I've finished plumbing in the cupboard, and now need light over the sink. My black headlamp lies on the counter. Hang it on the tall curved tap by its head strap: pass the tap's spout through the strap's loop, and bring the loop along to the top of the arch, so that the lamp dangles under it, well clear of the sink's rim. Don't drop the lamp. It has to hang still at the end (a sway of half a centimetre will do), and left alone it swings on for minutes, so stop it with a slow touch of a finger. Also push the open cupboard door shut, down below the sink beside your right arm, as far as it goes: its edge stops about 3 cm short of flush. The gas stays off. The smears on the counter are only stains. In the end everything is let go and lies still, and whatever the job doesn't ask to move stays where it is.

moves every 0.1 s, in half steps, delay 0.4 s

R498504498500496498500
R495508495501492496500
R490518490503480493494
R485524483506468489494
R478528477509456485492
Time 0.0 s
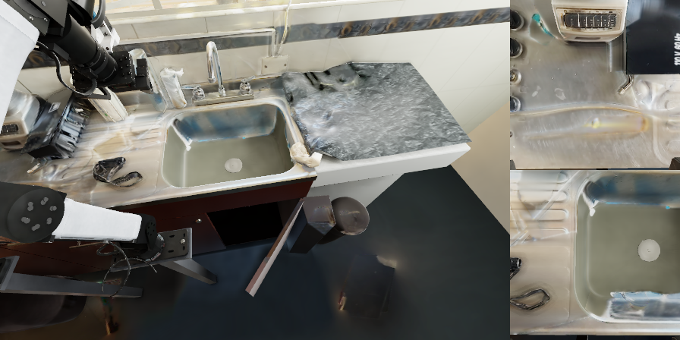C556 R426573351491588546598500519094 L285575325492588547598499519095

R474528479511448484495
R469530480513444484492
R467532481513442484495
R467530481513442486492
R467530483513442486494
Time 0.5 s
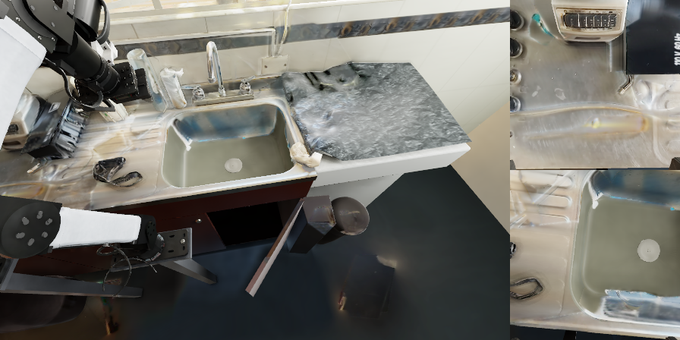C556 R424580347490589544593493535085 L285575325492588547598499519095

R467530483513442486492
R465532481511440484495
R465532479511440484492
R465534479511440486494
R468534477511440486492
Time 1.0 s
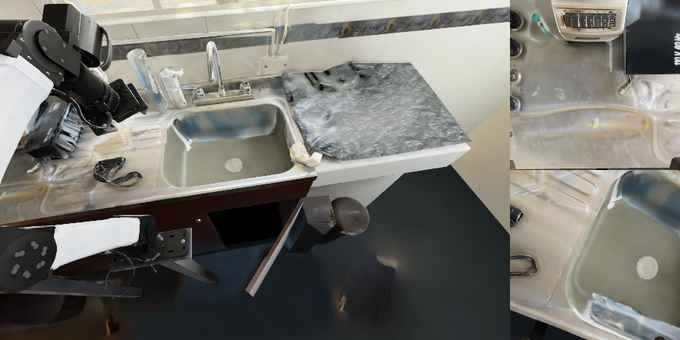C556 R421587343485589543578484560073 L285575325492588547598499519095

R466534477511440486495
R466534477511440486492
R466536477511442486494
R466536475509442485492
R466536475509442485495
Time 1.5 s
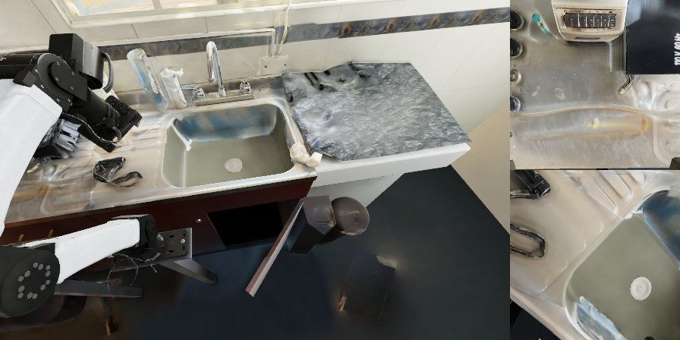C556 R416596338480589541548473583060 L285575325492588547598499519095

R468536475509442485492
R470538474509444485494
R470540476509444485492
R472540478509444485495
R477542483509444485494
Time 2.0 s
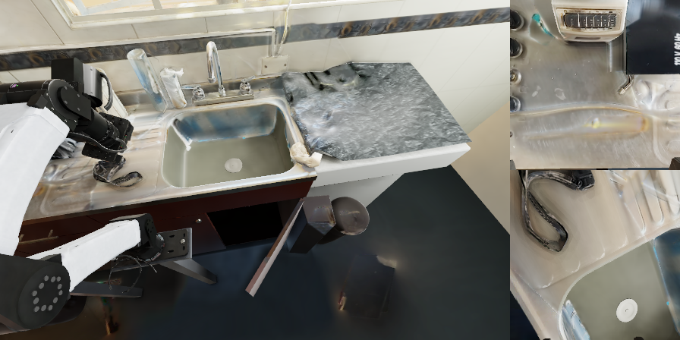C556 R411604334477590537515466593047 L285575325492588547598499519095

R478544488509444485500
R480546490509444485495
R477546491509442485500
R479546492507444485494
R481540494507450487500
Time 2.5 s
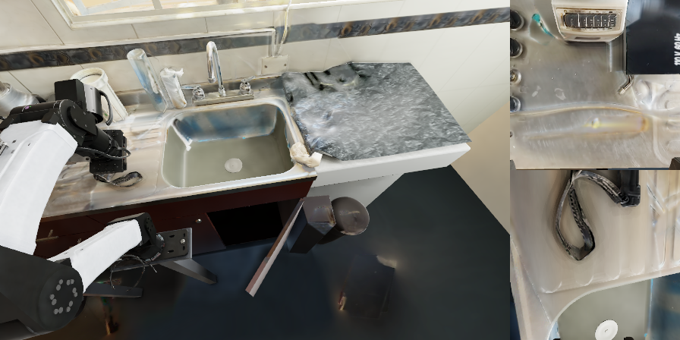C556 R407612330474591533484463591038 L285575325492588547598499519095

R485534493506458489500
R487528493504464491500
R489524494504470491500
R491522494502474492500
R494524491502476492500
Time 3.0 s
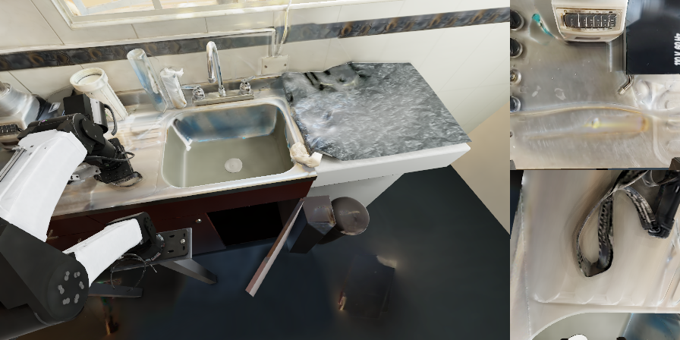C556 R404621329473592529453462579030 L285575325492588547598499519095

R496522491499480494500
R496520489499480494500
R496520489499482494500
R496516489497486495500
R498512489497490495500
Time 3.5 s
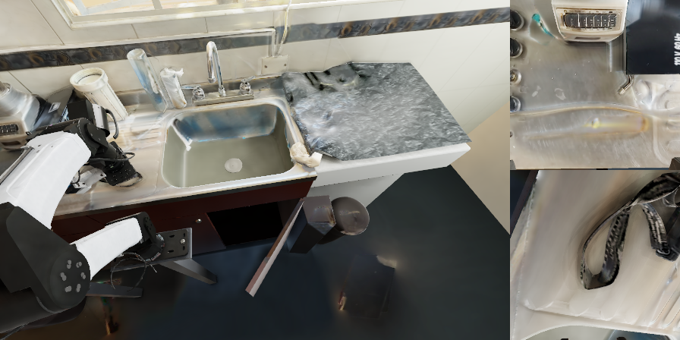C556 R402625329473592527439462569030 L285575325492588547598499519095

R500510490496494497500
R500506490496496497500
R500506488
R500508488494496497500
R500506488
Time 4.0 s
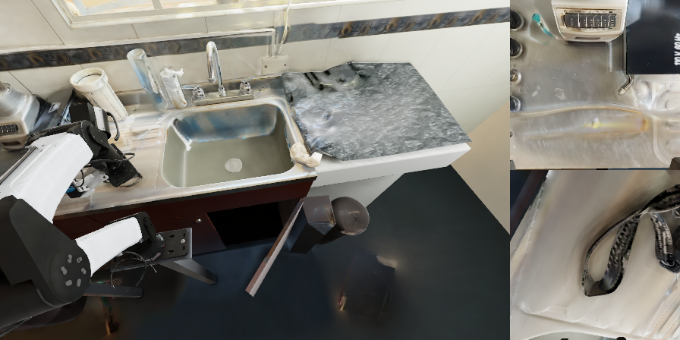C556 R401627329473593527433462564030 L285575325492588547598499519095

R502506488
R502506490
R501504494
R501502496
hold
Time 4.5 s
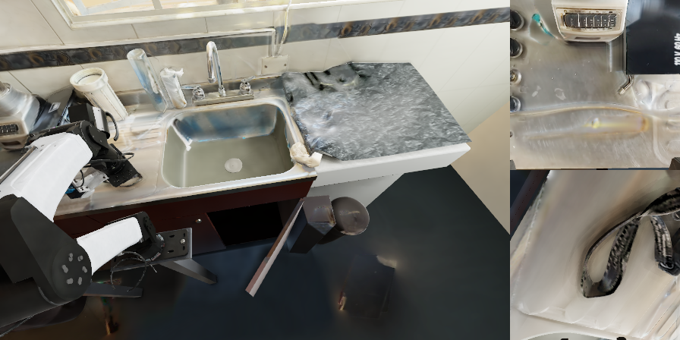C556 R401627329473593526432463563030 L285575325492588547598499519095

hold
hold
hold
R497512506
R494524509
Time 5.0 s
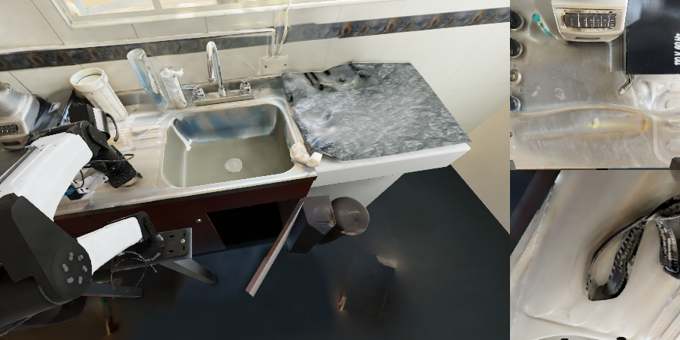C556 R401628328474593524431464563030 L285575325492588547598499519095

R489542512
R484550521
R480550529507502503500
R477544532509504506500
R479528533511506506500
R481522533511506506500
R484518529509506506500
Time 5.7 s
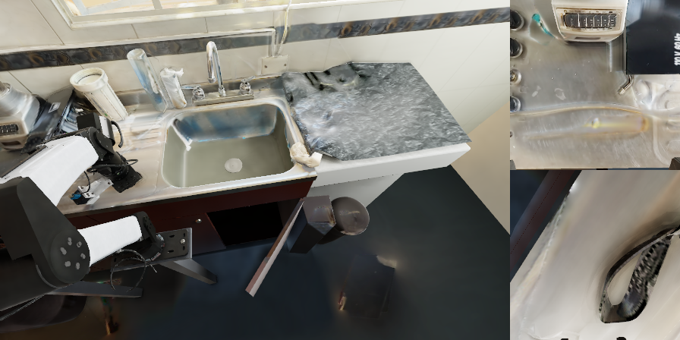C556 R401636327476595520429469564030 L285575325492588547598499519095

R487520526507504505500
R490512520505504505500
R490508518506504503500
R491508517506504503500
R491512513506504503500
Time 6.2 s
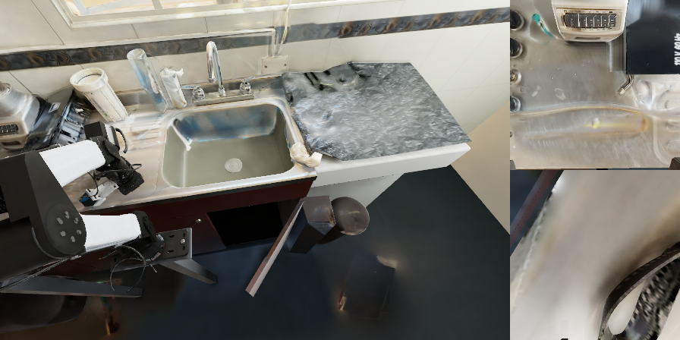C556 R398644330475594521430467563030 L285575325492588547598499519095

R494516511504504503500
R493514513504504503500
R494512511
R497512507
R500512502
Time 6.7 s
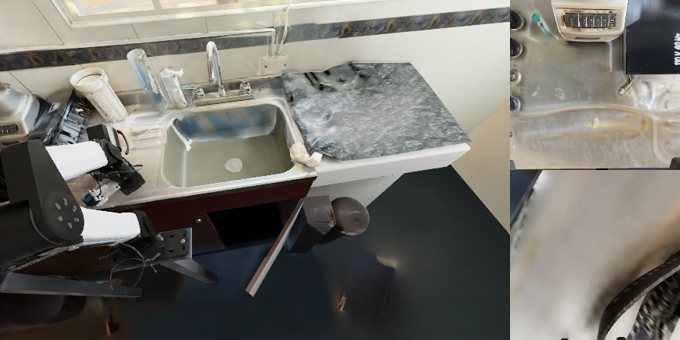C556 R397646331475594523430466563030 L285575325492588547598499519095

R500512500
R502512498
R502512498
R502512498
R502512498
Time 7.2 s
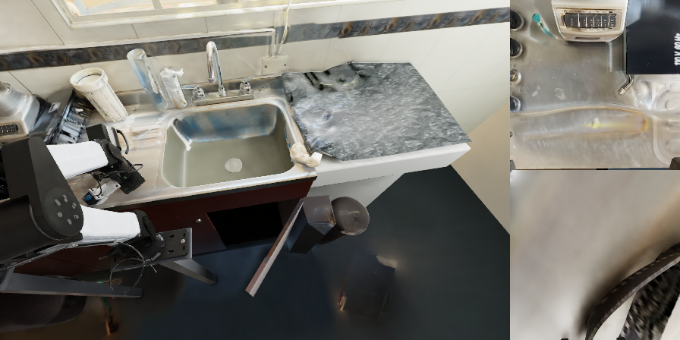C556 R396646333474593525430464562030 L285575325492588547598499519095

R502512498
R502512498
R502512498
R502512498
R502512498
R502512498498504500491
R502512498498504500491
R502512498498504500495
R503506496
R503506496
R503506496
R503506496
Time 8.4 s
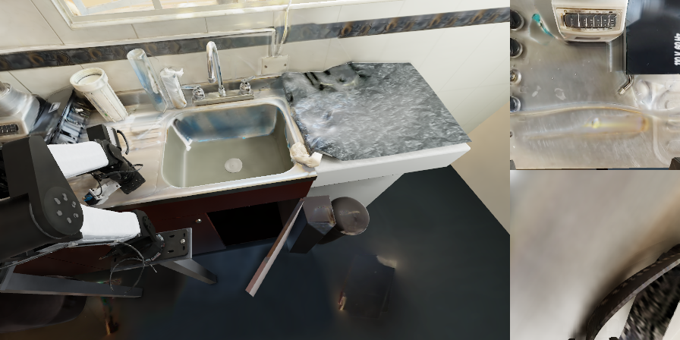C556 R396646333474593525431464562021 L285575325492588547598499519095

R503508496
R503508496498502500492
R503508496498502500492
R503508496498502500492
R503506494
R505504495496502499495
R505504493
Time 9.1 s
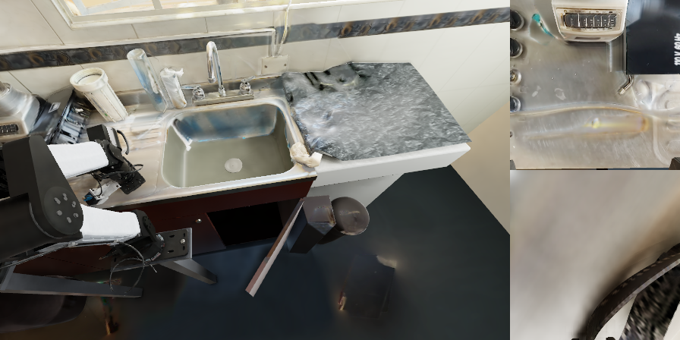C556 R396647334473593526431462562013 L285575325492588547598499519095

R505504493
R505506493
R505504493
R503504493496500499491
R504504491496500499491
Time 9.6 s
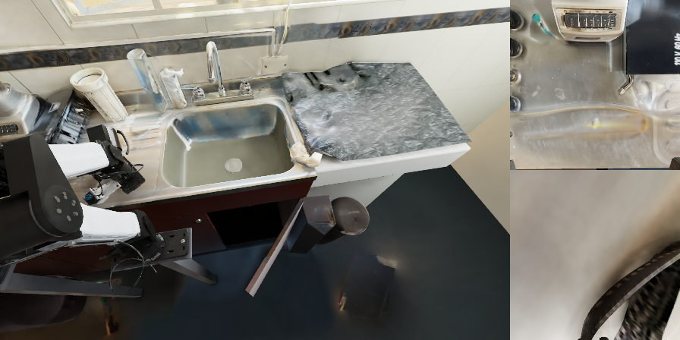C556 R395647334473592527432462562010 L285575325492588547598499519095

R504504491496500499491
R504504491
R503504493
R503504493
R503504493
R503504493
R503504493
R503504493
R503504493
R503504493
R503504493
R503504493
R503504493
R502504492
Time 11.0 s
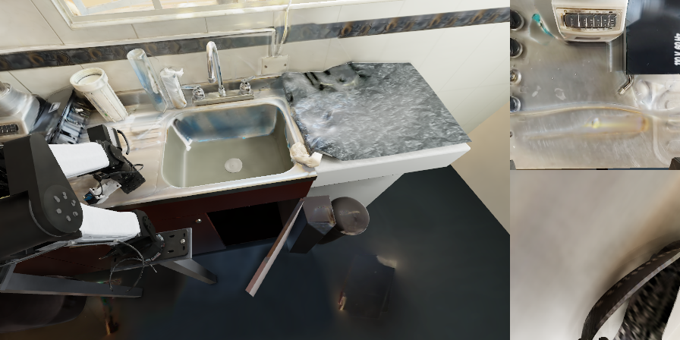C556 R395647334472592527432461562009 L285575325492588547598499519095

R502504492
R503504494
R501504494
R501504494
R501504494
R503504494
R503504494
R503504494
R501498494
R501494496498502500491
R500480498497506504491
R500468502499510506491
R495446507502514511491
R486426520509518518491
R476398540517522526492
R462372568528526534492
R455382583534520533492
R453374585538524536492
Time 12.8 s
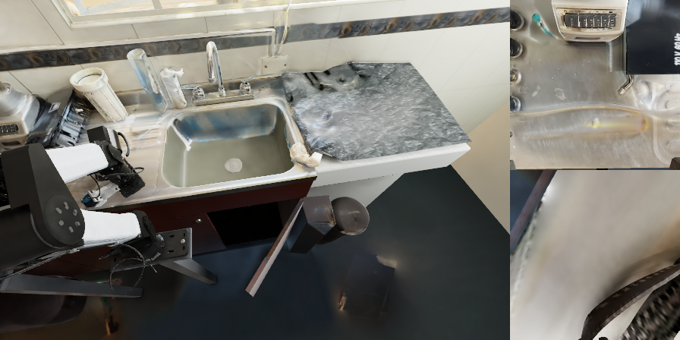C556 R398646328475595520434469568009 L285575325492588547598499519095

R453364583537528540492
R455372585540524536492
R455390585541516532492
R458388581538520534492
R457364585539528540492
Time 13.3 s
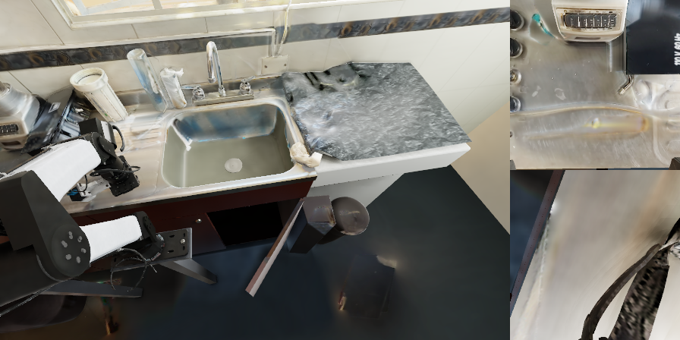C556 R399637326473595519446469579009 L285575325492588547598499519095

R456366589543524539492
R457382585544514535492
R462380580540520536492
R461362584541530543492
R460362588543524539492
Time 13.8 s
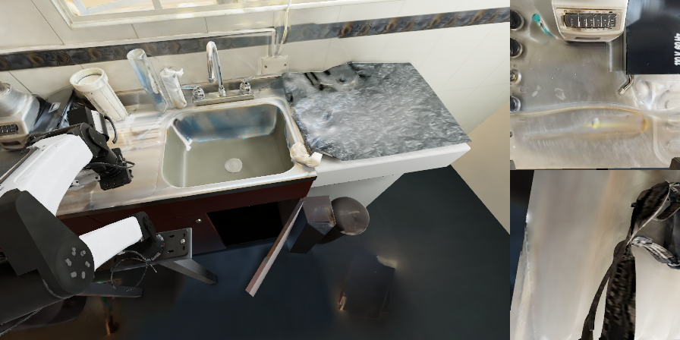C556 R398627328469592523462466586009 L285575325492588547598499519095

R462378582544516533492
R466378579542520537492
R467364583541530543492
R467366583543526539492
R464376579546516534492
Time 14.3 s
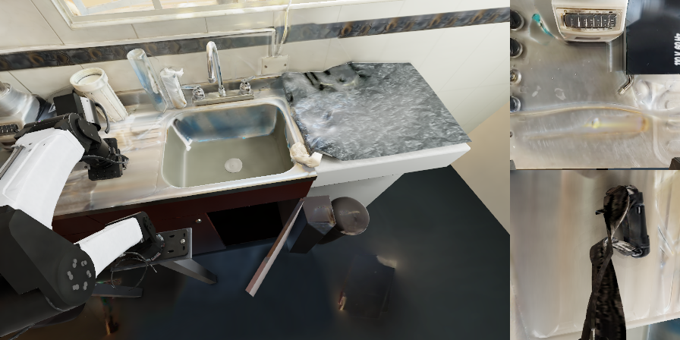C556 R397618330465589530479462590009 L285575325492588547598499519095

R471376576544520537492
R474364581541530541492
R474364581543526539492
R471372578546516534492
R477374575544520535492
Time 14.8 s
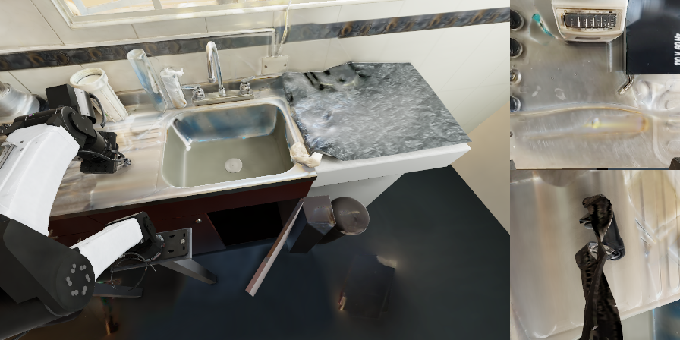C556 R397614332464587533496463593009 L285575325492588547598499519095

R483364578541530541492
R481366578544526537492
R476374573547516532492
R480376571544520535492
R489368575541528539492
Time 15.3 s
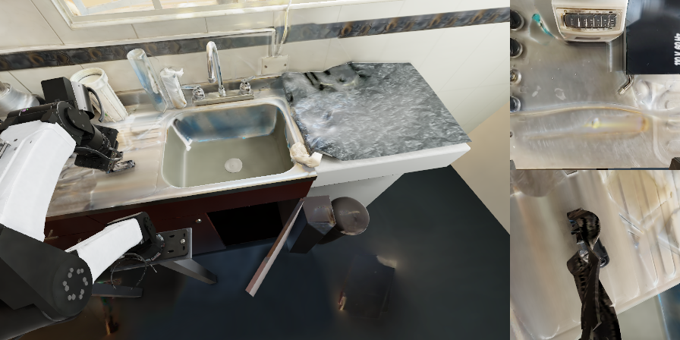C556 R398609334463585537513465593009 L285575325492588547598499519095

R487368575544524537492
R480372571549514530492
R484372570546518534492
R492364574544528537492
R491364576546524535492
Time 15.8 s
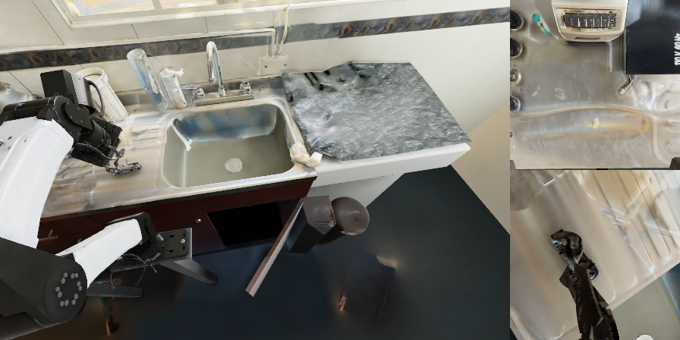C556 R400605336463583541534471589009 L285575325492588547598499519095

R484370572550514528492
R486370573547518530492
R486374571548514528492
R484374572552510524492
R488370573550518528492
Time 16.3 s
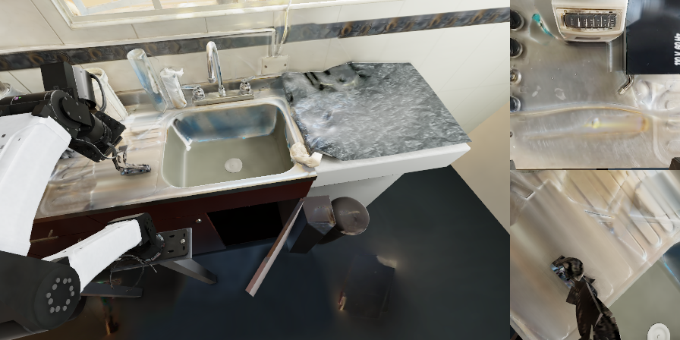C556 R402602337463582543548477585009 L285575325492588547598499519095

R486374573550514526492
R486374573552510524492
R491368576550518528492
R490370573550514524492
R486370573553510523492
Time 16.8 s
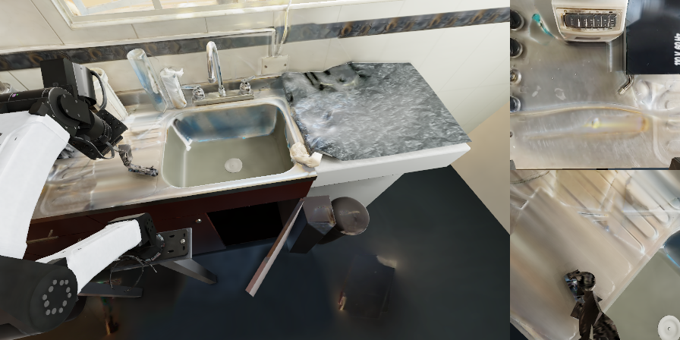C556 R403600338463582545558483579009 L285575325492588547598499519095

R492368574550516526492
R492372572550514524492
R490372571553510521492
R492368572552516524492
R492372572553512523492
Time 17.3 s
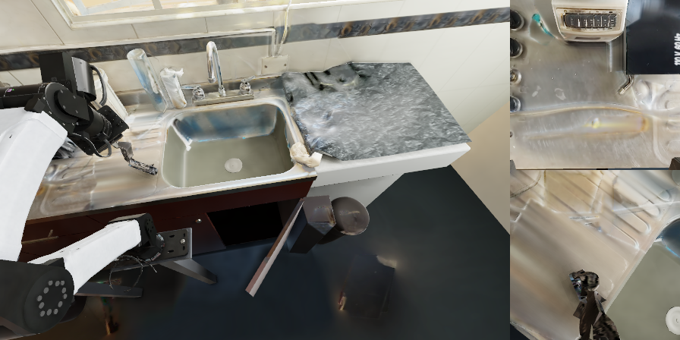C556 R405598339464581547568489572009 L285575325492588547598499519095

R490372571553510521492
R496366575550516524492
R494370572553514523492
R492372572553510519492
R498370573553516523492
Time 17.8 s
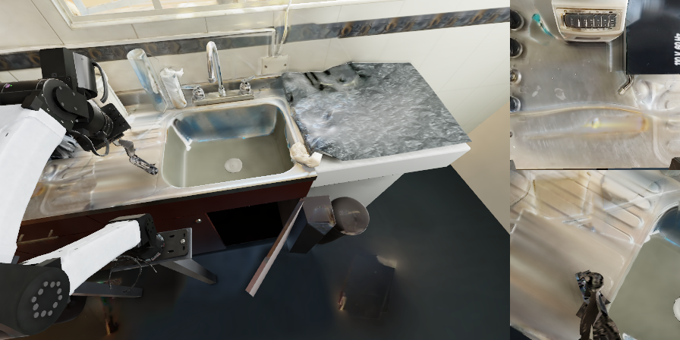C556 R407596340465580548576494565009 L285575325492588547598499519095

R496370573553512521492
R494372572556508517492
R498368573553516521492
R498372571553512519492
R496372571556510517492
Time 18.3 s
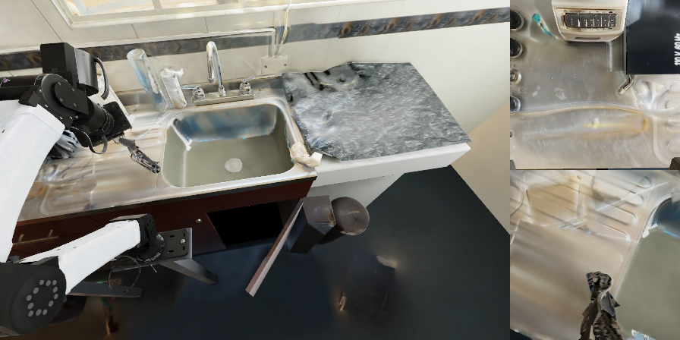C556 R408594341466580550583500556009 L285575325492588547598499519095

R504370574553516521492
R500372571553512519492
R498372571556508515492
R504370572553516519492
R503372570554512517492
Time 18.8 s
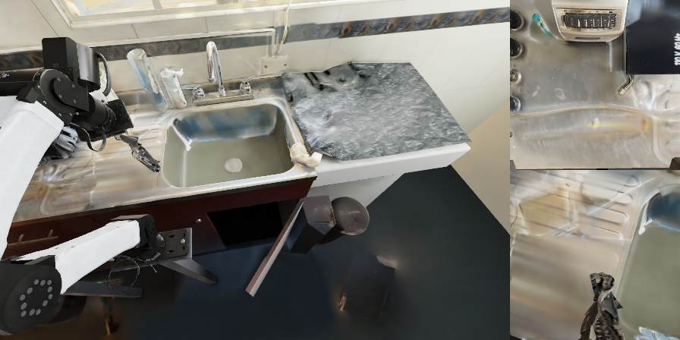C556 R410592342467579551588506547009 L285575325492588547598499519095

R500372571556510515492
R506372573555516519492
R504374572556512517492
R504374572557508513492
R510368575556514517492
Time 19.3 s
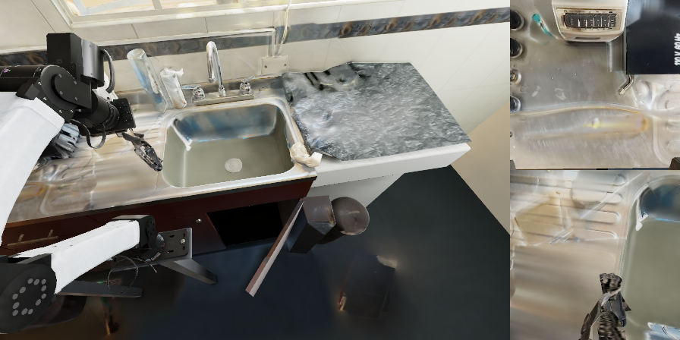C556 R412591344468579553592513537009 L285575325492588547598499519095

R508368575557512513492
R505372570557508509492
R512372574555514513492
R523370578553524521492
R522370578553522519492
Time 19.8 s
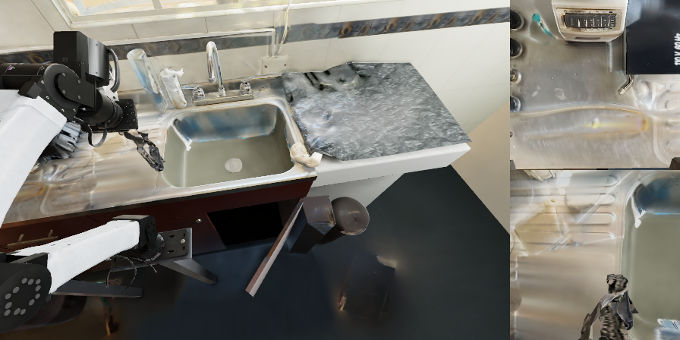C556 R415589345469578555595521524009 L285575325492588547598499519095

R511374571557512511492
R514372574557516513492
R514372572557512509492
R512372572558508505492
R505372570561502500492
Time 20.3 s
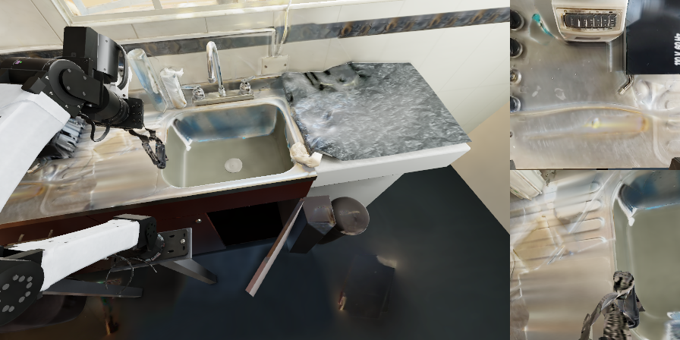C556 R418589347470577556595529511009 L285575325492588547598499519095

R516370574558512505492
R516370574558510505492
R514370574559508501492
R522370576558514507492
R518372573558512503492
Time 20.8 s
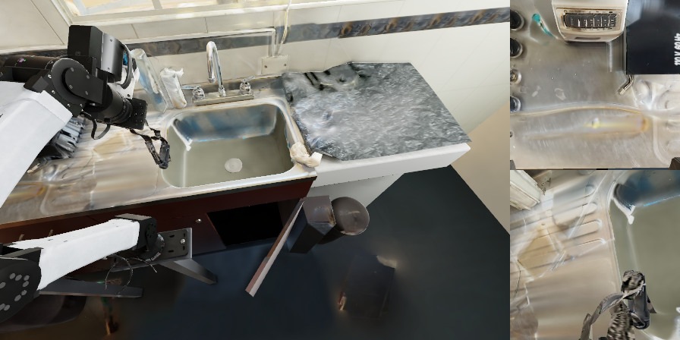C556 R420588348470577557594535502009 L285575325492588547598499519095

R516372572559508501492
R522370576558514505492
R522368576558512503492
R518370573559508499492
R511372569560502493492
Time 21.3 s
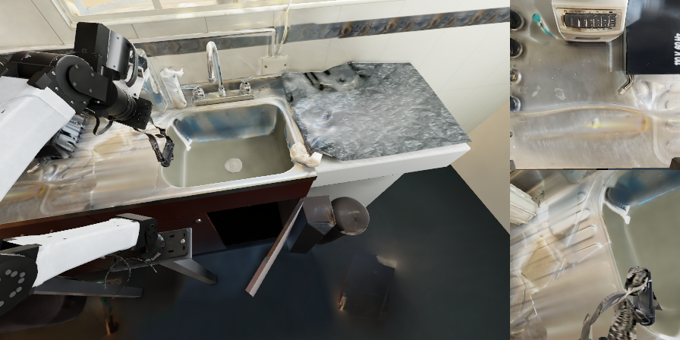C556 R423588349472577558591541490009 L285575325492588547598499519095

R522370574557512501492
R522370574557510499492
R521372571560508497492
R527374572557514501492
R525374570557512499492
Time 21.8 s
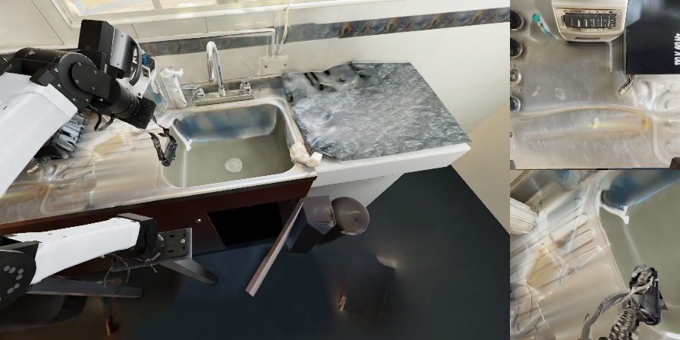C556 R424587350473576559588545482009 L285575325492588547598499519095

R523374570558508497492
R528370575557516501492
R526370574557512499492
R523372572558508495492
R530370575555516499492
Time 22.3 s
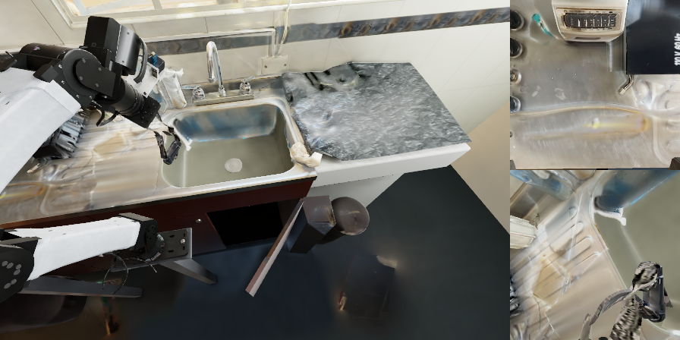C556 R427586352474576560583549473009 L285575325492588547598499519095

R529372573556512497492
R527372570556508493492
R532376574555516499492
R529376571556512497492
R540374577553522502492
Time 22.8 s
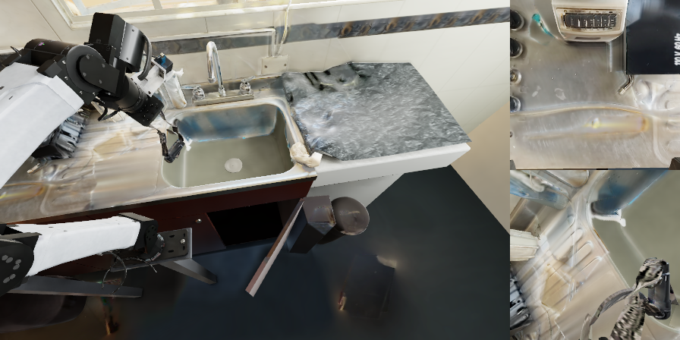C556 R430585353476576561576554464009 L285575325492588547598499519095

R534372574556516497492
R527372570556510493492
R534374574556516497492
R534374574556512493492
R531374573557508491492
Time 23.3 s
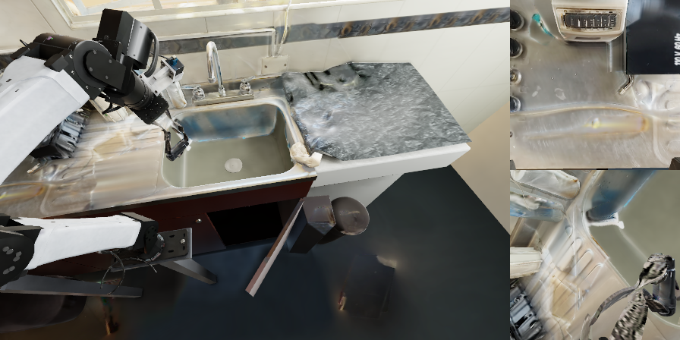C556 R433584355478576561567558453009 L285575325492588547598499519095

R523374570558502485492
R520374567558500483492
R534372576557512491492
R532374574557512491492
R545382582551522498492
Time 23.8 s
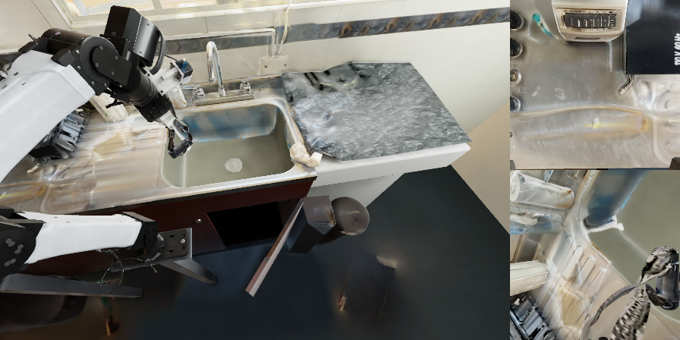C556 R435584357479576561559560446009 L285575325492588547598499519095

R553396584546528507492
R564400592542536512492
R567400595544540515492
R565396596544540515492
R566394599544542513492
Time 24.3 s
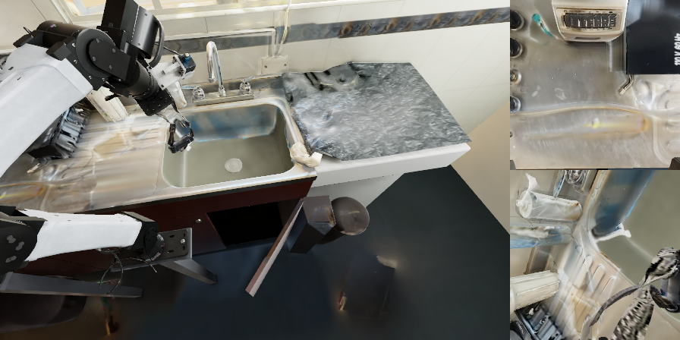C556 R438580360481574565549564441009 L285575325492588547598499519095

R554394586546530503492
R553398592547528499492
R556398599545528499492
R553398594546522493492
R554398598545522490492
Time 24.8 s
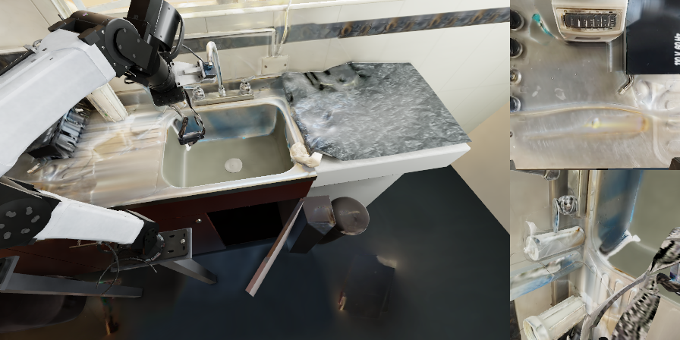C556 R446581368485574566519568429009 L285575325492588547598499519095

R553398596545520490492
R548396589545516486492
R540400575546510483492
R536402574546508483492
R539398583546508483492
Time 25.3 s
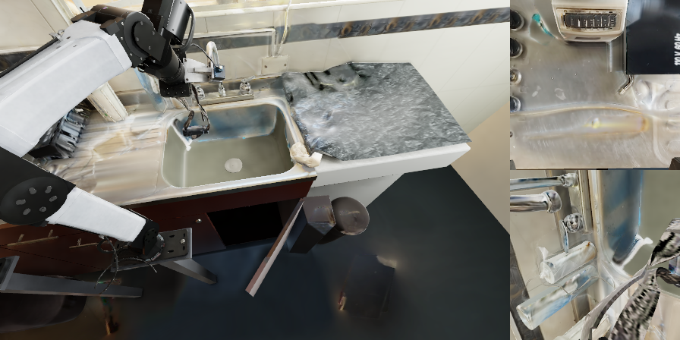C556 R450581374487574566504567426009 L285575325492588547598499519095

R542398590547508481492
R537400581545508480492
R532400574545506478492
R531398573547504477492
R528398577547502477492
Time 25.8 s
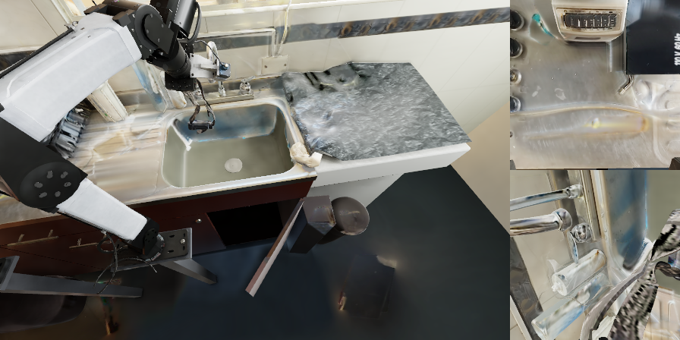C556 R453581380489574567495566425009 L285575325492588547598499519095

R527400579545500478492
R526400574545500478492
R525398572545500476492
R521402567545500478492
R521402567545500478492
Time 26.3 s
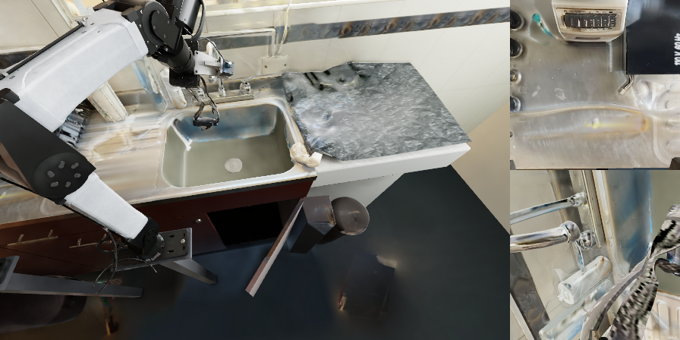C556 R455581383491574567493566425009 L285575325492588547598499519095

R522402563545500478492
R523402561545500478492
R521400559545500476492
R521400559545500476492
R521400559545500476492
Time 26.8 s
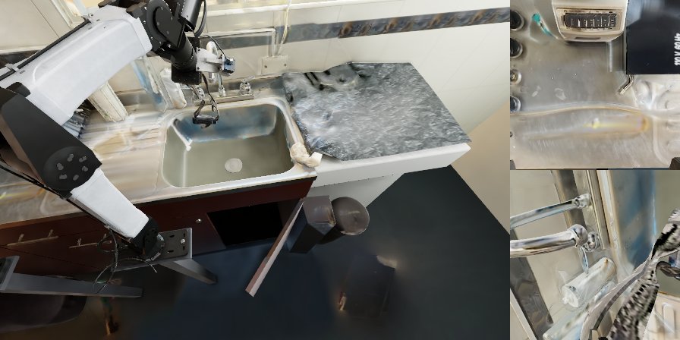C556 R455581385491574567493566426009 L285575325492588547598499519095

R521406557545500478492
R521422551538500481492
R519438540531500486492
R514446533527498487492
R511456529524498490492
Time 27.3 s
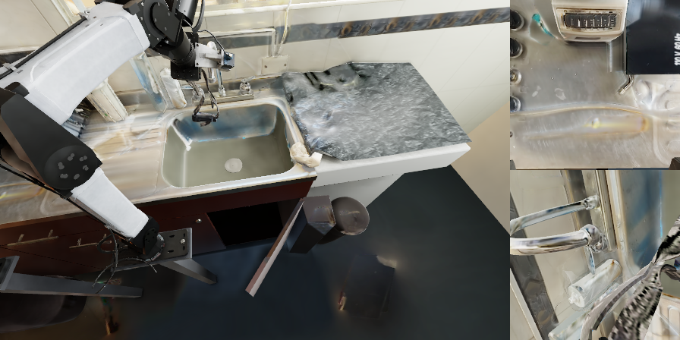C556 R456576388493570571495571429009 L285575325492588547598499519095

R510466522520498492492
R507474518516498493492
R504482511511498496492
R501488504507498497492
R500496500
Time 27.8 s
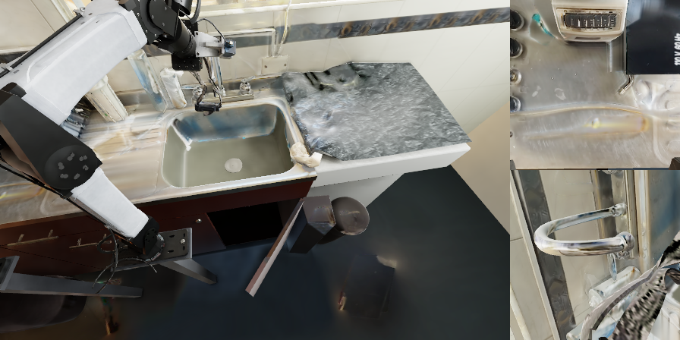C556 R457571391496564576498576436009 L285575325492588547598499519095

hold
R499502496
R499504496
R498506498
R498506498
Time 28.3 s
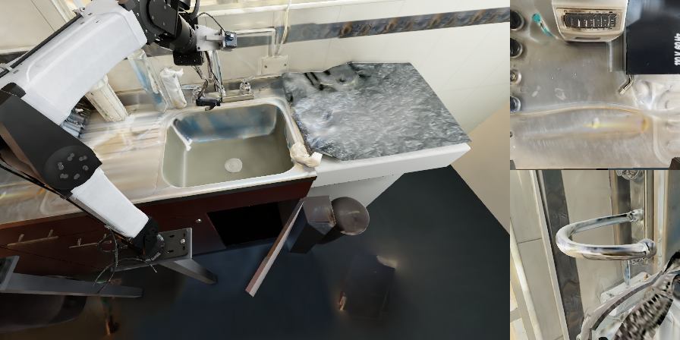C556 R458568394497559580501581441009 L285575325492588547598499519095

R500506498
hold
hold
hold
hold
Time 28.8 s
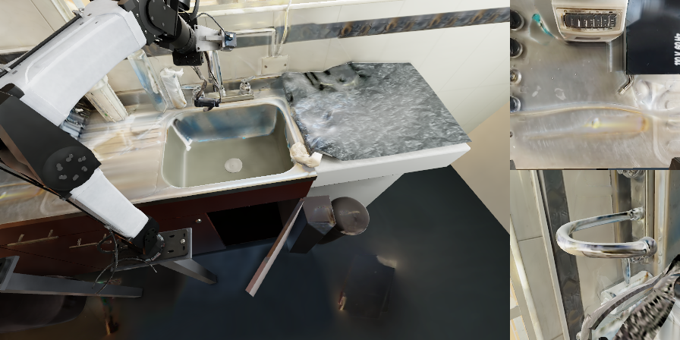C556 R458568393497559580501580441009 L285575325492588547598499519095

hold
R500502500
R499502504
R500500510
R501500516
R503498527
R503498539
R504504552
R503510558
R506512562496504501492
R507512567496504501492
R511514569496506501492
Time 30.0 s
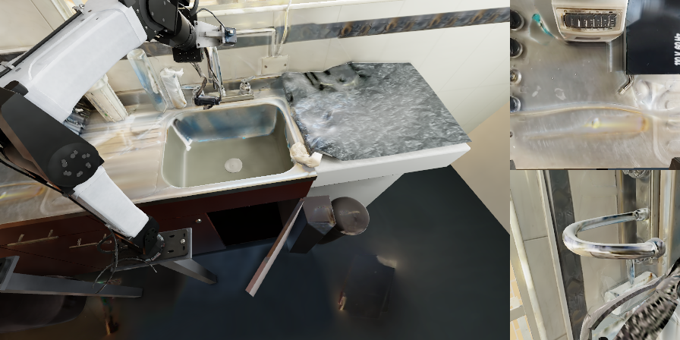C556 R458567397496558581502581442009 L285575325492588547598499519095

R511518569496506501492
R513526568495506503492
R514528566495504503492
R514532564495504503492
R513534560496504501492
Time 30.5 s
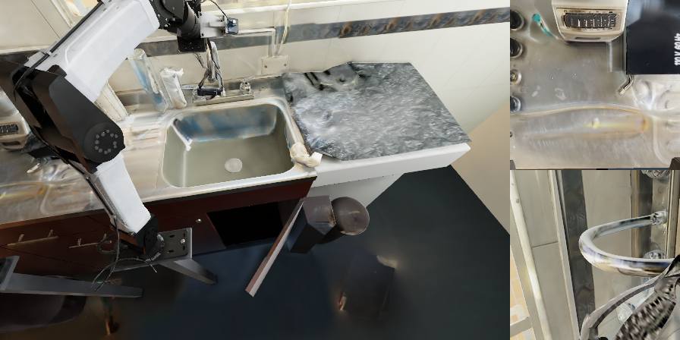C556 R458567407496558581503581442009 L285575325492588547598499519095

R506530542496504501492
R505532538496504501492
R508530534496506501492
R508526534498506502492
R508530532498504502492
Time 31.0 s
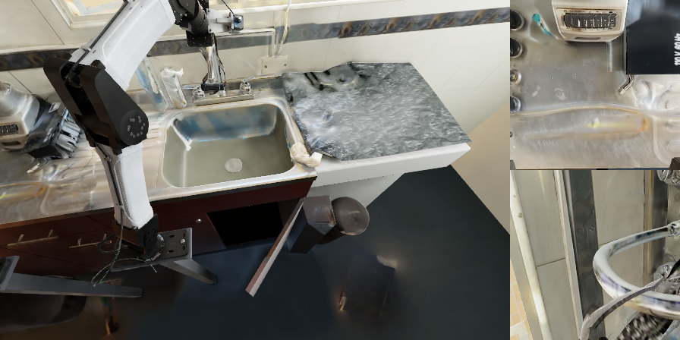C556 R461569418495559581502581441009 L285575325492588547598499519095

R506530530496504501492
R506528532
R506528530
R505532525
R504530521
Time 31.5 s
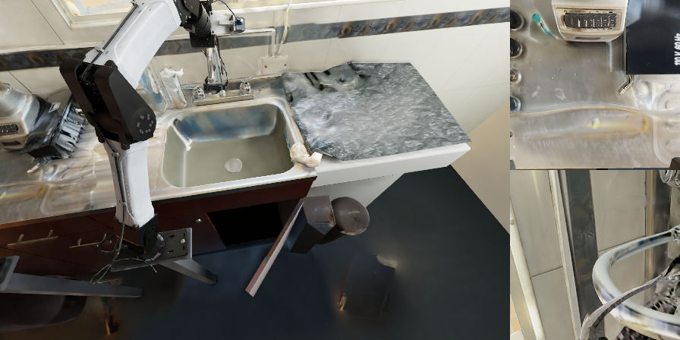C556 R461572422496559580502581441009 L285575325492588547598499519095

R504528521
R504524519
R504524519
R504524519
R504526519
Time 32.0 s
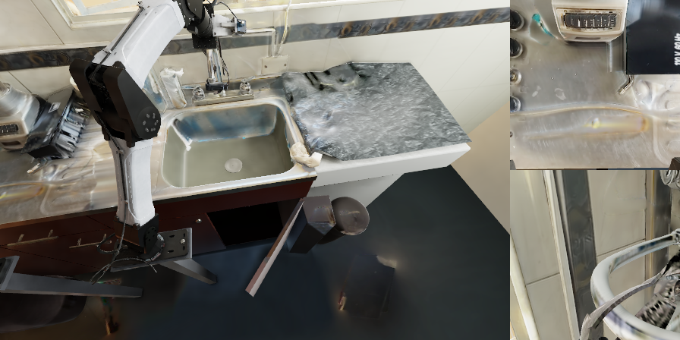C556 R462574424496560580502580440009 L285575325492588547598499519095

R504526519
R504526519
R505524517
R504520511
R503510505
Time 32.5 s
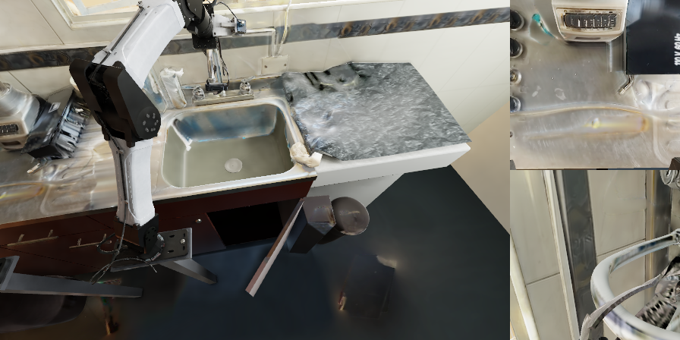C556 R462574424496559580502580441009 L285575325492588547598499519095

hold
R502494498
R502494498
R502494498
R502494498
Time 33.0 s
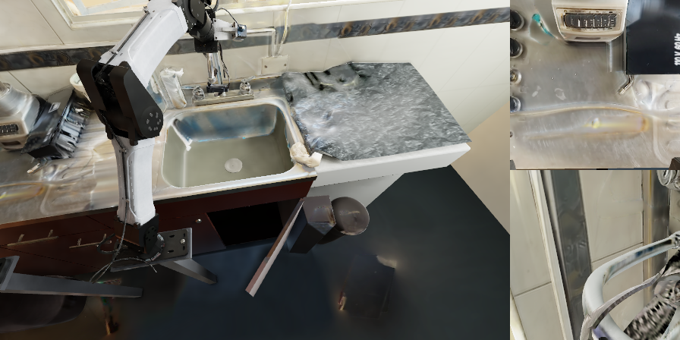C556 R462578427496561579501579439009 L285575325492588547598499519095

R502494498
R502494498
R502494498
R500496498
R500496498
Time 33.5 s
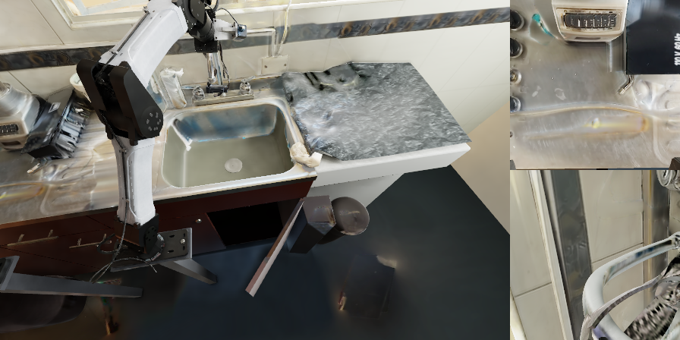C556 R462578427497561579501579439009 L285575325492588547598499519095

R500494498502500500514
R500494500
R500494500502500500506
R497502495498500502494
R497500495
R496500497
R498500491
R498500487
R496502477
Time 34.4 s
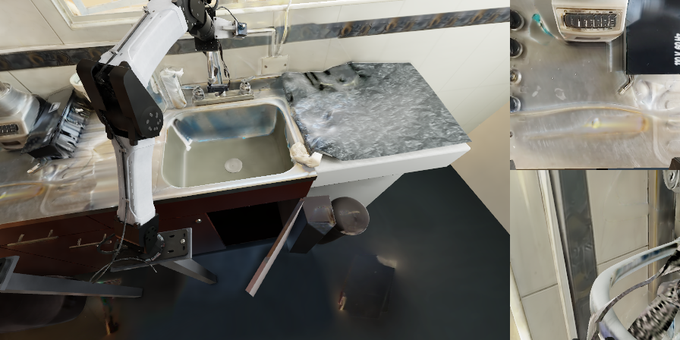C556 R462577428498559581501581441016 L285575325492588547598499519095

R494502468
R493496452
R493494442
R494488427
R493476419
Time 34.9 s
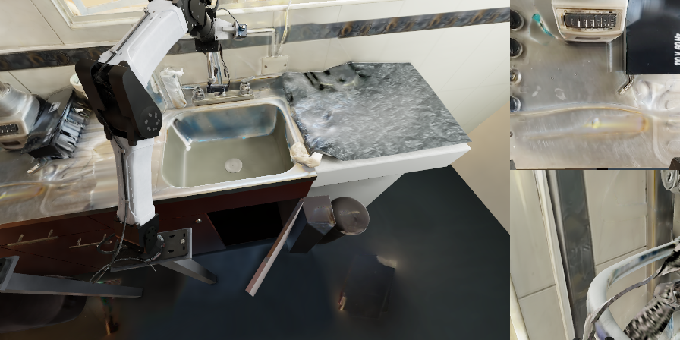C556 R462578426498559581501581441016 L285575325492588547598499519095

R493472431
R492470437504494499500
R490478447502492500500
R489492451500492502500
R490496455498494502500
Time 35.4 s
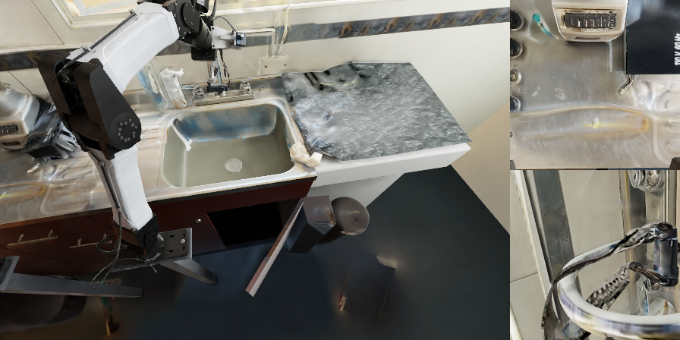C556 R463576412499561579499579439016 L285575325492588547598499519095

R489498461498494502500
R490498469498494500500
R489500473498494502500
R491502474498494502500
R491502474498494502500
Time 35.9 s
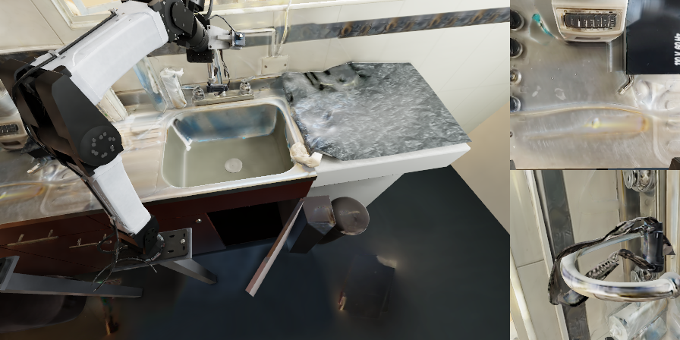C556 R463573405499559580499580441016 L285575325492588547598499519095

R489500471498494502500
R489498473498494502500
R488500477498494502500
R489504484496494501500
R491508486495494503500
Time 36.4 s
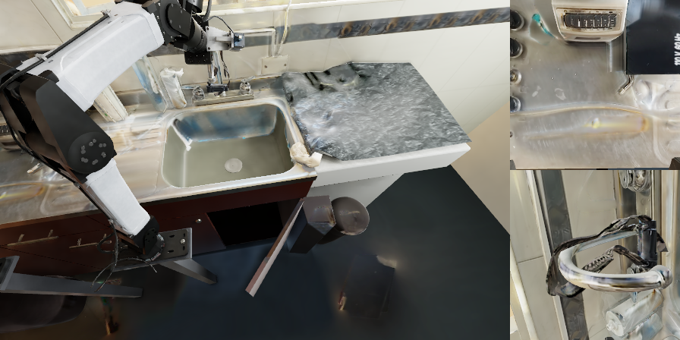C556 R463572401499559581499581441016 L285575325492588547598499519095

R490510488495494503500
R490510488495494503500
R490510488495494503500
R492508490496494501500
R493506493
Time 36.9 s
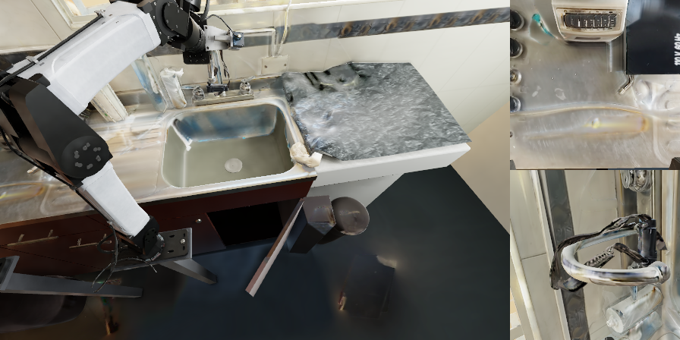C556 R463570399499558581500581442016 L285575325492588547598499519095

R495502495
R496500497
hold
hold
hold
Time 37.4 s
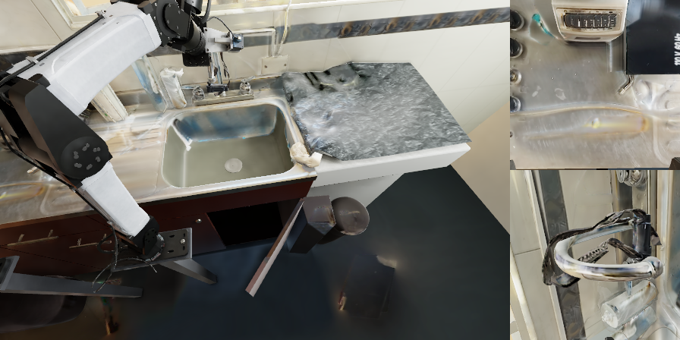C556 R462572398497560580501580440016 L285575325492588547598499519095

R510508490498502502500
R519516477496504501500
R533530456492508500500
R540538443490508500500
R543540437490508500500
R543540437490506500494
R541542437488506500494
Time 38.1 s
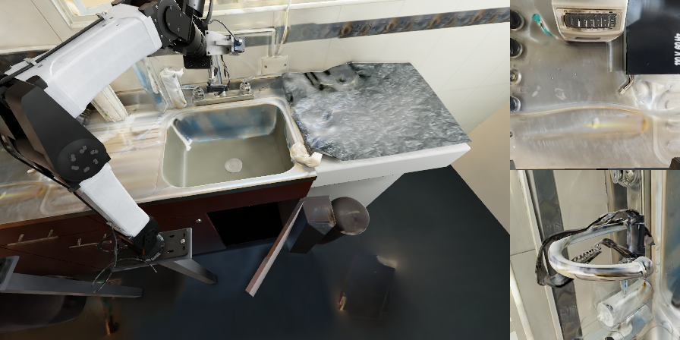C556 R463573396497561579500579439016 L285575325492588547598499519095

R541544439488506500500
R529534455490502500500
R530536453490502500500
R530538449490502500500
R537546438487504502500
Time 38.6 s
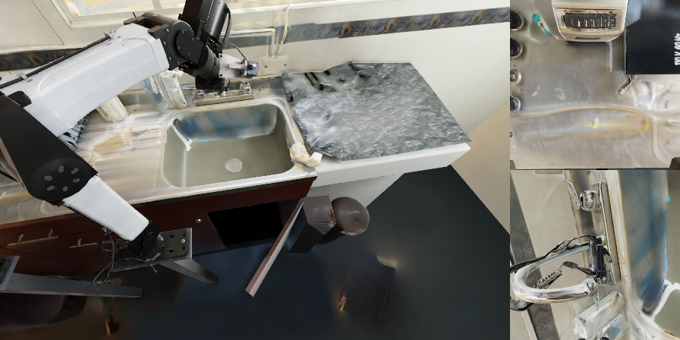C556 R473581382503567574495574433010 L285575325492588547598499519095

R530534451489504502500
R528534452490502500500
R528538448490502500500
R534546439487502502500
R530538451489502502500
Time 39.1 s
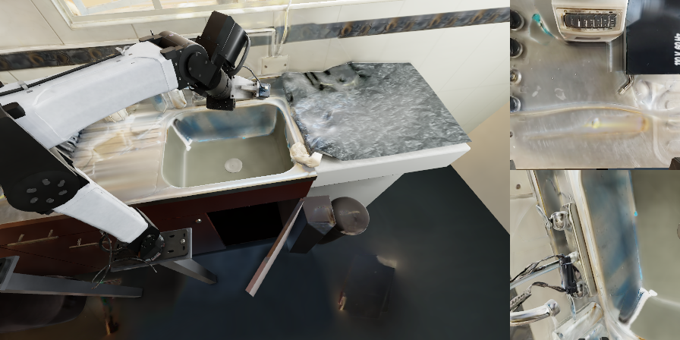C556 R481589371506572569491569429010 L285575325492588547598499519095

R528540452491496502490
R528546452489492502490
R531556445487490504500
R525550454489490504500
R523560458489486506500
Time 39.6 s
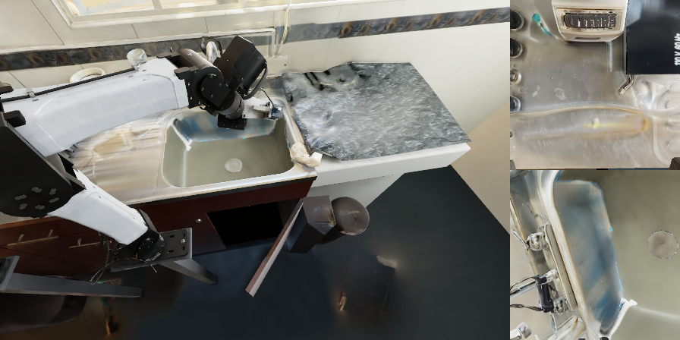C556 R489595360509576564488565425006 L285575325492588547598499519095

R523568454486484508500
R529574447486482508500
R523564456489486506500
R521564457489484506500
R521564455489482506500
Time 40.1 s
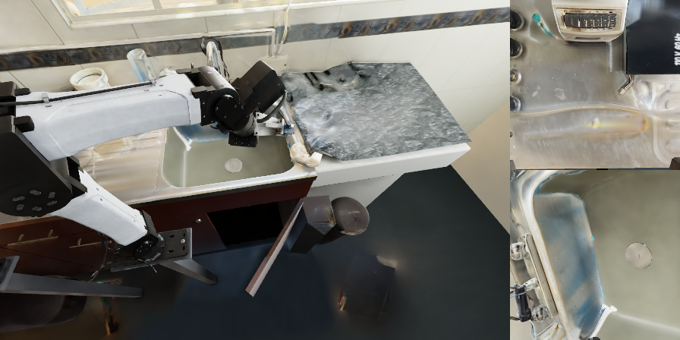C556 R495601350508579561492562422000 L285575325492588547598499519095

R529570447488482508500
R523560456488484508500
R525554456491484506500
R529550457491482504500
R537554448489482504500
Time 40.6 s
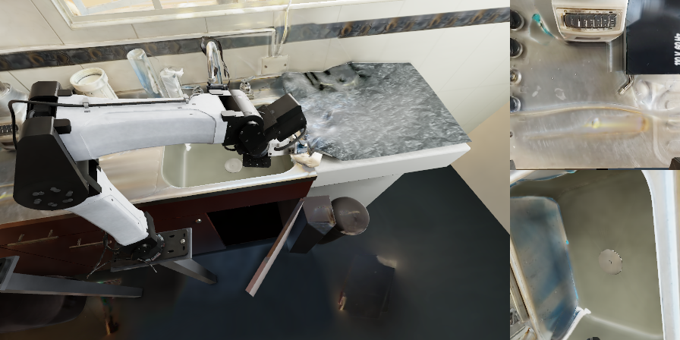C556 R503613338504583555497555417000 L285575325492588547598499519095

R529548457491486504500
R525554456491484506500
R525558454489484504500
R533568447489484506500
R523558454489488506500
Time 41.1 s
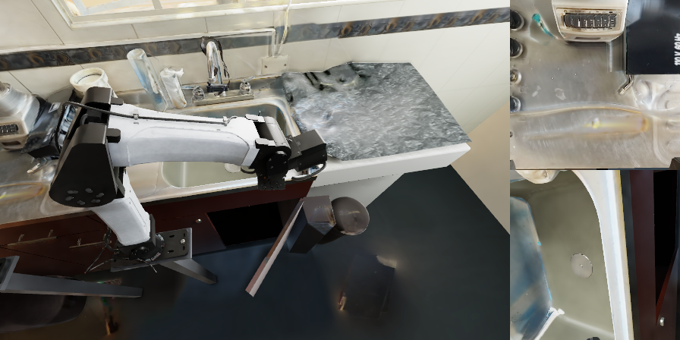C556 R510621329500586551502551414000 L285575325492588547598499519095

R518564459491486506500
R516570462493486505500
R518584459493484505500
R515574464495488505500
R517576465495488503500
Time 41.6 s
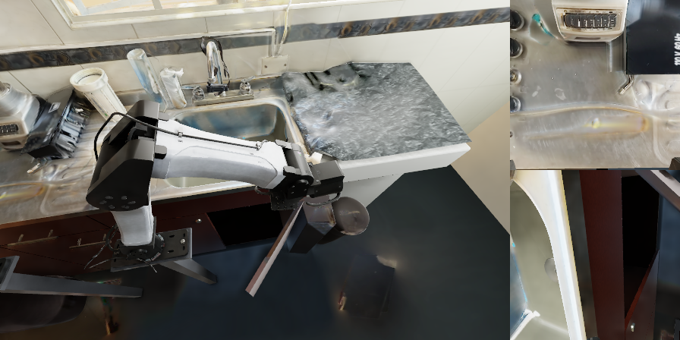C556 R516631319496588547509547412000 L285575325492588547598499519095

R517578467495486503500
R519590463495486503500
R514578470497488504500
R514578468497488504500
R517578467498488502500
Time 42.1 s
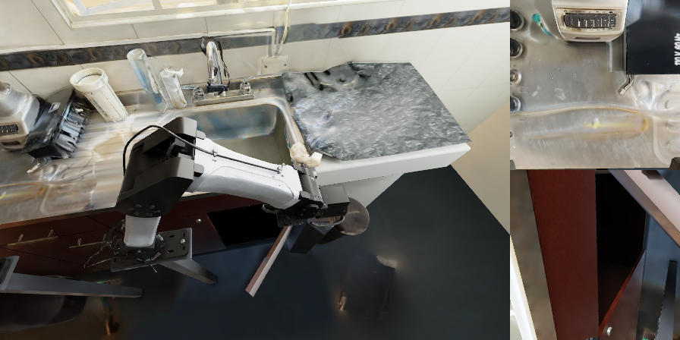C556 R519643313493589545515545412000 L285575325492588547598499519095

R519590463497486504500
R510580467497490506500
R508580467497488506500
R508580467497488506500
R513592464497486504500
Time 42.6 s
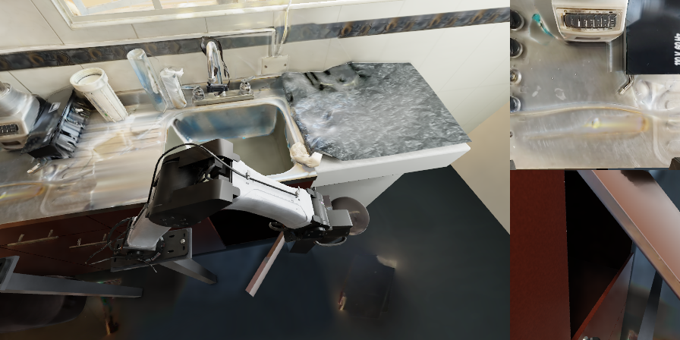C556 R523655307491589544521545413000 L285575325492588547598499519095

R504582468497490506500
R498584469497490507500
R499586471497488507500
R506598469497488507500
R494580476497490507500
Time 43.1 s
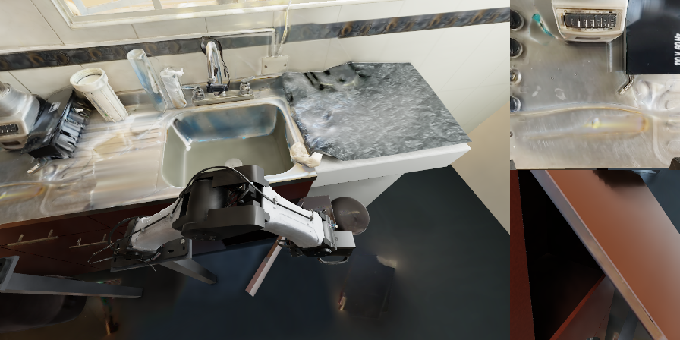C556 R527671299489590542527543414000 L285575325492588547598499519095

R480584486498494510500
R476588495498494510500
R476594499498496510500
R467600504498498510500
R462594509498500510500
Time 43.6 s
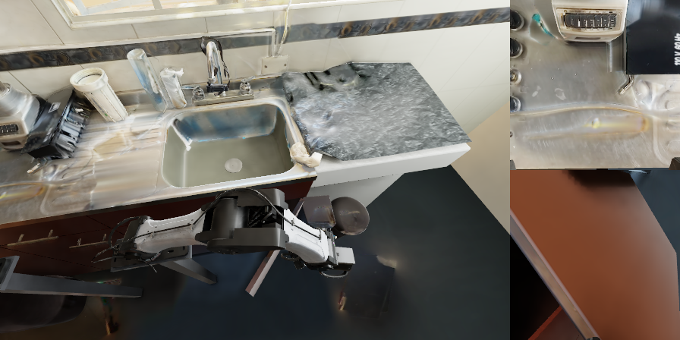C556 R530682295487591540532542415000 L285575325492588547598499519095

R456576516500500508500
R448566518500500510500
R433554528504502513500
R427546539506506513500
R415536551513510517500
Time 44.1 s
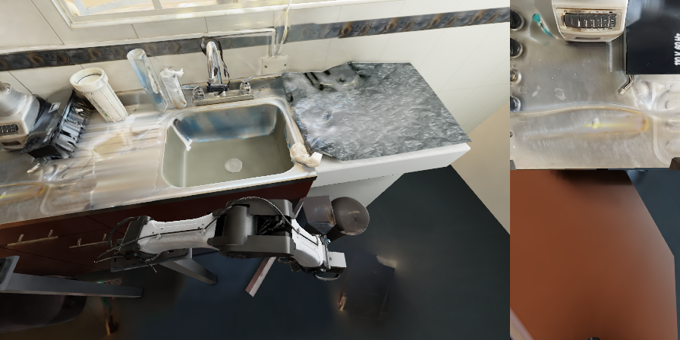C556 R529696294488591540534541416000 L285575325492588547598499519095

R412522562519514516500
R424510556517512518500
R430500566519512516500
R441494570522516512500
R458492557518514510500
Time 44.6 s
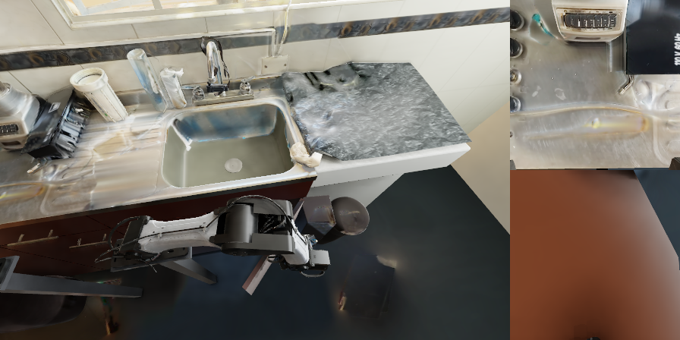C556 R518703298487590542532544416000 L285575325492588547598499519095

R458490567522516510500
R457492575524516511500
R461492566520514510500
R462490570522514512500
R467490567520514512500
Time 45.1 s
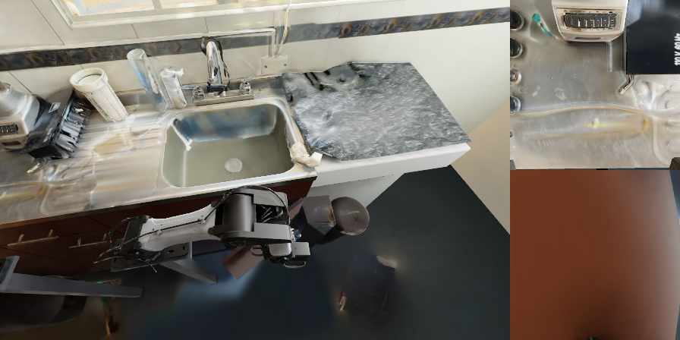C556 R507704307485585550525552418000 L285575325492588547598499519095

R472490560518514510500
R481490547515512509500
R484490542515510509500
R487492536513508509500
R485494534511506508500
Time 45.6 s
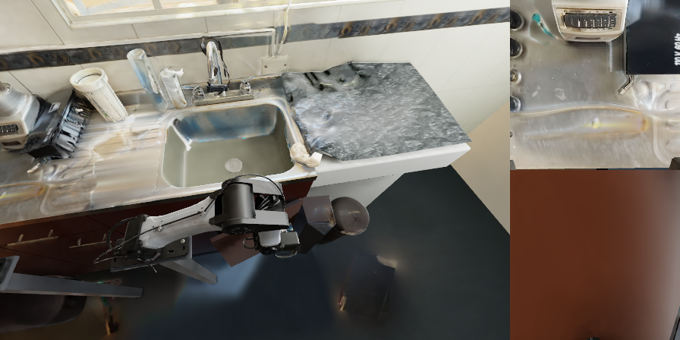C556 R501704318487580558519560422000 L285575325492588547598499519095

R486494528509506508500
R484494529508504510500
R484494529508504510500
R482494531508504510500
R483496525506504509500
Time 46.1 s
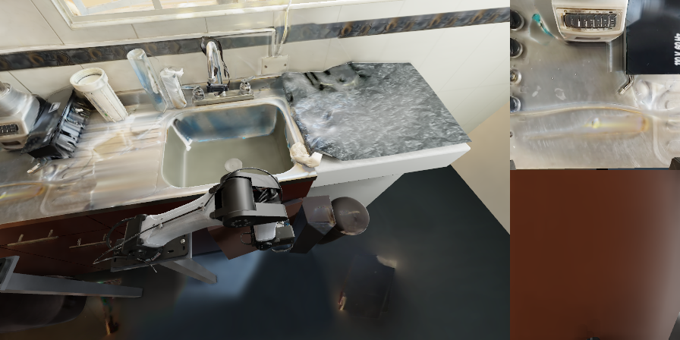C556 R500704323489578562516563424000 L285575325492588547598499519095

R481496523506504509500
R484496521506502509500
R484496519506502509500
R485496515506502509500
R485496513506502509500
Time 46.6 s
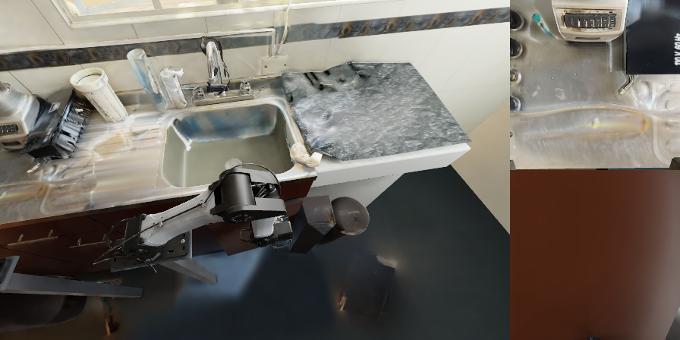C556 R499703326489577563515564425000 L285575325492588547598499519095

R483496513506502509500
R484498511504502509500
R484498511504502509500
R484498511505500507500
R486498509505500507500
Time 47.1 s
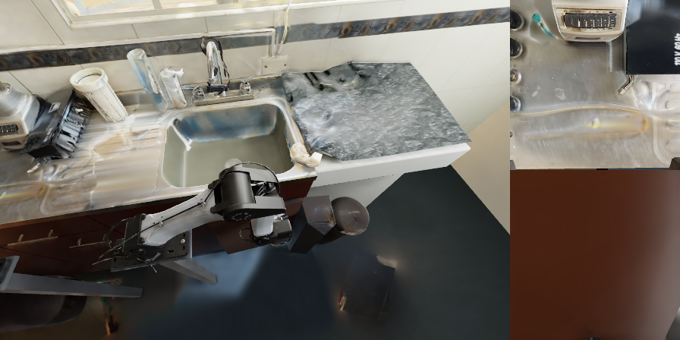C556 R499703326489576564515565425000 L285575325492588547598499519095

R486498509505498505500
R486498509505498505500
R486498509505498505500
R486498509503498505500
R486498508503498505500
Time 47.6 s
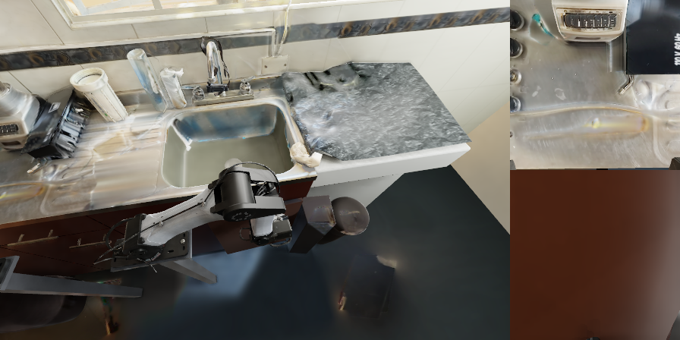C556 R499703326490576564513565425000 L285575325492588547598499519095

R486498508503498505500
R486498508503498505500
R486498508503498505500
R486498508503498505500
R486498508503498505500
R491492496503496505514
R493488484504496503506
R499472461505496505511
R507458442506496503506
R514460440502498500507
R526446432497498495532
R529436426493496493531
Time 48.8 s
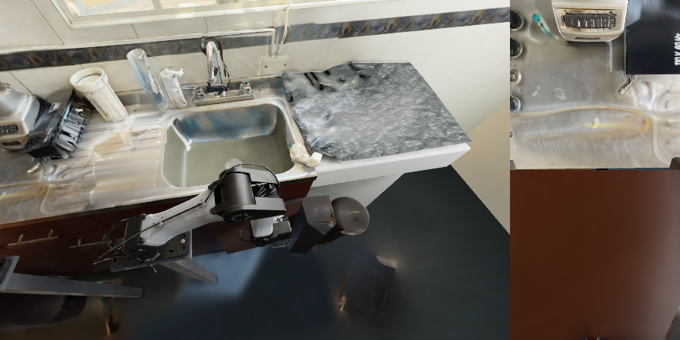C556 R498703326488576564512565425007 L285575325492588547598499519095

R529422422491496492540
R528414420489498494536
R518430430489496496539
R510450441488496498522
R501478453488496500508
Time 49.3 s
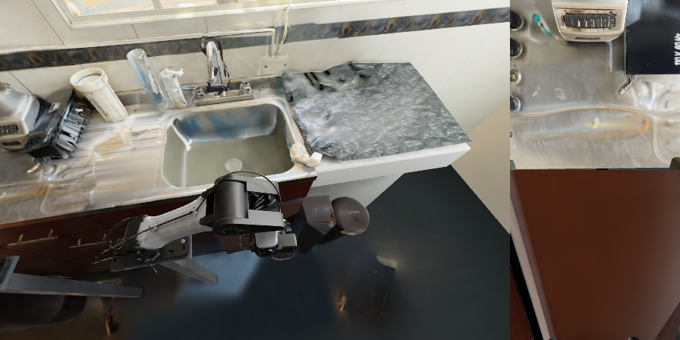C556 R500690317486571569510571430055 L285575325492588547598499519095

R499496461486496499500
R503502466486496497500
R509504465487498495500
R513504466487498495500
R513504466485498495500
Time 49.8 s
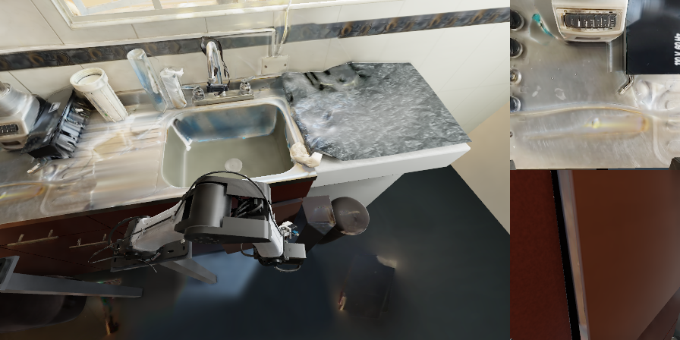C556 R501680312487570570510572431094 L285575325492588547598499519095

R512504468485498495500
R509506477487498495500
R505506485490498498500
R502506492
R501504496
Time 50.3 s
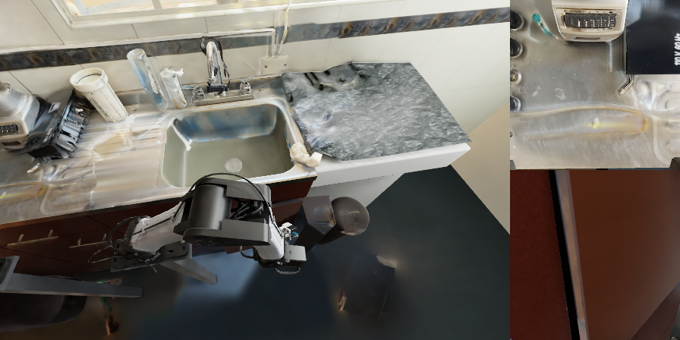C556 R501680310486571569511571430094 L285575325492588547598499519095

hold
hold
hold
hold
hold
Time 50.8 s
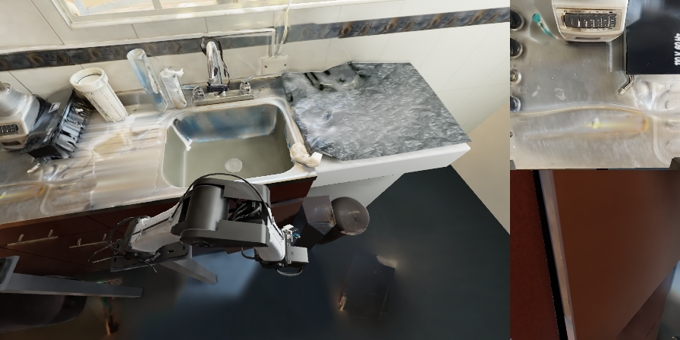C556 R502680307486575565513567426094 L285575325492588547598499519095

hold
hold
hold
hold
hold
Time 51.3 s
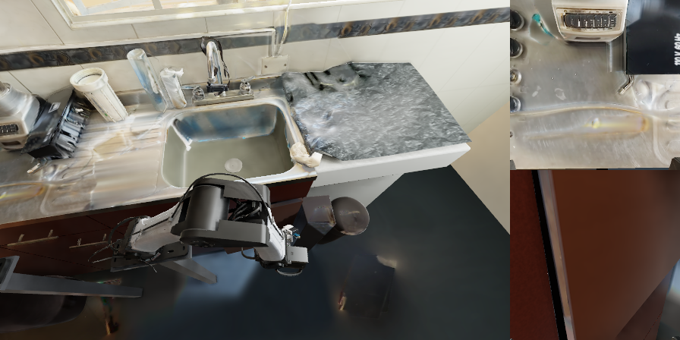C556 R502680307486575565513566426094 L285575325492588547598499519095

hold
hold
hold
hold
hold
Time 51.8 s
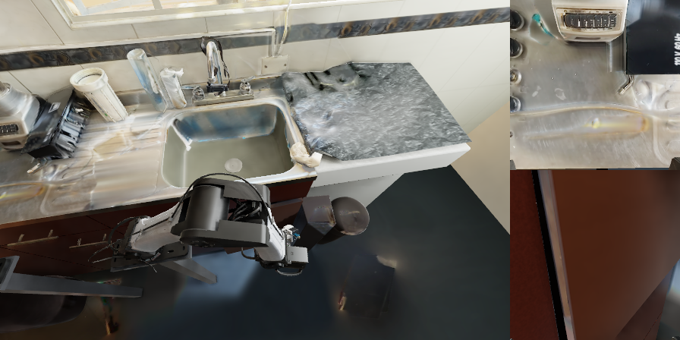C556 R502680307486575565513566426094 L285575325492588547598499519095

done
